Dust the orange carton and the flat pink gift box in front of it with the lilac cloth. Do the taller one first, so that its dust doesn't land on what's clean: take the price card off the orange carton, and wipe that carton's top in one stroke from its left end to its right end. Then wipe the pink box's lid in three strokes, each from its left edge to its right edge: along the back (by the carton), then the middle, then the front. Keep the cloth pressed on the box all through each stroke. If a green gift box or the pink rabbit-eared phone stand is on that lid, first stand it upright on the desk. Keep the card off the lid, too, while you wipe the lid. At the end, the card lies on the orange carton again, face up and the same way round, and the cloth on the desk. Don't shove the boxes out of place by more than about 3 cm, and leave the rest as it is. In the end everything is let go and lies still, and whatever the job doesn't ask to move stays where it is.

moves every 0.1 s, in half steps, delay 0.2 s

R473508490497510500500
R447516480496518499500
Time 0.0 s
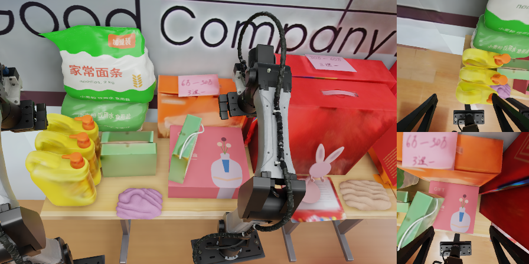C550 R540648402492589544598499519093 L407645374490587548598499521093

R447516477496520502500
R448512473499528502500
R450510473499538502500
R437514467497542500500
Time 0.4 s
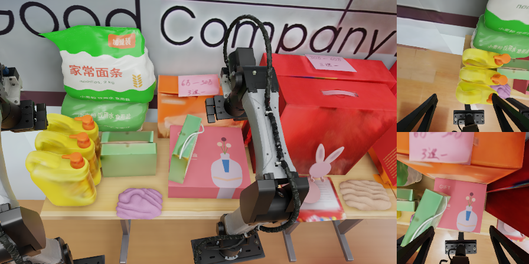C550 R532651400493591541598499517093 L407645374490587548598499521093

R454512475499536502500
R462518474497542500500
R463522472494544498500
R455524471492540497500
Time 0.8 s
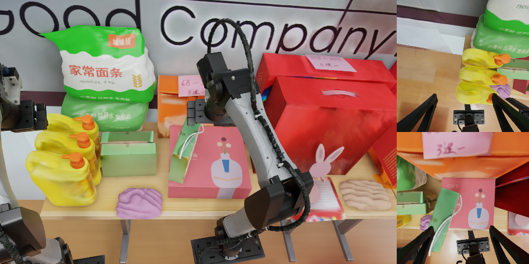C550 R520653396497591542600501506093 L407645374490587548598499521093

R460524473492538497500
R485514484495532496500
R492506484498528496500
R494502485498524496500
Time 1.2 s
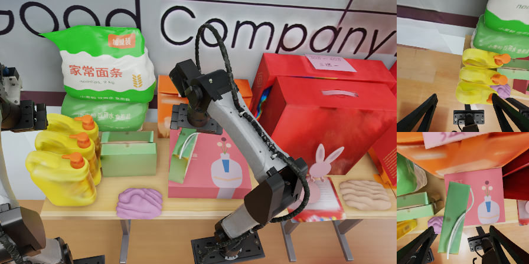C550 R511657392502592538600501493093 L407645374490587548598499521093

R486502485498520496500
R490500487498518496500
R494498491501516496500
R497496490501514496500
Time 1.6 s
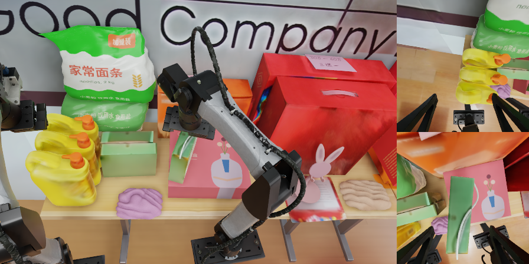C550 R507659390505593536599501484093 L407645374490587548598499521093

R497496490501512496500
R496496492499512494500
R499496492499510494500
R502494494499508494500
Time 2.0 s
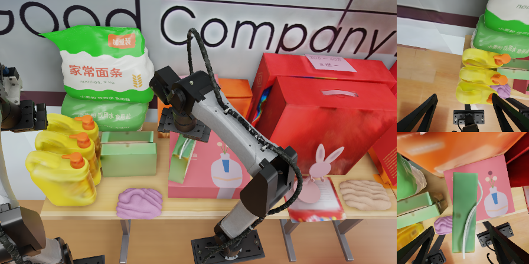C550 R505660389507593536598501479093 L407645374490587548598499521093

R509494494502506494500
R511492496502506494500
R511492496502504494500
R511492496502504494500
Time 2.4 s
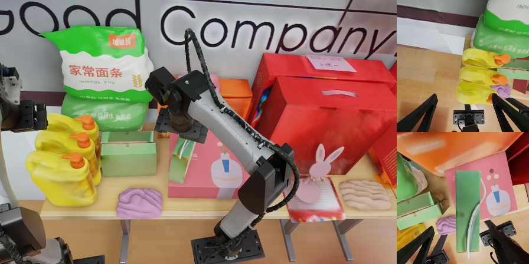C550 R503660389507593535597501477093 L407645374490587548598499521093

R511492496500502493500
R511492496
R508496499
R506500499
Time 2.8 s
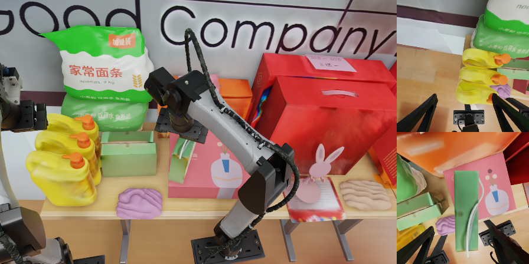C550 R504660389508593536597501476093 L407645374490587548598499521093

hold
hold
hold
hold
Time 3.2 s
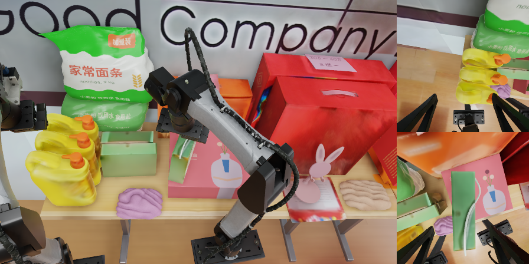C550 R505659389511593536597498475093 L407645374490587548598499521093

hold
R504520505
R508540509
R510558507
R507560508
R500548510505496506500
R497540510507496508500
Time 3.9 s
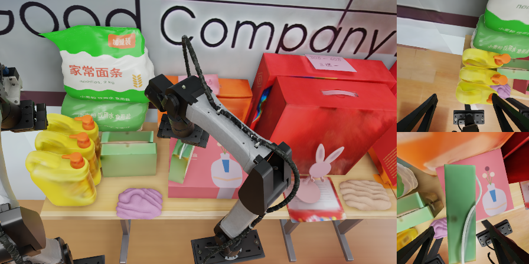C550 R506666388514593533597495475093 L407645374490587548598499521093

R496524509507496508500
R495512506506496509460
R496502505504498508460
R499500502504498505460
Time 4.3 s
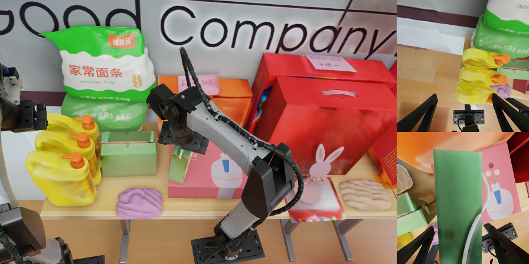C550 R506672389513593534597495475084 L407645374490587548598499521093

R500502500502498504480
R501502498502498504489
R501502498500498503493
R500502500500498503493
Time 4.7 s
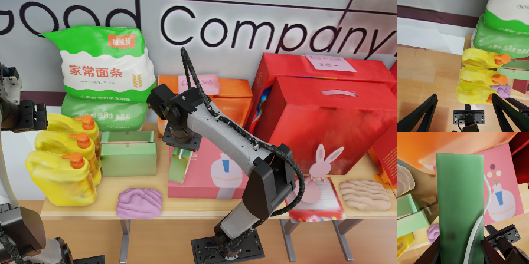C550 R506672389512593535597497475043 L407645374490587548598499521093

R500502500499498502493
R500488500
R498472499
R498460499
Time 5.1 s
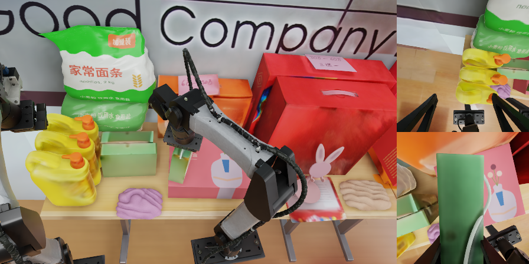C550 R506672389510593536597499476043 L407645374490587548598499521093

R497448500
R498460503
R500478500
R503492500
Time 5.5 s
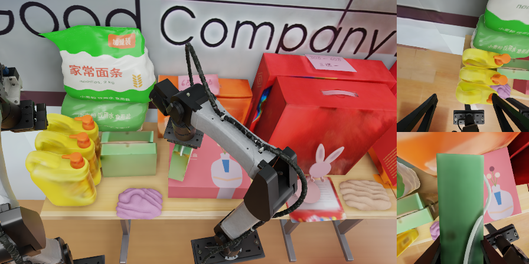C550 R506667389509593536597500477043 L407645374490587548598499521093

R502494501
R498494503
R496492505
R496492505
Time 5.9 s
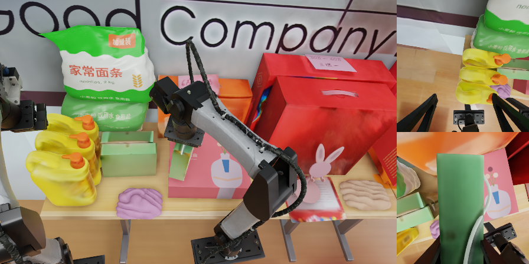C550 R506666389509593535597499477043 L407645374490587548598499521093

R498492503
R500496503
hold
hold
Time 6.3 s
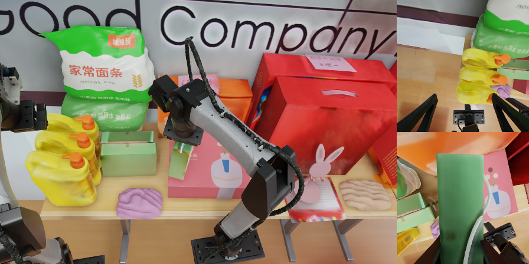C550 R506666389510593535597499477043 L407645374490587548598499521093

R526498489 L525500506506498492500
R551498476 L548500513515496484500
R576500462501498498490 L571500519521494476490
R589500452 L582490521529492472490
R581502453498492499490 L576482525529490472494
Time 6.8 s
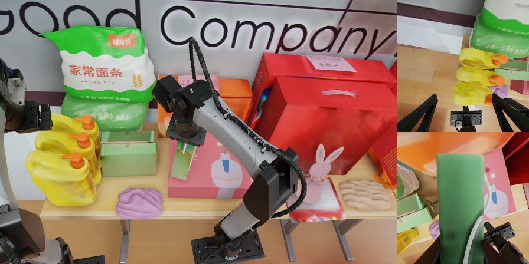C550 R510665388510593535597499475042 L410647375493587549597496522091

R575508454497490498490 L574482528530488470493
R572512454496488499490 L574484531531486469493
R567514455496488499490 L573486530529486469500
R568512456496488499504 L574480531531486469494
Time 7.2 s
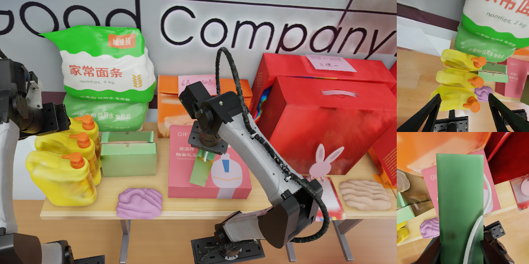C550 R524664382510592537597500474042 L423648378502581558596481523080

R568512456496486499500 L572476534533486467494
R563514460494486498490 L566478532530486470500
R563514463496482499490 L565476534531484469493
R561514469494480501490 L567474538533482470493
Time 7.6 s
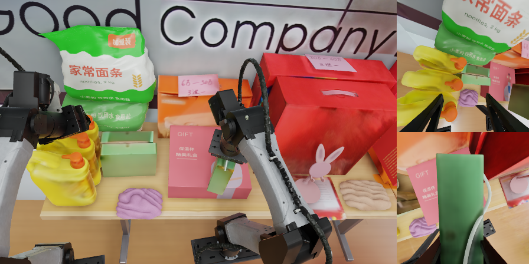C550 R536664377511592537596500473042 L434649380511575566592467523073

R555514474496478502504 L559474535532482471500
R553514483496474502500 L561470536533480470493
R553516490498468503490 L561468539535478467493
R547514498499470504490 L556468535533480470500
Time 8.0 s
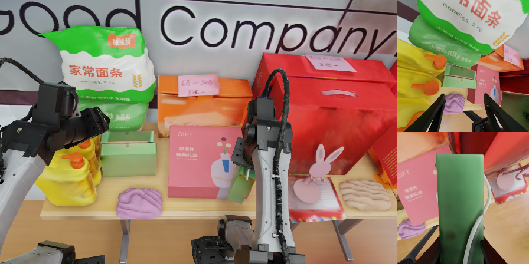C550 R550664371513593535595498468042 L447650383519566573585452521066

R548512506502466504504 L558466539534480468494
R550512517504464505500 L560464543537478465494
R546508522506468505490 L555466539533480467500
R554502525512470501490 L557470543531478466495
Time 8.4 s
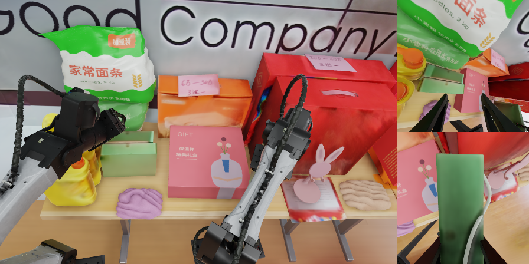C550 R563665366513594532595497470042 L460650387523553581576438519056

R560496533516472499504 L560470550531476463495
R559492532520476497500 L556474545528478463500
R546516532517480498490 L558478546526478462500
R530540530517480498490 L558476549526476459500
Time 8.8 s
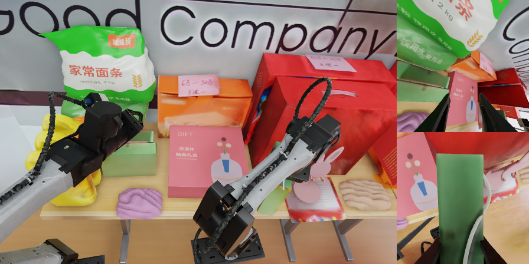C550 R574668366507596528597500475042 L472651392525542587566427516051

R517552528516484499504 L557476548525478461500
R506568525513488502500 L558482549523478460493
R504574525514490501490 L555482549523478457493
R501570526516492499490 L555480547521478458500
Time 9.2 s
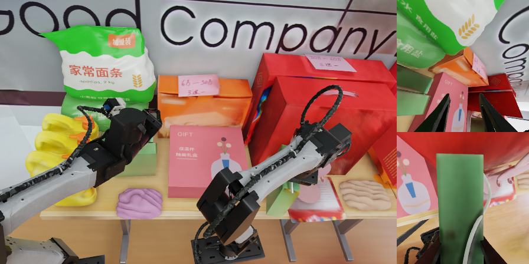C550 R580674367507595530598499480042 L483653398524532592553417515049

R501562526517492498504 L558482546520480457500
R502554527518494496500 L561474549522478454500
R502548527518494496490 L559464547522480454500
R499538524517494498490 L561458546522480454494
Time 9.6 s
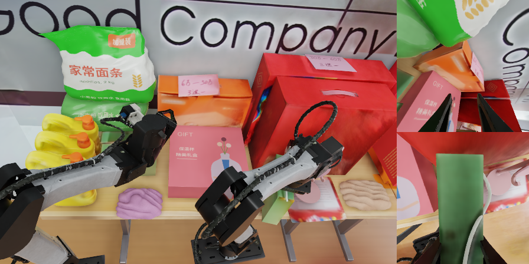C550 R580686367505596529598500482042 L493659405521525595540409515044

R498526523516494499504 L553458543523482457494
R498516523516494499500 L548460539520482460500
R494518521513494500500 L539468532517486465500
R491516518512494501490 L524468521513488472500
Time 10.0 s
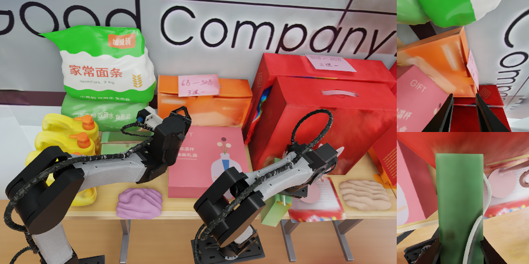C550 R581692368507595531598499482042 L504660411517515597523403511039

R491516516510496503490 L520468517512490477500
R492514514509496504504 L518472516511490478500
R490514513509496504500 L522478517510492483500
R490514513509496504490 L521484516509494484500
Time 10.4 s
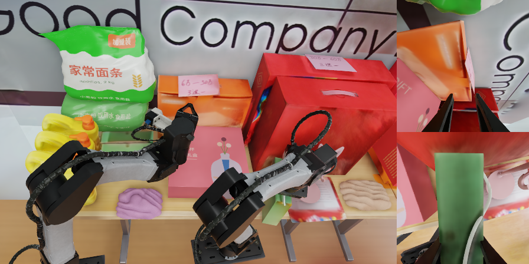C550 R581692368508594532598498482042 L508659415514510599512401508039

R489514512509496504490 L520484513508494486500
R489510512506496505504 L519482512508494486500
R490510510506496505500 L520480513506496485500
R491510508505496506500 L519482512507496488500
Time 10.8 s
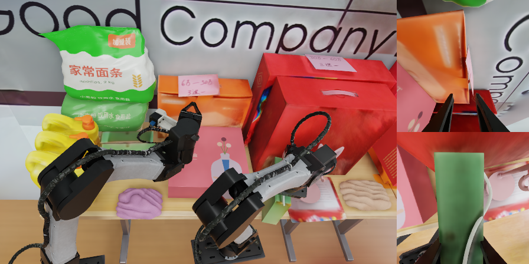C550 R581693369508594534598498482042 L510660416512507599508401506039

R491510508504496505490 L514484508506496489500
R491508508504496505490 L509486504505496494500
R491508508504498505504 L508484503504498495500
R491510508504498505500 L505484504504498495500
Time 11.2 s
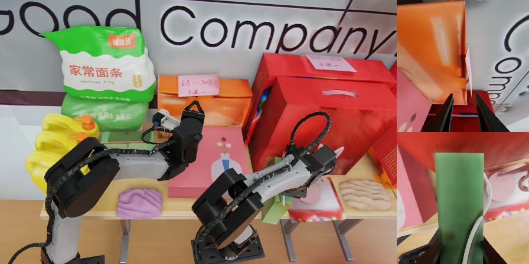C550 R581693369508594534598498482042 L513660418511505599504400505039

R492510507504498505500 L506484505504498495500
R492510507504498505490 L506484505504498495500
R492510507504498505490 L506488502
R492510507504498505504 L504494501
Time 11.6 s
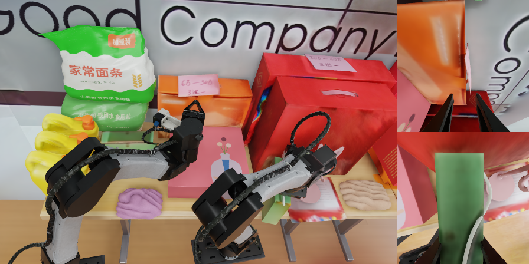C550 R581693369508594534598498482042 L513659418510505599503400504039

R491510506504498505500
R492510507504498505500
R492510507504498505490
R492510507504498505490
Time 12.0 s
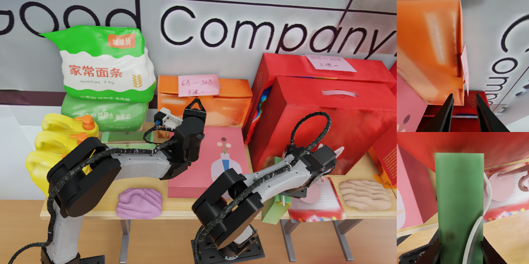C550 R581693369508594534598498482042 L513658418510503599501400503039

R492510507504498505504
R492510507504498505540 L504500515
R492510507504498505540 L507500530
R491506506501498506525 L507502543
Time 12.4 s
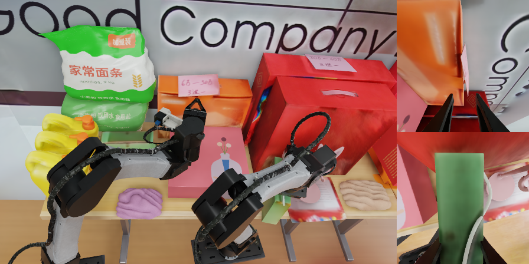C550 R581693369508594534598498482042 L514658418510503599501400503039

R493500500 L505508549
R496478499 L503510552
R497456498 L506512552496504505500
R497430498 L506512535496504505500
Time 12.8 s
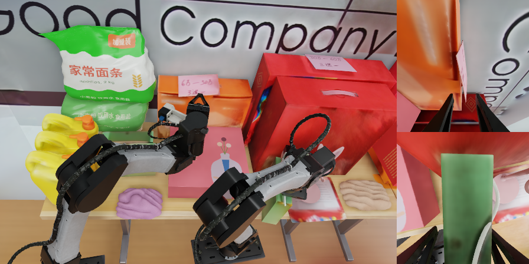C550 R580694370506593536599500483082 L516656424509501600499400501039

R496414499 L504514518496506505500
R484410498 L500514507494504505462
R475412496495500506500 L499512504495504504462
R472430494494502508500 L498510506496502505483
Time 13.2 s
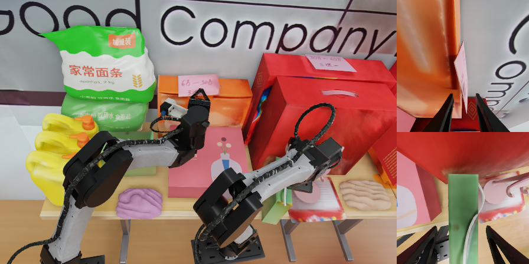C550 R581684371508592538599498484082 L517656429509501600499400501028

R473436492494504508500 L498508506496504505500
R472440491492504507500 L496506505
R478456489492504507500 L498506503
R485476486494506505500
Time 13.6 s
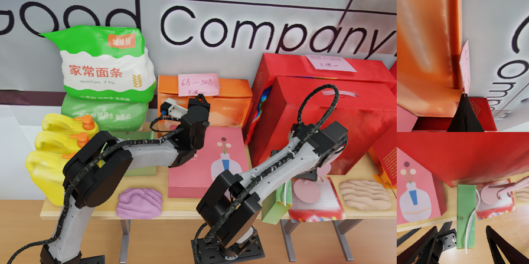C550 R579672373507592539599498486082 L517657429510502599500400502001

R489496484492506504500 L500480497
R492498487492506504500 L498464496
R496498489493504502500 L498450496
R498496489494504501500 L496450495
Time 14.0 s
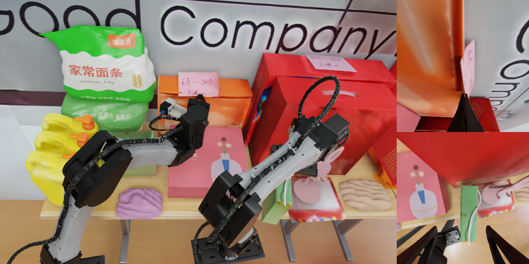C550 R577668373506592539599500486082 L517658429511504599502400504001

R502494491496504499500 L494446488
R502494494 L492444484505498496500
R504496495 L493442482505498496500
L493440482506498495500
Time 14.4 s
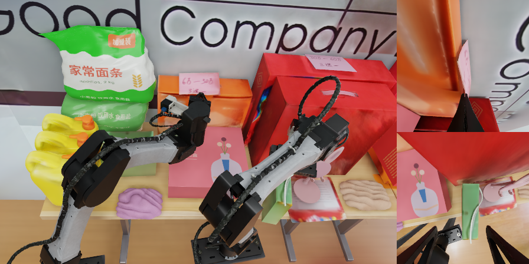C550 R577668372504593537599501485082 L517657430511506599503400506001

L493442482506498495500
L493442482506498495500
L494442481506498495500
L494446481506498495500
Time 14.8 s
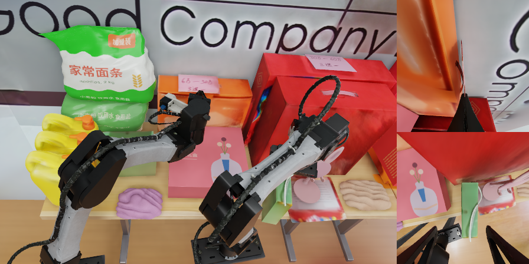C550 R577668372505593536599501484082 L517654429511506599504400506001

L496450482506498495500
L496454485506498495500
L496456485506498495500
L496456485506498495500
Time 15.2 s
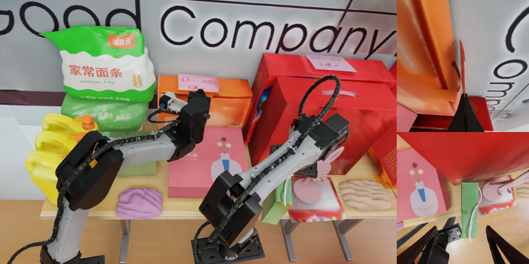C550 R577668372505593536599501484082 L516652429511506599504400506001

L496456485508498493500
L497460488508498493500
L495472494505498496500
L496486499
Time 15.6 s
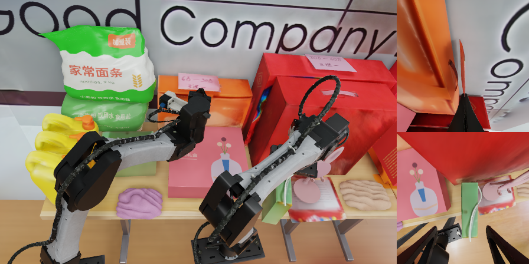C550 R577668372505593536599501484082 L516650427511505599503400505001

hold
hold
hold
hold
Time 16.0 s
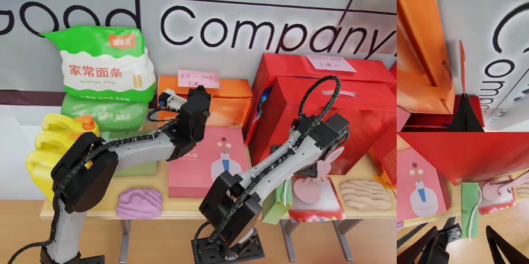C550 R577668372505593536599501484082 L516647427510503599502400503001

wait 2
L502504501
L502504501
L480500480
L459498459500502500500
L459498459
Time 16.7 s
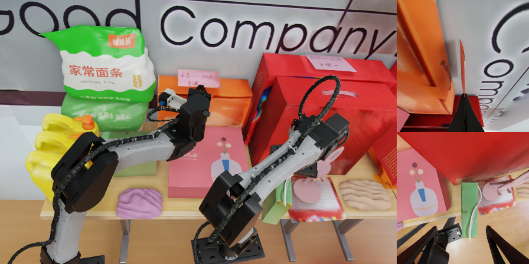C550 R577668372505593536599501484082 L516646427510503599501400503001

L453490452
L453492449501504498500
L441508438496506502500
L458510453496504502500
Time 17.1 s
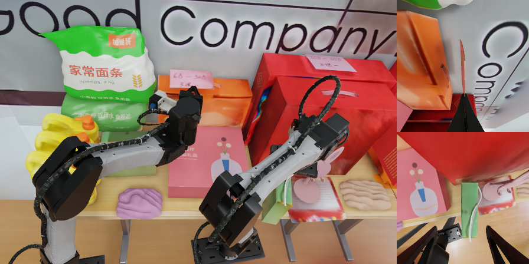C550 R577668372505593536599501484082 L510643421510502599500400502001

R479498504503496500500 L458504453497506500500
R458496509506494499500 L455514453496506502500
R440496510506492499500 L441524445494506505500
R451504505 L457518460495506504500
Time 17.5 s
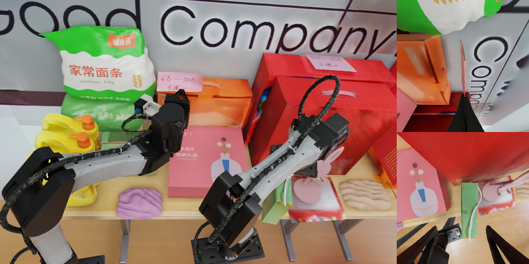C550 R577668372506593536599500484082 L501640412511500599499400500001

R445512503501498506500 L451516468495504504500
R435516503500498507500 L445526471492504507500
R417516507501494506500 L431538465490502510500
R440512503 L448534473491502508500
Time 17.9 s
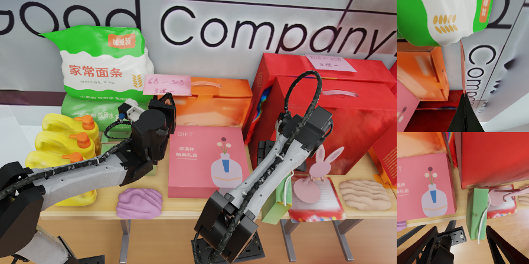C550 R567665375504591542600499493082 L491637404512498599497400499001

R446512502500504503500 L447530477491504508500
R445514503499504502500 L442538484488504509500
R427516507502498501500 L428544483487502510500
R449514504 L448540486488504509500
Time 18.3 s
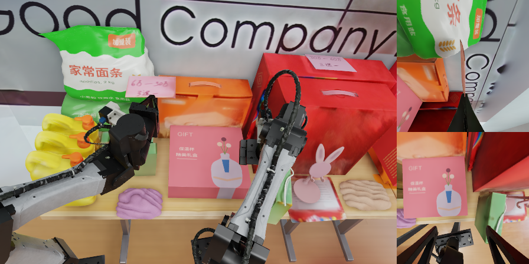C550 R554664376499589546600500501082 L480635399511498599497400498001

R455516503501506498500 L451542488488504509500
R452518504501504498500 L449548491488506509500
R432520504502494497500 L432550491486504509500
R455518503 L450544493487504508500
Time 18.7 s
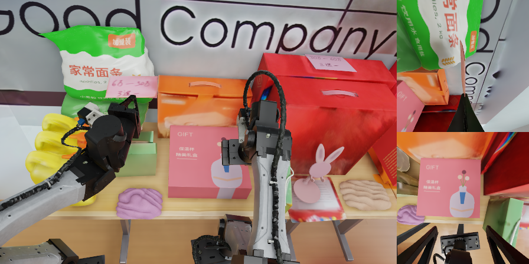C550 R543664376495588548600501509082 L470634397509497600497400497001

R458518503502502497500 L454540491488506506500
R454520501502500497500 L452546491485506506500
R434524498501490496500 L433552492485504506500
R454522501501496496500 L453546492486506505500
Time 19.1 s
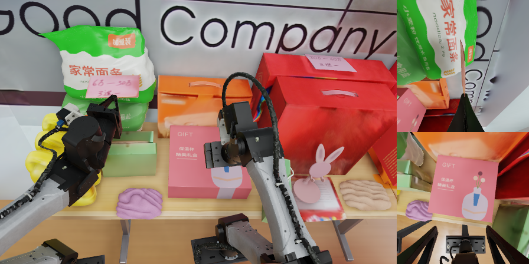C550 R529665375488587547598501522082 L456634395506497600498400497001

R458524503501496496506 L458546493486510505500
R453526499502494494506 L456548495484510505500
R438528493502484494500 L438548493485508504500
R454524498501490496500 L459546494486508502500
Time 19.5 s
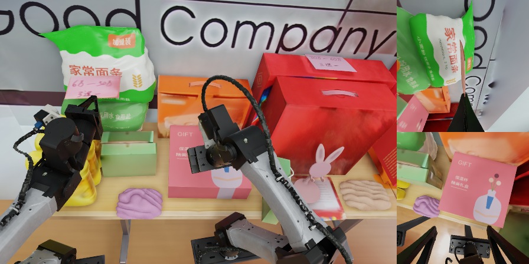C550 R518667372483588545594502533086 L444634393502496600499400496001

R454526501502492497500 L464546495484512501500
R448526499504488495500 L460548497484512501500
R432528491504480495500 L438544493486508499500
R450524497505486496500 L459540494487510498500
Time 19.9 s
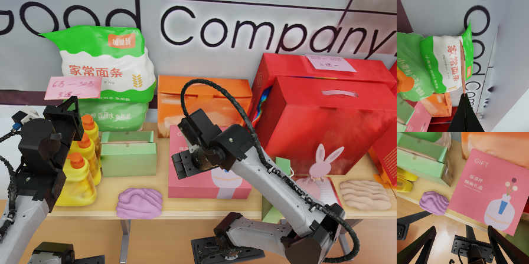C550 R508670370478589541589501545088 L432634391500497600500400497001

R448526499504486498500 L474540495487514498500
R442528497504484498500 L477538498488514496500
R424534491502478497500 L462536497488512496500
R422548491502478497506 L476534499491510496500
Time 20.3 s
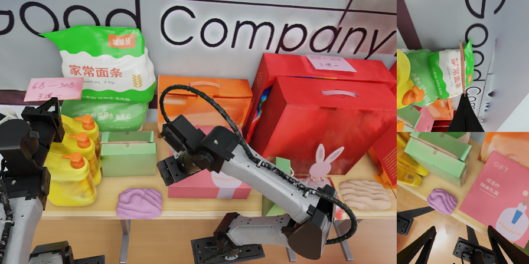C550 R498672367473589538583501556088 L421634389498498600501400498001

R426556492504482498506 L500530503491512496500
R429564491504484498500 L515528506492512497500
R446548495504488501500 L514526508494510495500
R453554499506494502500 L510526507494508495500
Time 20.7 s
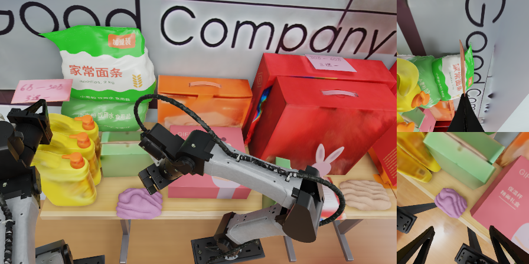C550 R486679364470590533574500567093 L416635387498499600501400499001

R459560501506498502500 L508526506494506495500
R460570500 L505524506494506495500
R464566501 L504518505495504496500
R477542508506504502500 L503510502
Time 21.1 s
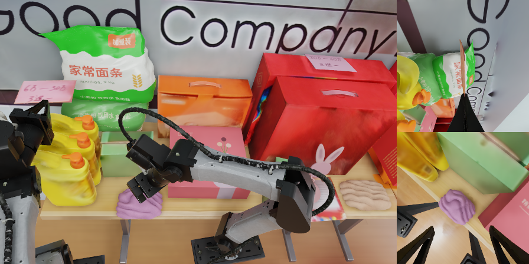C550 R479687362468590530569501572093 L417636388501501600501400501001

R481534508508506503500 L500506500
R486534509506506502500
R490540507506506499500
R495540506505506496500 L498496499
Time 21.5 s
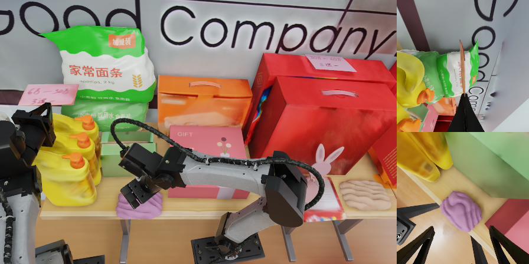C550 R475692361466589530569501573093 L417639389503503600499400503001

R496534505505506496500 L498496499
R496530505505506496500 L498496499
R498532506505506496500 L498496499
R501534506505506496500 L500496500
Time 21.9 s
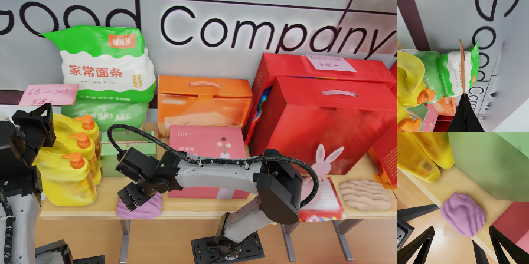C550 R472696361466589530569502573093 L417639389503503600499400503001

R504532505505506496500 L500496500
R505526506505506496500 L500496500
R507520508505506496500 L498496499
R510518507506506495500 L498496499
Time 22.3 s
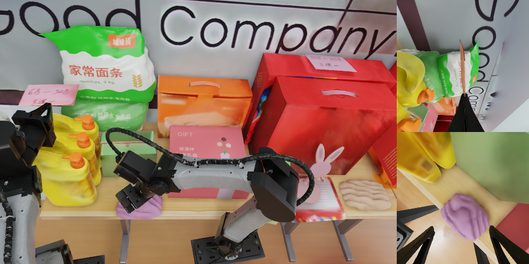C550 R471699360465589530569502573093 L417639389503503600499400503001

R512518507505506494500 L500496500
R512520507505506494500
R511516506504504495500
R508510503
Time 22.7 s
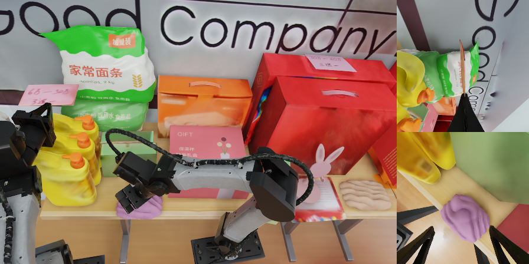C550 R471699361466589531569501572093 L417639389503503600499400503001

hold
hold
hold
hold
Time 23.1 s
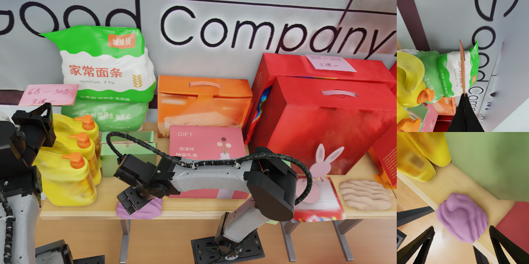C550 R472701361468589533570499571093 L417639389503503600499400503001

hold
R500522500
R500542500
R500560500
R496564499
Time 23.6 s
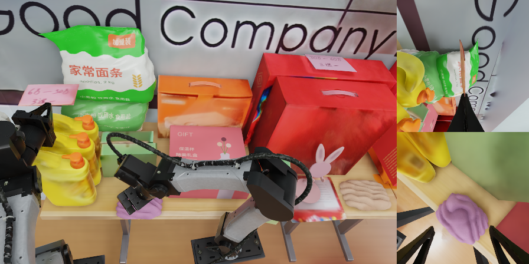C550 R472703361468589533570499571093 L417639389503503600499400503001

R489550502
R485538504
R488522503
R495522496
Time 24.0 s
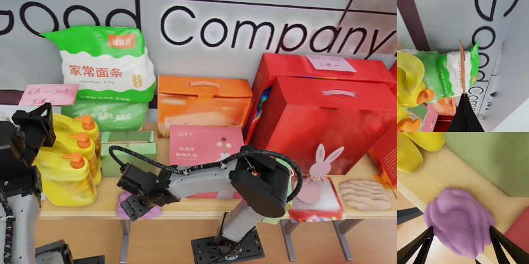C550 R473712361469589534571498571093 L417639389503503600499400503001

R503520492494498495460
R507520490492498494460
R514524488492498491460
R530538480488498483460
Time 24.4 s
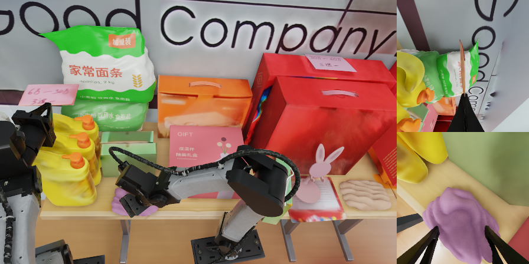C550 R470711363464586537571499570077 L417639389503503600499400503001

R533538480488498483460
R530536480488498483460
R530534480488498483460
R530500480488496483490
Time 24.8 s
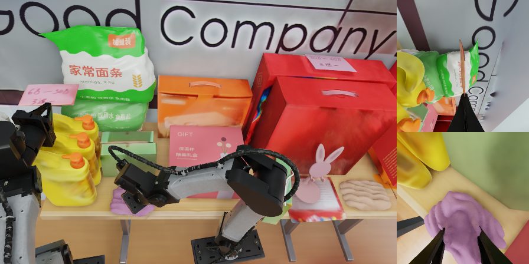C550 R468710364462584539572500570050 L417639389503503600499400503001

R530468480488496483490
R532422481489498484490
R527378488493500490490
R516342502502508501490
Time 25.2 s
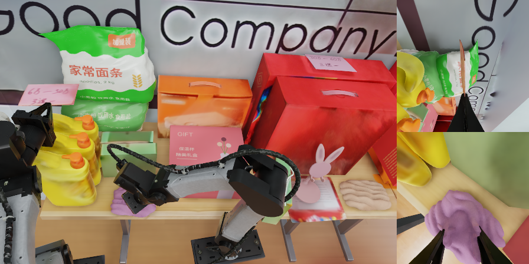C550 R470709362466587535571499571050 L417639389503503600499400503001

R510324513507514510490
R520328520512522511490
R532334527516528509490
R537338543518532509490
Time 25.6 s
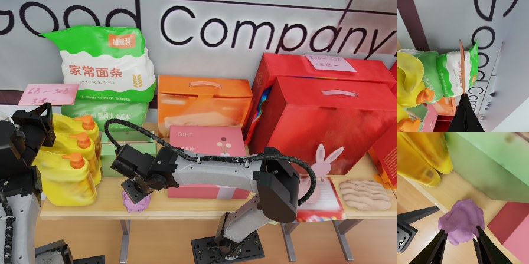C550 R471692361468589533572500570050 L417639389503503600499400503001

R542338557520534510490
R546350582522536511490
R550364606522538511490
R545396607520532507490
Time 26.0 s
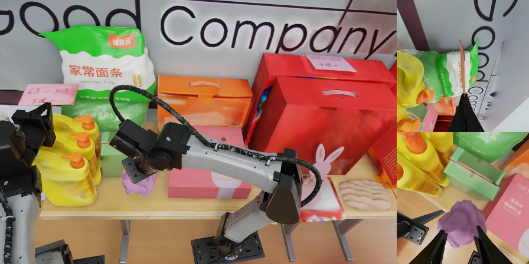C550 R474667367469585542581500559050 L417639389503503600499400503001

R536418598519524504490
R526428588519516504490
R518436566518510506490
R515430569520510507490
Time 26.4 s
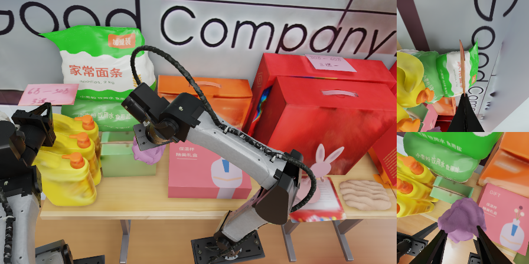C550 R481654382476583551590499543050 L417639389503503600499400503001

R515424574520510507490
R518418586521514508490
R514428571518510509490
R515430566518508509490
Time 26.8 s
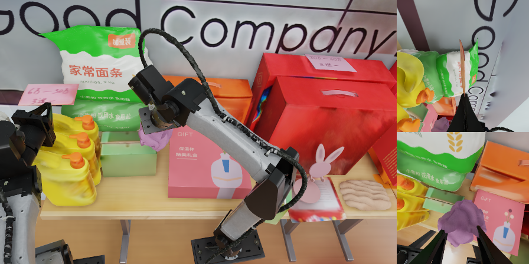C550 R484650393481581555593498536050 L417639389503503600499400503001

R515428566518508509490
R516424572520510510490
R513428565518510509490
R509440542517504508490
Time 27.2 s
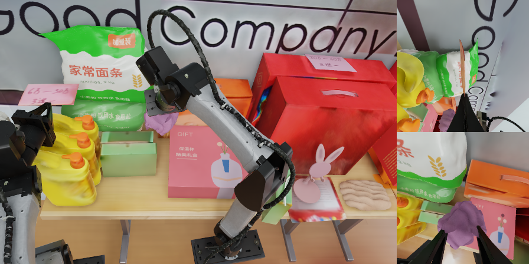C550 R487644403484579559596498529050 L417639389503503600499400503001

R506444535517504508490
R507446530515502506490
R508444536517504508490
R506444535517504508490
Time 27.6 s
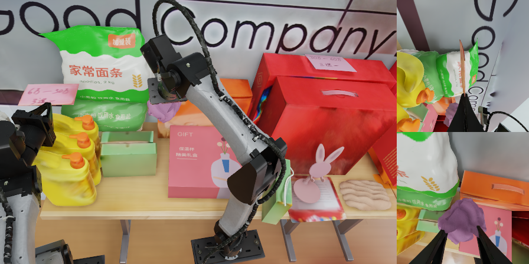C550 R488641409486578562597498525050 L417639389503503600499400503001

R507448530515504506490
R507448528515502506490
R507448528517502508490
R508450526515502506490
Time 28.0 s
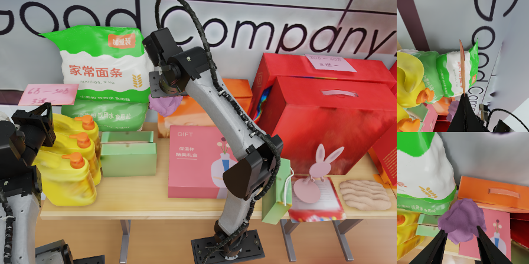C550 R489639413487577563597498522050 L417639389503503600499400503001

R506450522515502506490
R503452520515502506490
R503456512515500506490
R503456512515500506490
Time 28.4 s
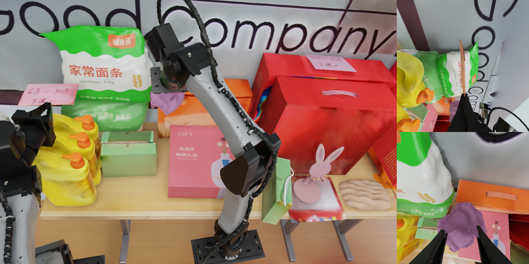C550 R490638416488576564598498521050 L417639389503503600499400503001

R503456512515500506490
R503456512515500506490
R503460510514500505490
R501470508511500506490
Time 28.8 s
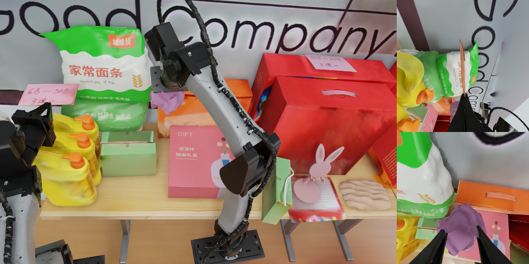C550 R490637416488576564598498521050 L417639389503503600499400503001

R501480506509500504490
R502486504508502503490
R503488502
R504492498
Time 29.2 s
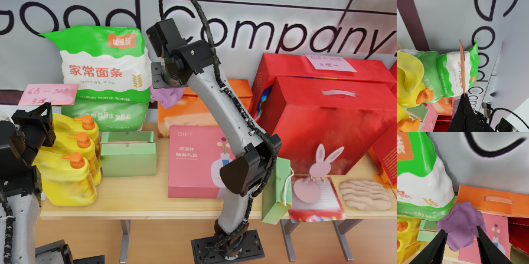C550 R489634417486573567598499522050 L417639389503503600499400503001

R505496496
R504500495
R502504497
R500508500
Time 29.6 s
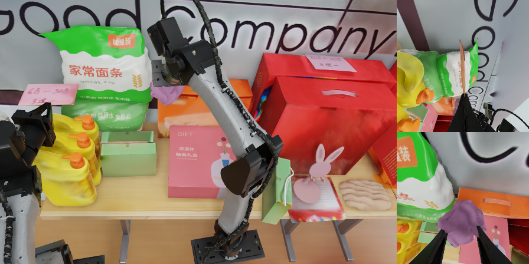C550 R490632418486571569598499521050 L417639389503503600499400503001

R497508500
R497506500
R497506500
R499506502
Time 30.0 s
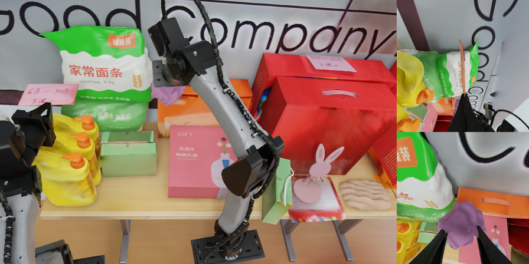C550 R490632417486571569598499521050 L417639389503503600499400503001

R499506502
R499506502
R497504500
hold
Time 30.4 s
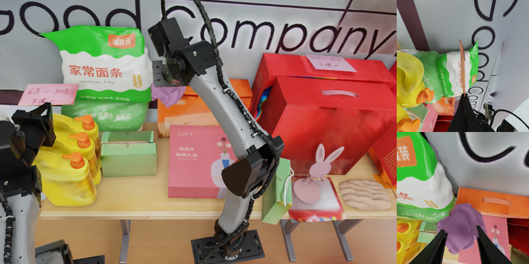C550 R490632417486571569598499521050 L417639389503503600499400503001

hold
hold
hold
hold
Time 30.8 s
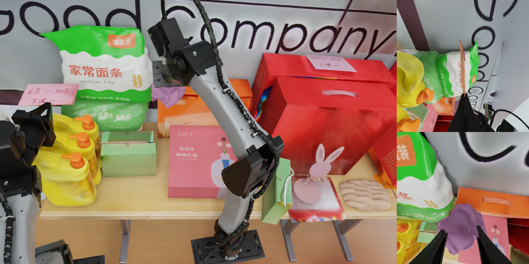C550 R490632417486571569598499521050 L417639389503503600499400503001

hold
hold
hold
hold
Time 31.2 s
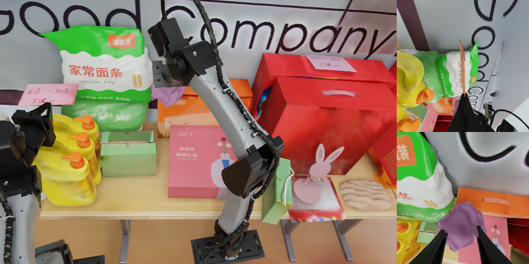C550 R490632417486571569598499521050 L417639389503503600499400503001

hold
hold
hold
hold
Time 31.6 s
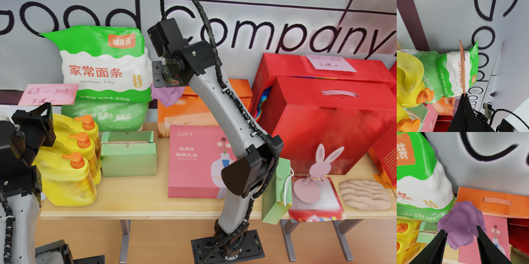C550 R490632417486571569598499521050 L417639389503503600499400503001

hold
hold
hold
hold
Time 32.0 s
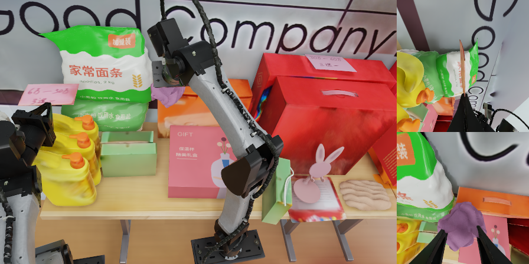C550 R490632417486571569598499521050 L417639389503503600499400503001

hold
hold
hold
hold
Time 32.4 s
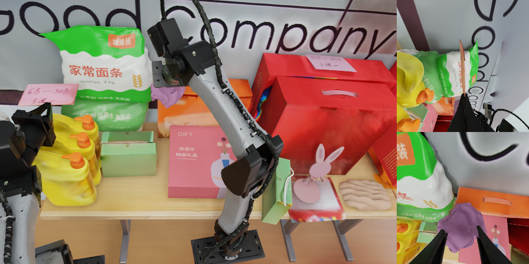C550 R490632417486571569598499521050 L417639389503503600499400503001

hold
hold
hold
hold
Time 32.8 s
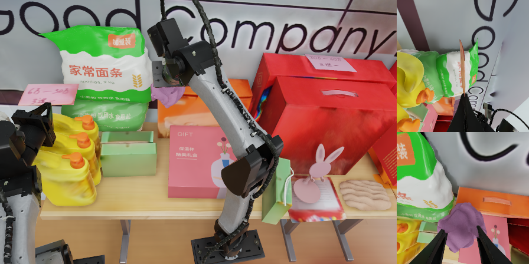C550 R490632417486571569598499521050 L417639389503503600499400503001

hold
hold
hold
hold
hold
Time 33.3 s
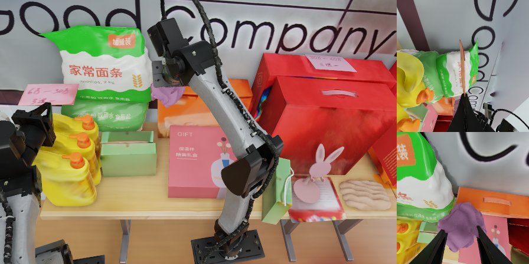C550 R490632417486571569598499521050 L417639389503503600499400503001

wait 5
R500502530
R500504560
R498506579
R495514586497498498490
R489512584497494498490
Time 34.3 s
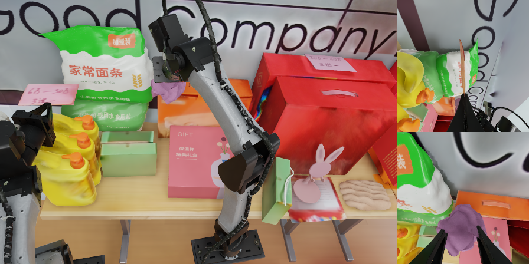C550 R490631421487571570598500519050 L417639389503503600499400503001

R490510580497494498490
R495540554497492498490
R497572530494492498490
R497572510494492498490
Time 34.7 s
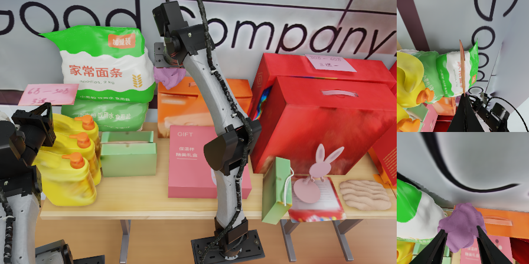C550 R490632438489570571599500516050 L417639389503503600499400503001

R491552508505492504490
R500562503504494501490
R502562501
R523570502495498494490
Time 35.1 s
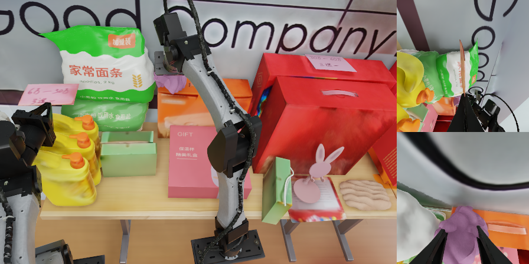C550 R490642440487571570599501517050 L417639389503503600499400503001

R546578505489500492490
R575574504486504489490
R602570504482510484490
R615568504480514480490
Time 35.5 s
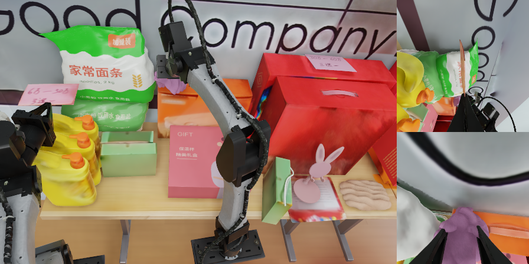C550 R490642441482564574598506518050 L417639389503503600499400503001

R625576497475516476490
R624582491474514475490
R614588488471512478490
R614586486470510480490
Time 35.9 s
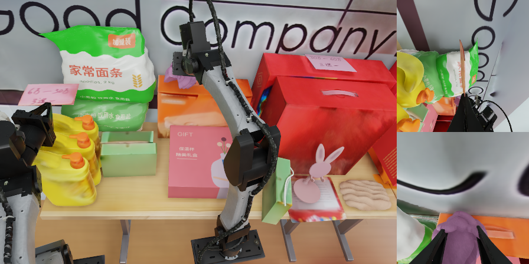C550 R503640444486561578599508512050 L417639389503503600499400503001

R617574488474512481490
R626572490477516478490
R633572490477520478490
R630570488477518480490
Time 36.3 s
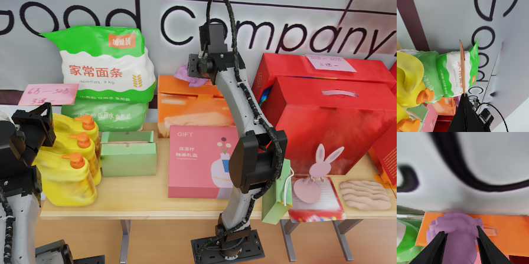C550 R515642444487564576599509510050 L417639389503503600499400503001

R621568489477516480490
R624570488478518483490
R626574490478518483490
R621576489478518483490
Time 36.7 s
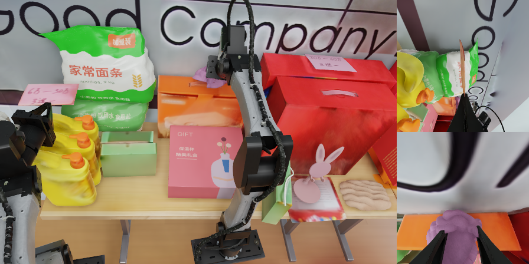C550 R529643445492564576600508504050 L417639389503503600499400503001

R604560491478518483490
R586542492479516484490
R570512493479516484490
R556486495481512486490
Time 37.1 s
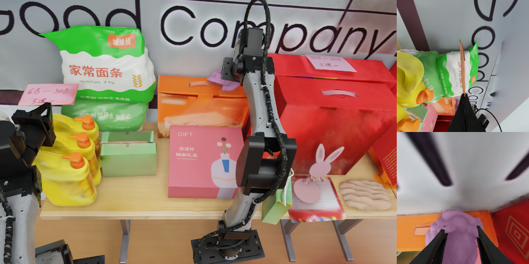C550 R540644445495565576600507500050 L417639389503503600499400503001

R533454490484508485490
R513432480486504489490
R490452447488496493490
R477486418488492496490
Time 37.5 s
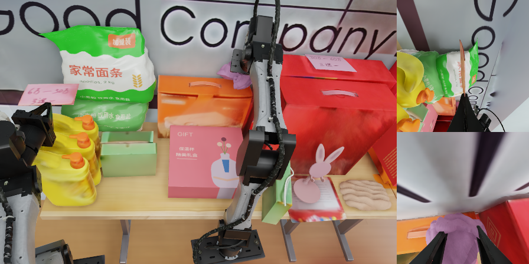C550 R548636446504568573600503493050 L417639389503503600499400503001

R467520397484488498490
R456522399490486497490
R452512408497486498490
R447516415501488498490
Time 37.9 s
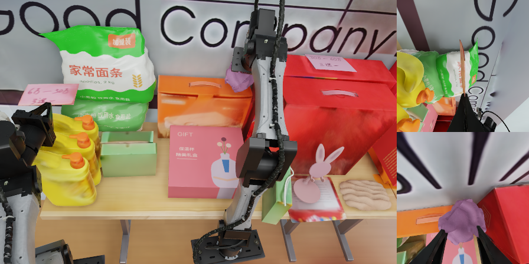C550 R546632438504571570600501493050 L417639389503503600499400503001

R460512440503492500490
R462524451504494501490
R463532457506498499490
R455546451
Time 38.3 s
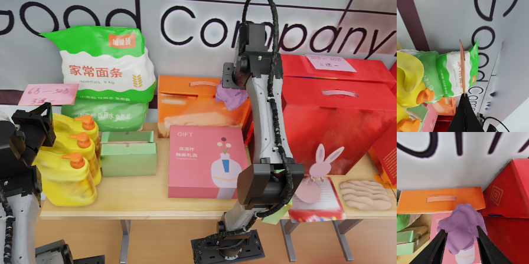C550 R538635423500574568600499500050 L417639389503503600499400503001

R448546466506498502490
R448546489510500503490
R446550505510502503490
R443556512510502503490
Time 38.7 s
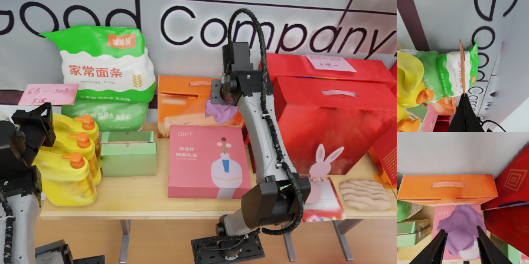C550 R531643415499575566600498503050 L417639389503503600499400503001

R442554511510504503490
R444550511512504504490
R443548509512504504490
R444552511511504506490
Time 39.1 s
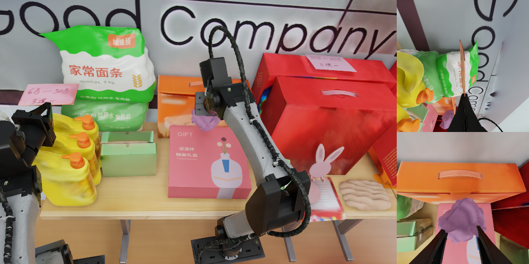C550 R520655414499575566600497505050 L417639389503503600499400503001

R444554511511504506490
R442560511509504504490
R440566513508504503490
R440564510508504503490
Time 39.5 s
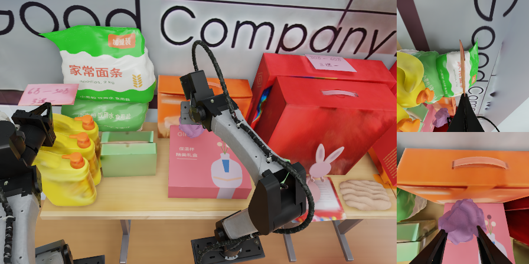C550 R512663414498574567600498506050 L417639389503503600499400503001

R451570515506504505490
R460574523506504505490
R471570525506504505490
R478574519508504503490
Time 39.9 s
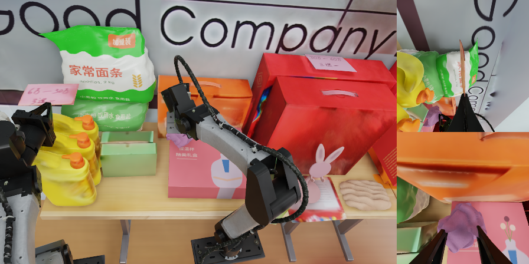C550 R502676414497574568600497507050 L417639389503503600499400503001

R486582509506502502490
R494576498
R524576495
R547582491489496494490
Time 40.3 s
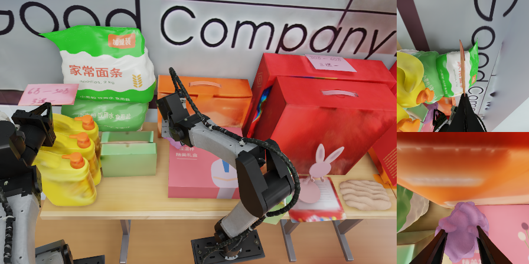C550 R498683418497569573600501504050 L417639389503503600499400503001

R577582491486494492490
R603580493484494485490
R623580493481498478490
R643580493482504471490
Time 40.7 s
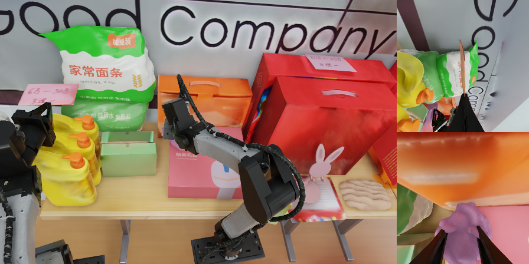C550 R499683418491565575600509505050 L417639389503503600499400503001

R630580493483512467490
R642580495482516464490
R629568492483512470490
R629558485484508478490
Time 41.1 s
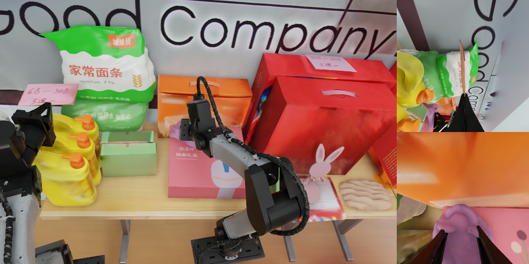C550 R512685419485566574599510510050 L417639389503503600499400503001

R640566478481510478490
R640570473478510479490
R635572471478510479490
R633570470477510480490
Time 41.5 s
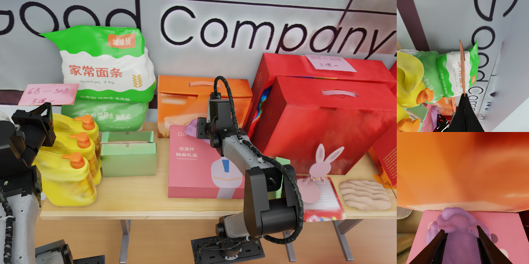C550 R526684422487564576599508510050 L417639389503503600499400503001

R633572470477510480490
R611556469476510482490
R583542467475510484490
R556512469475508486490
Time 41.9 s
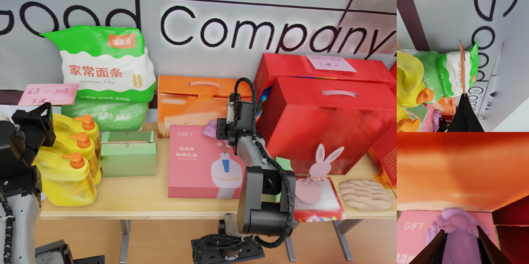C550 R540684423488563577599506510050 L417639389503503600499400503001

R539482472478508489490
R517444478484504491490
R496416482489500494490
R490436483492498497490
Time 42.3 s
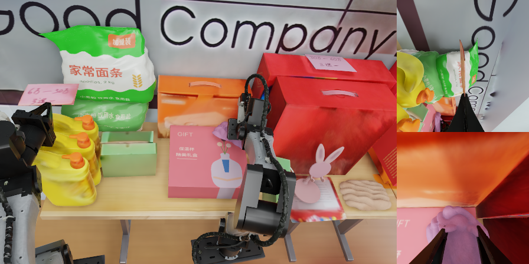C550 R550683421495569572600502505050 L417639389503503600499400503001

R490468480494498498490
R490502477493496500490
R489510482493496500490
R490504487
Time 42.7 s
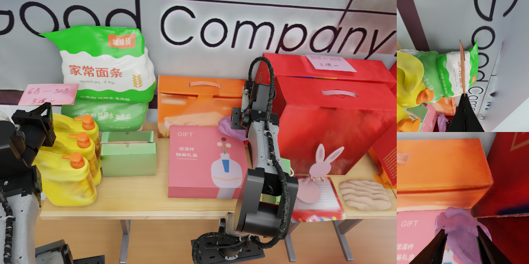C550 R551672421498570571600500503050 L417639389503503600499400503001

R490500493
R492498494
R494498495
R495500496
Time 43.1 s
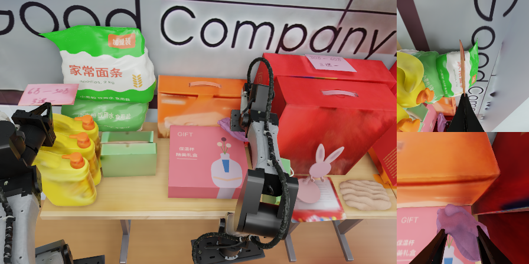C550 R550673420498572569600500503050 L417639389503503600499400503001

R497504498
R498508499
R498508499
R500506500
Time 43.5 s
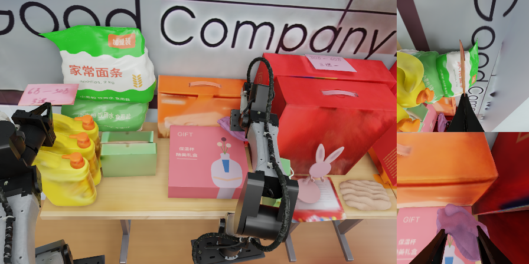C550 R550673419498571570600499504050 L417639389503503600499400503001

hold
hold
hold
hold
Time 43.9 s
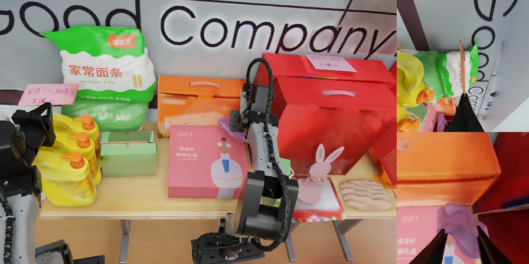C550 R550673419498572569600499504050 L417639389503503600499400503001

R472494491500498503490
R444488481500494503490
R432484474
R433482467500498500490
R438488463
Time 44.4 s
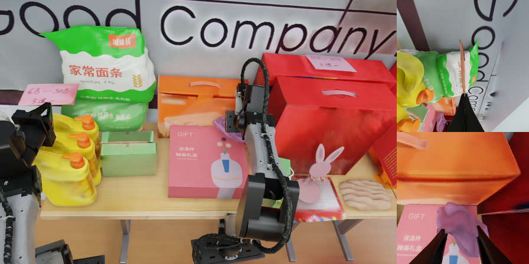C550 R543673418494572569600499510050 L417639389503503600499400503001

R445494466497506500490
R447500465497508500490
R447502465497508500490
R450504467497508500490
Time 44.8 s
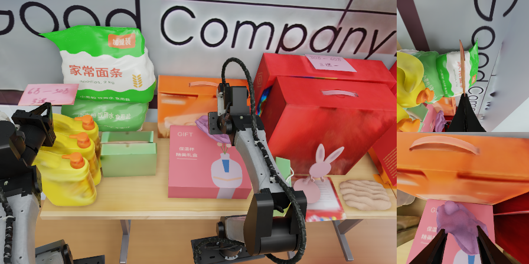C550 R530670413489571570599500516050 L417639389503503600499400503001

R449506469498508499490
R450508470498510499490
R453510472498510499490
R452512474500512500490
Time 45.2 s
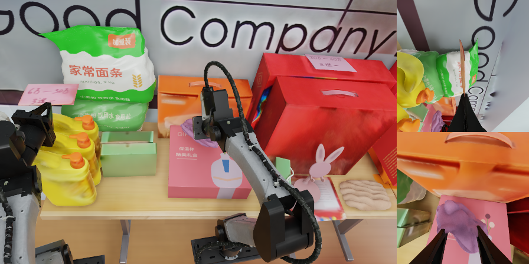C550 R517671408485571568598500521050 L417639389503503600499400503001

R451516475501512498490
R451520478500510497490
R465542486500514497490
R481562496501516498490
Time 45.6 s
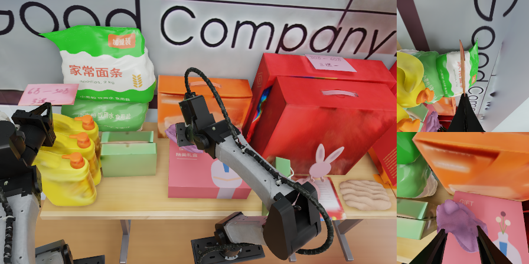C550 R507672403483572568597500524050 L417639389503503600499400503001

R490566503503516500490
R496568509506516502490
R497564518509514504490
R501550516509512504490
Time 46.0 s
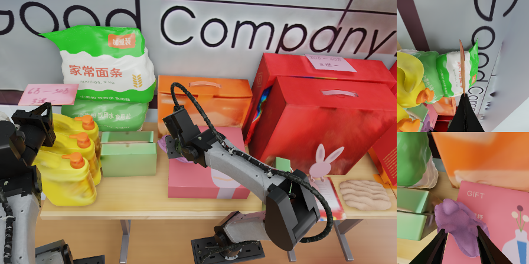C550 R500683398485575565597498524050 L417639389503503600499400503001

R524550508502512501490
R546558499493512500490
R572558491487514498490
R592554484484514495490
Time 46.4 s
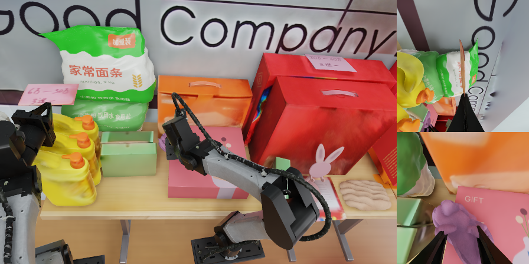C550 R501686402487566574598499518050 L417639389503503600499400503001

R598546479482512491490
R612544482482516484490
R613546480480516483490
R607546478480514483490
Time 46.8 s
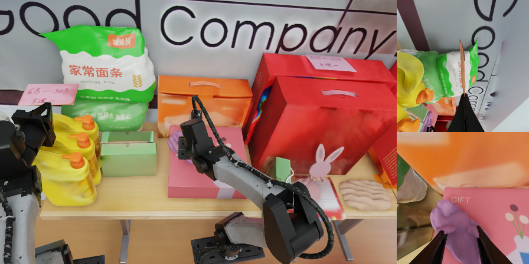C550 R510687404487565575599506511050 L417639389503503600499400503001

R606546475479514484490
R605546474479512484490
R602544474480512487490
R599544475480512487490
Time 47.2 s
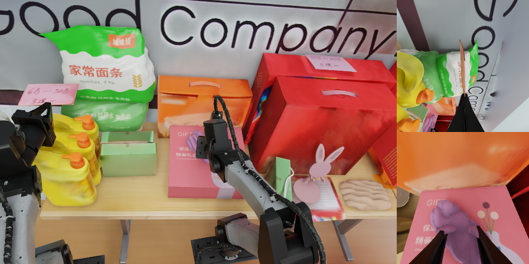C550 R528688405496565576600505500050 L417639389503503600499400503001

R596544475478512489490
R594544476477510490490
R572530474479508492490
R549514475479504492490
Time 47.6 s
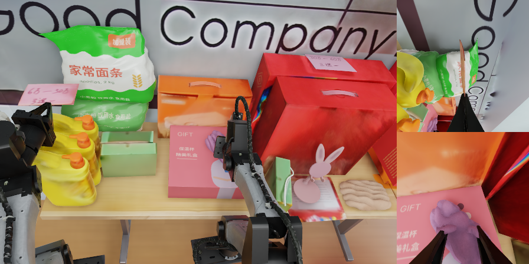C550 R543688406504565576599504491050 L417639389503503600499400503001

R525484476480500493490
R518456479482502494490
R505422484485500496490
R494396491491500498490
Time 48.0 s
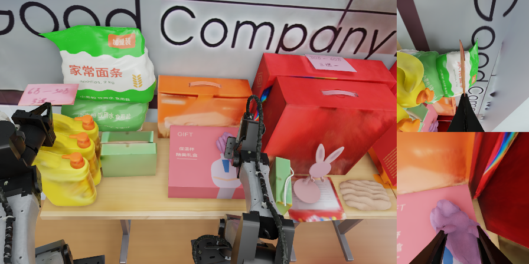C550 R551687404508568573599502488050 L417639389503503600499400503001

R468418479494492498490
R445456463491486498490
R439492451488486499490
R440492450491490498490
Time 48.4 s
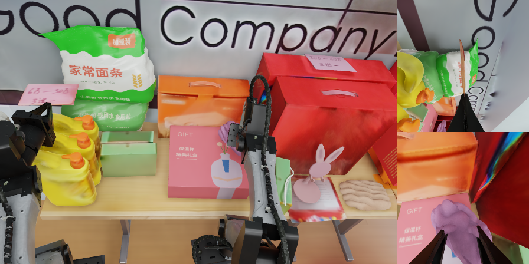C550 R550672405507568573600501490050 L417639389503503600499400503001

R442484454496492499490
R449482461498494499490
R451482463500494500490
R449482464501496498490
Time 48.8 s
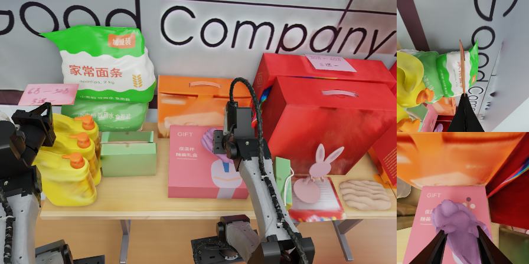C550 R534672396495572569600500507050 L417639389503503600499400503001

R451482468503496500490
R450486470504498501490
R452490471504498501490
R453490472504498501490
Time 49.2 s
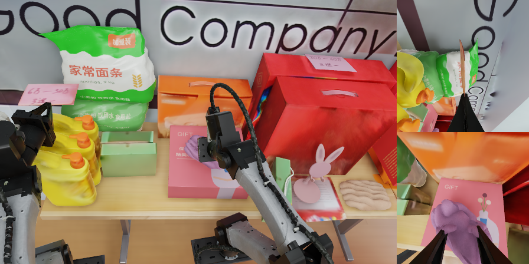C550 R522672390487573567598499519050 L417639389503503600499400503001

R453498472504500501490
R452504474503500500490
R452508477503500500490
R468534486503506500490
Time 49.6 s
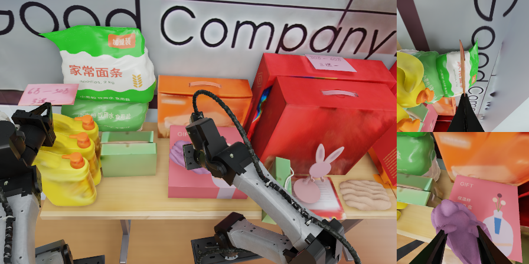C550 R510672383479572566595500530050 L417639389503503600499400503001

R481560496504514498490
R489564504504516498490
R494562511508516503490
R496556519511514508490
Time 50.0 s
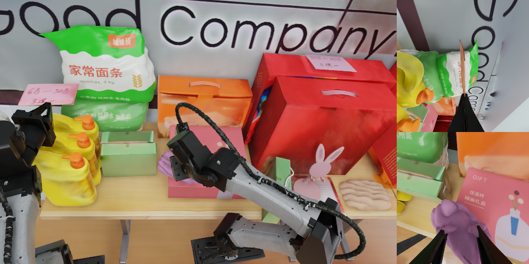C550 R503681378478574563594498535050 L417639389503503600499400503001

R500542517510512507490
R520542507502514504490
R541546499495518504490
R571544496492526501490
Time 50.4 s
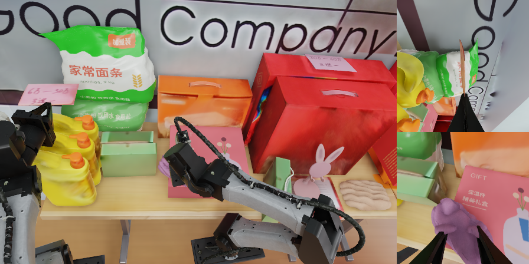C550 R504687381480568570596497529050 L417639389503503600499400503001

R594544491487532498490
R606540490486532489490
R615540487485534484490
R616540485483534482490
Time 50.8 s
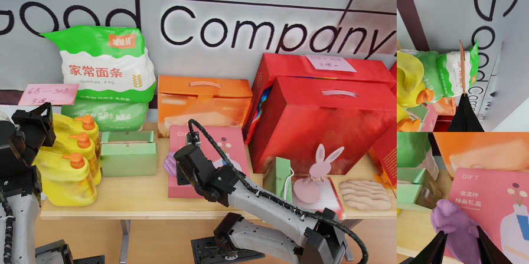C550 R508688383480565573598505521050 L417639389503503600499400503001

R610538483483532482490
R610538483483530482490
R608536479482528484490
R603536480482526484490
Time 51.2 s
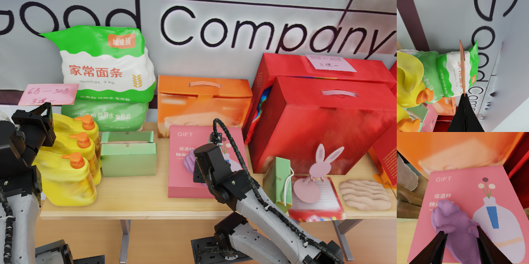C550 R525688385495565576600508500050 L417639389503503600499400503001

R598536479481524486490
R594534478480522487490
R590534480481522488490
R566518479483514490490
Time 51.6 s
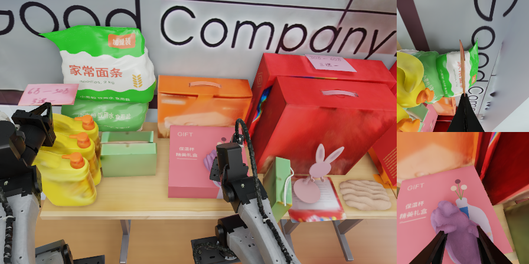C550 R542688386510566575598506481050 L417639389503503600499400503001

R542504481482506491490
R523474482483502492490
R515446484485500494490
R507412480491498496490
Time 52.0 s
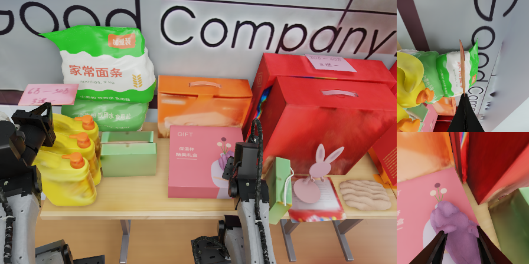C550 R552689385519567572596504471050 L417639389503503600499400503001

R501390478495496496490
R500422480
R500464483494500498490
R502504484488500499490
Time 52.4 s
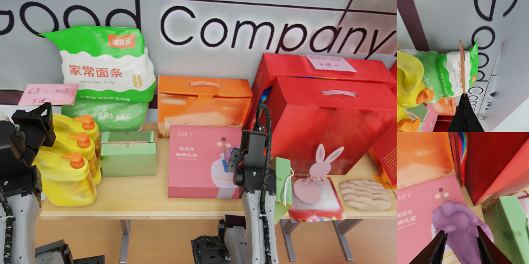C550 R553677384519569570596501472050 L417639389503503600499400503001

R504508488490502500490
R505500494
R502496497
R504492498
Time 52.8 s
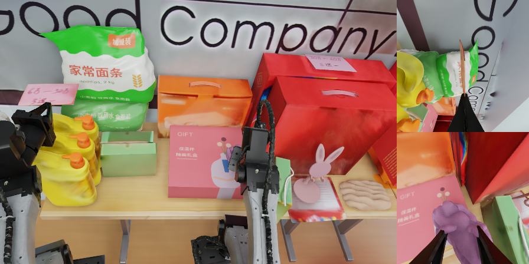C550 R552673382519571568596500473050 L417639389503503600499400503001

R504490501
R504490501
R503494502
R502498501
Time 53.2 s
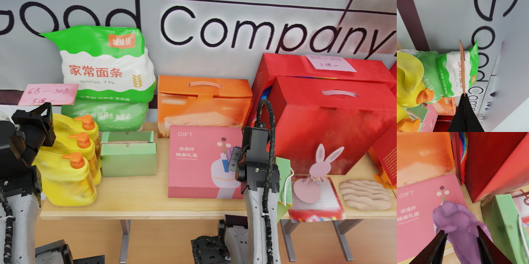C550 R552673381519572567596500473050 L417639389503503600499400503001

R502498501
hold
hold
hold
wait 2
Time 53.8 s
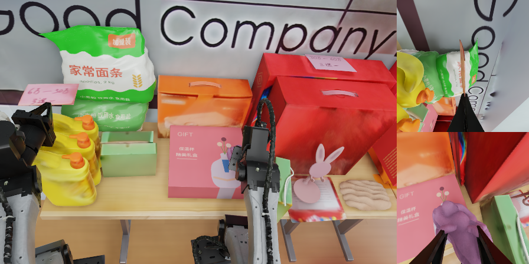C550 R553672382519571567596500473050 L417639389503503600499400503001

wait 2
R472498497498490499490
R443496492496478499490
R418494489492470501490
R418498483489472502490
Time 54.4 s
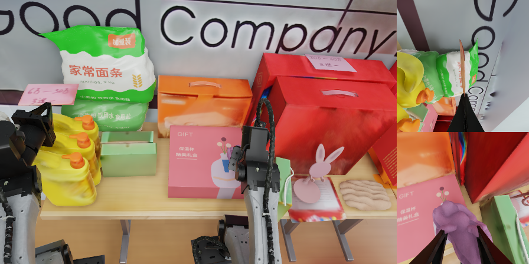C550 R550672382518571568597499476050 L417639389503503600499400503001

R429502481489478502490
R431504478490480500490
R431502478490482500490
R430500480490480500490
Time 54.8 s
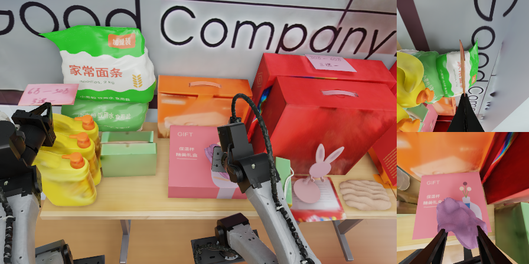C550 R535671380502574567600499498050 L417639389503503600499400503001

R430502483491482498490
R430504483493482500490
R426502479496480499490
R451500485497488500490
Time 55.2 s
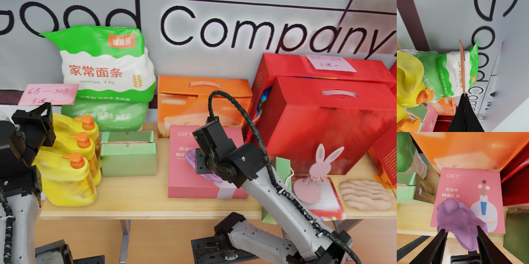C550 R520670377491577563599499516050 L417639389503503600499400503001

R450498487497488500490
R442498487499486502490
R423498482500478500490
R440498487500482503490
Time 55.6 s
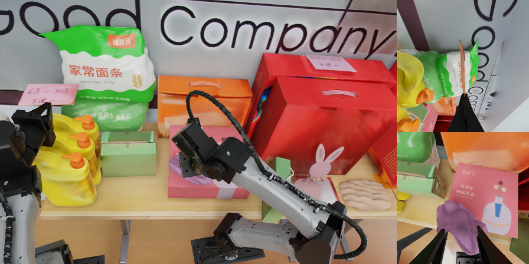C550 R509671374485579559596498527050 L417639389503503600499400503001

R437498490502484504490
R431496488504484505490
R413494482504478505490
R431494488504482505490
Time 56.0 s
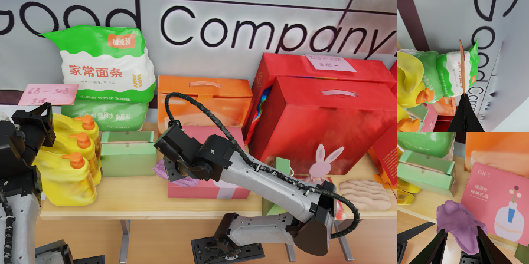C550 R500672372480581556593497537050 L417639389503503600499400503001

R433494489504484505490
R428494489504480505490
R412496481502474504490
R428498486502480504490
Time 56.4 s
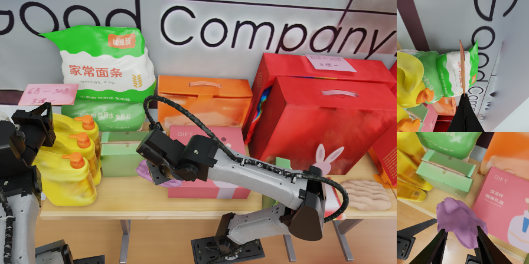C550 R489672369473580553588498547050 L417639389503503600499400503001

R429510484500478503490
R428522483500476503490
R426530482500474503490
R444552485499478504490
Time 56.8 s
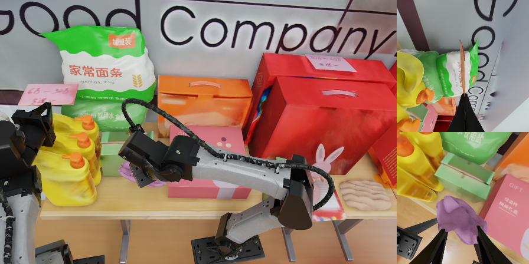C550 R476673367467580551582498557050 L417639389503503600499400503001

R466570489499486504490
R483576492499490502490
R489584494500492500490
R488584496500492503490
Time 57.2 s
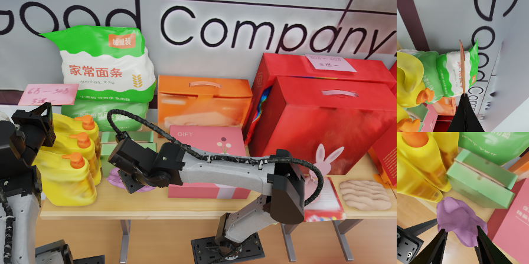C550 R469680366463580548578498563050 L417639389503503600499400503001

R491574496500494503490
R492574497
R490572497499496504490
R492578497499496504490
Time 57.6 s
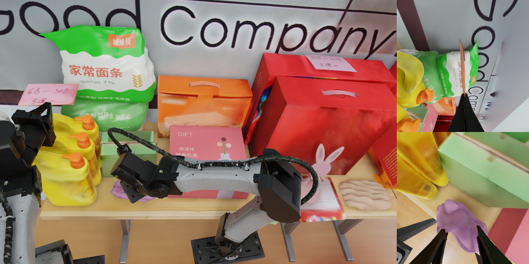C550 R469693366464580548577497564050 L417639389503503600499400503001

R495582496
R494554495
R494530495499496504490
R496514495499496502534
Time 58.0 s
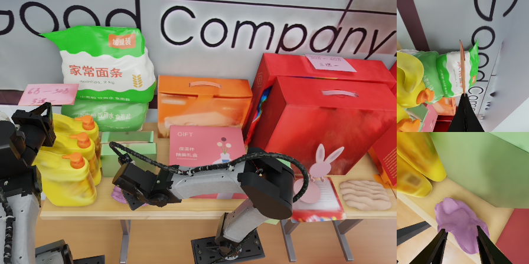C550 R469704366463580548577498564050 L417639389503503600499400503001

R505516494498496499534
R508520493498496496529
R510520493496496495500
R510518493496496495500
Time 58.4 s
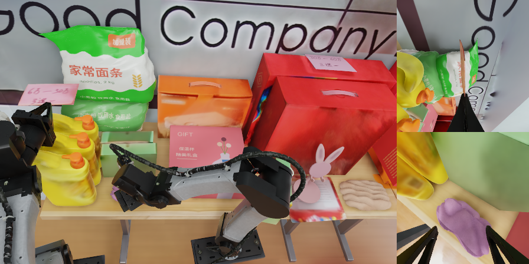C550 R467704366460578548577500564082 L417639389503503600499400503001

R508514493
R506510495
R505506496
R504504498
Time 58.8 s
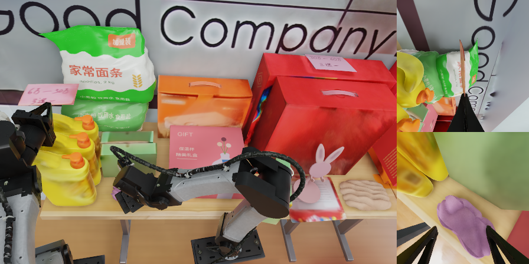C550 R467705365460579547576499565082 L417639389503503600499400503001

R504478498
R507454498
R508424496
R504394495
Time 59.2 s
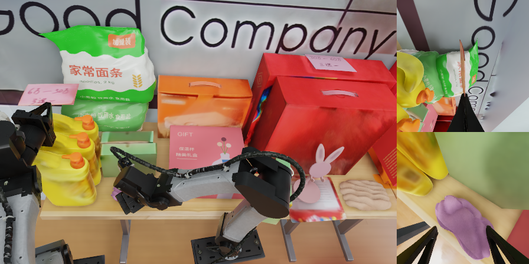C550 R468706365461579546576499565082 L417639389503503600499400503001

R511376498
R524376498
R536390499
R542404501
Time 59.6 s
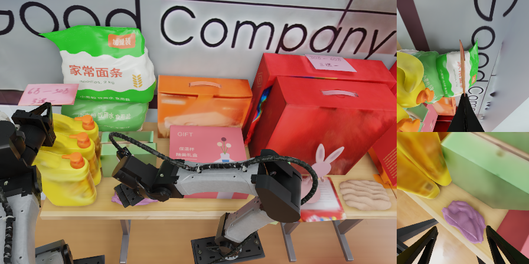C550 R468692365460579546576500566082 L417639389503503600499400503001

R534440501
R527466500
R517482498
R510482500
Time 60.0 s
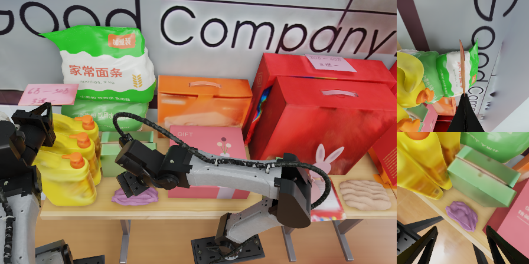C550 R471680365459579546575500566082 L417639389503503600499400503001

R503478502
R500476503
R498476503502502507500
R498480503504502505500
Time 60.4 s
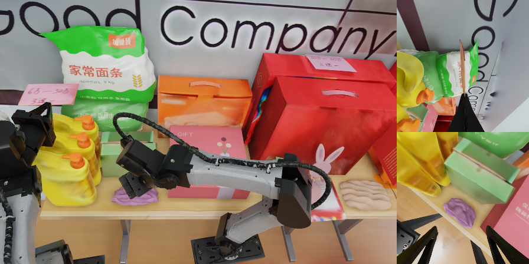C550 R473680364463581545575498566082 L417639389503503600499400503001

R500488503
R500496503
hold
hold
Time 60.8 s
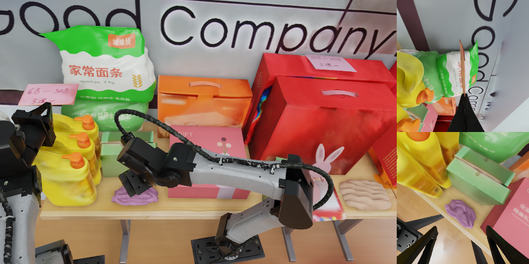C550 R473678364461580546575499566082 L417639389503503600499400503001

R527494510500510500500
R552488517500520500500
R578484523500528500500
R591486526500534500500
R592496524498534496500
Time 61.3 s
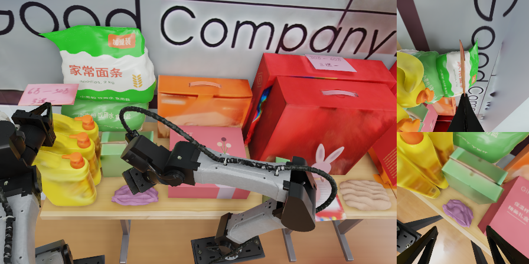C550 R475676365462579547577499564082 L417639389503503600499400503001

R596504522498534493500 L522500504
R597508521496534492500 L542502507
R596510520494534491500 L556502509500502500500
R594510516494532491500 L559506512
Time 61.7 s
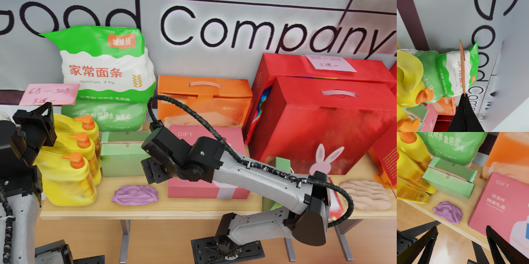C550 R488670370467577554586501550082 L418639389503503600499400503001

R590510513494530491500 L559512515497494500500
R590506513496530492500 L567514518496494499500
R565508507496522492500 L536514515497490500500
R564506505496520492500 L534510515497488500500
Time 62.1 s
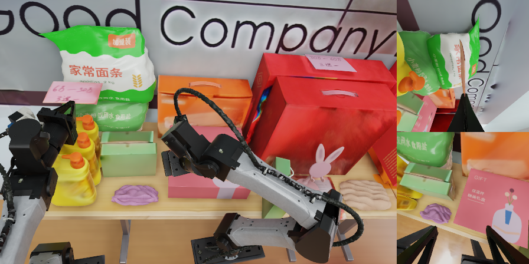C550 R504668375479577560595501532082 L434638391511502599499400502001

R566502505495520494500 L541504519500488500500
R580494510498524496500 L566502519502494501500
R558494503497514498500 L542492514504494501500
R550492500497510498500 L536484515506490499500
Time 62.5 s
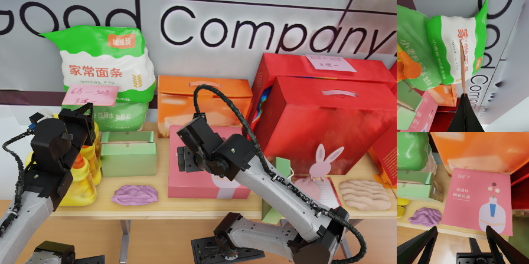C550 R516667377489578562598500518082 L444641393512505599500400505001

R552492501497510498500 L541476516508490499500
R566492505496516499500 L568474519510496497500
R546496502496510499500 L546476515510494497500
R542494501496506499500 L544476515508492496500
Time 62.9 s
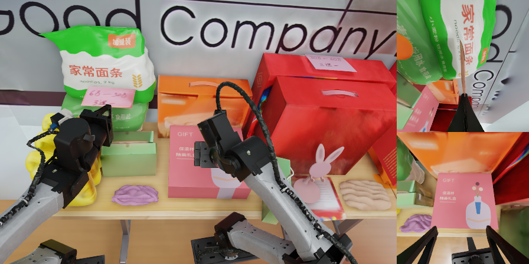C550 R527664379498576564600500504082 L455643396513507599502400507001

R543492503496504499500 L551472516508492496500
R564488505497512500500 L570474520508496496500
R540490503 L551480516507496498500
R522492504499496502500 L544484521507494498500
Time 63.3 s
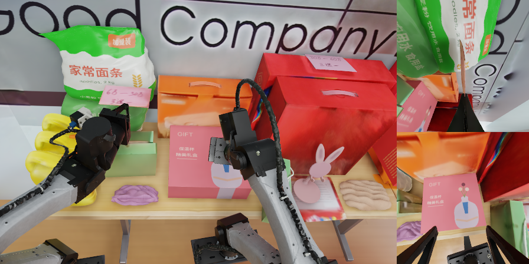C550 R539662380507576564600499491082 L466643398514506599502400506001

R515496506498494503500 L550482523506494495500
R531492509498502503500 L570482530506496495500
R521494508 L554486521505498496500
R500500510498492503500 L548488526505496496500
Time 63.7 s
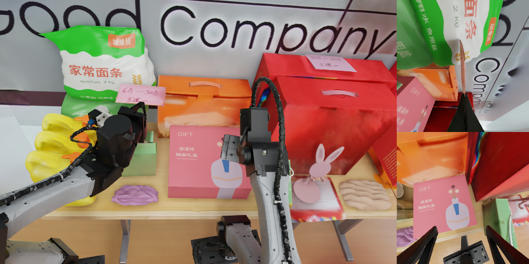C550 R546660380511576564599499484082 L474644400514506599502400505001

R484506508498488503500 L550490533505494496500
R484506508498490503500 L567492543505494496500
R487506508498492503500 L554496531
R487506508498492503500 L549500535
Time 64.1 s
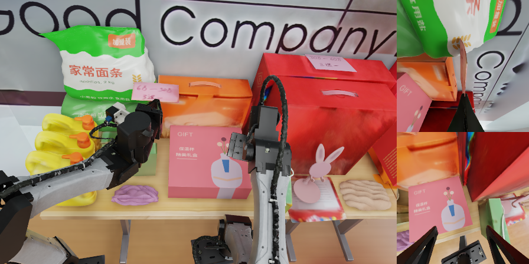C550 R551658380515576563598498480082 L484644405515505599502400505001

R490506507498494503500 L547498541504494498500
R494504505 L563502553504494498500
R495502504 L549506537
L547510538
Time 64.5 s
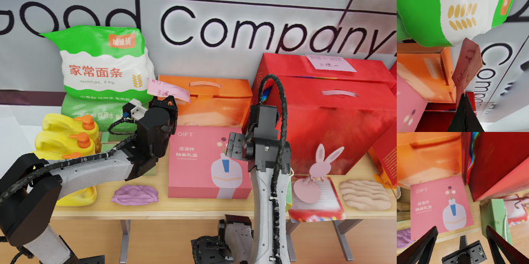C550 R549659380512577563598499483082 L496645412514504599501400504001

L549506542
L563508555501496498500
L550512540
L549524537499496502500
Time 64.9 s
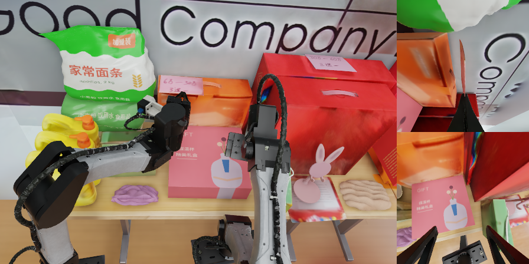C550 R549659380511577563599499484082 L504647419513503599501400503001

L550530540
L555532544
L540550530
L521556516
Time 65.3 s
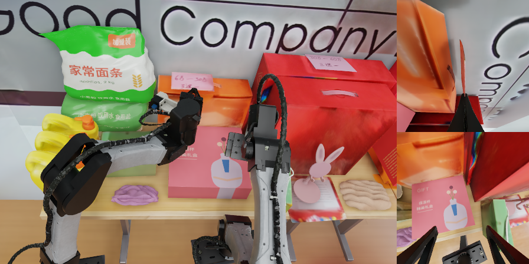C550 R549659381511577563599499484082 L512649426512502599500400502001

L507538508
L505524504
L502520501499496502532
L502522501498496503532
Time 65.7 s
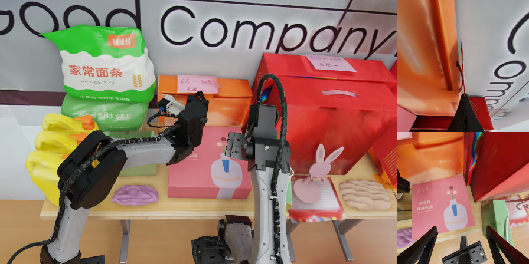C550 R549659381511577563599499484082 L516654429512503599500400503001

L502524501498498503521
L504526501
L504524501
L503520500
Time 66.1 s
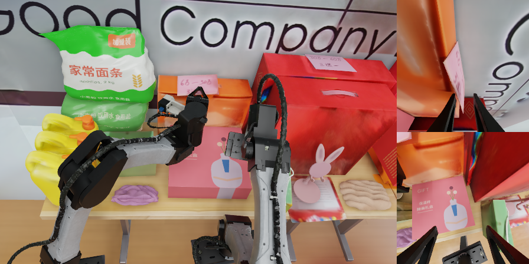C550 R549659381511577563599500484082 L515654429511502599499400502032

L501512498
L498506499
L496502472
L492500444
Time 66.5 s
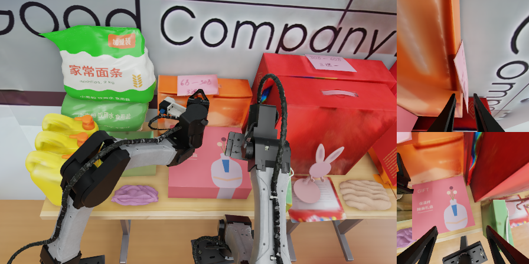C550 R549659381511577563599500484082 L516657429510503599500400503032

L480476427
L468426423506500495500
L458392436511498488500
L449386444510496490500
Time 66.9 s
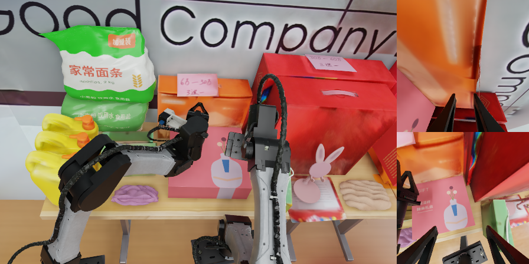C550 R549659381511577563599500484082 L516664421512508599506400507032

L451410453504496495500
L457434457
L462450464
L472468474
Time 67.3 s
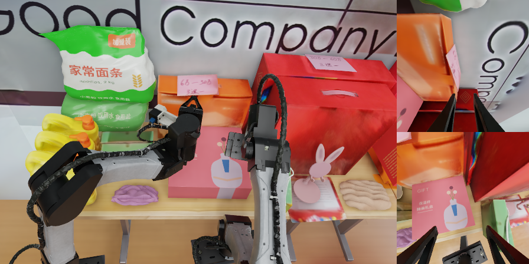C550 R549659381511577563599500484082 L510648412511502599500400502032

L477472478
L480474480
L478470479
L477466480
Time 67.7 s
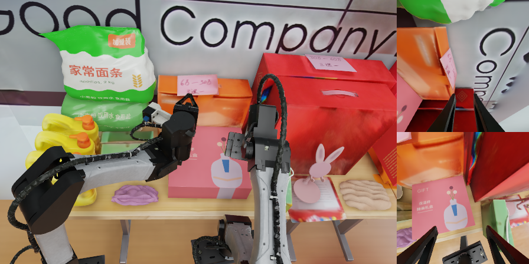C550 R549659381511577563599500484082 L507644409510503599501400503032

L477466480
L479470482
L482472481
L482472481
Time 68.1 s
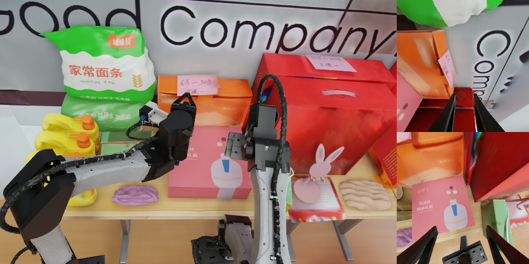C550 R549659381511577563599500484082 L505642407510503599501400503032

L484474485
L487478488
L487482490
L489484492
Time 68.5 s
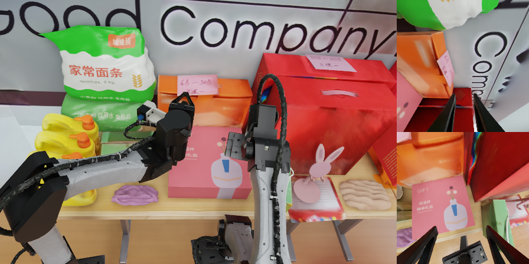C550 R549659381511577563599500484082 L504640406510503599501400503032

L489482492
L489482492
L490484493
L494490495
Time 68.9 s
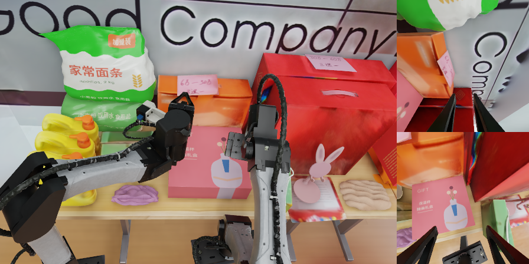C550 R549659381511577563599500484082 L503640405510504599502400504032

hold
hold
hold
hold
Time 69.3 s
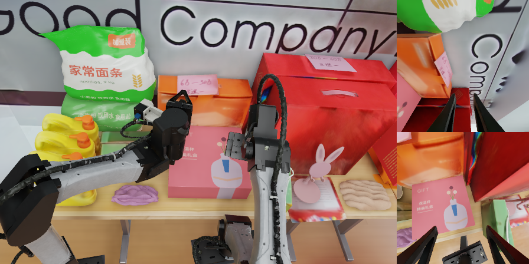C550 R549659381511577563599500484082 L502637405510503599501400503032

hold
hold
hold
hold
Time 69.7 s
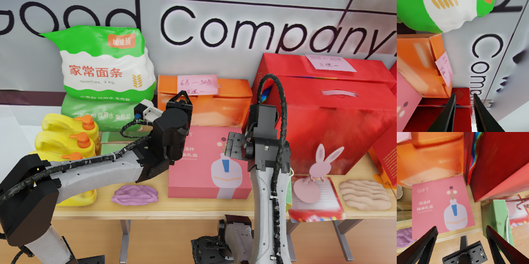C550 R549659381511577563599500484082 L502638405510503599501400503032

hold
hold
hold
hold
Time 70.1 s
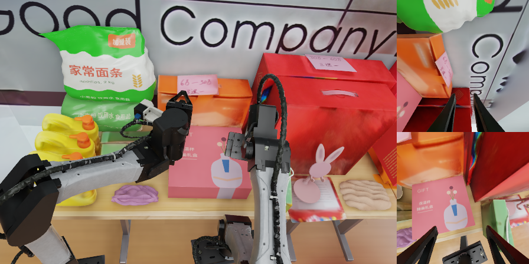C550 R549659381511577563599500484082 L502638405510503599501400503032

hold
hold
hold
hold
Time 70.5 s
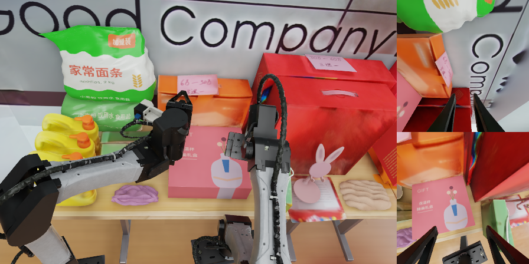C550 R549659381511577563599500484082 L502638405510503599501400503032

done
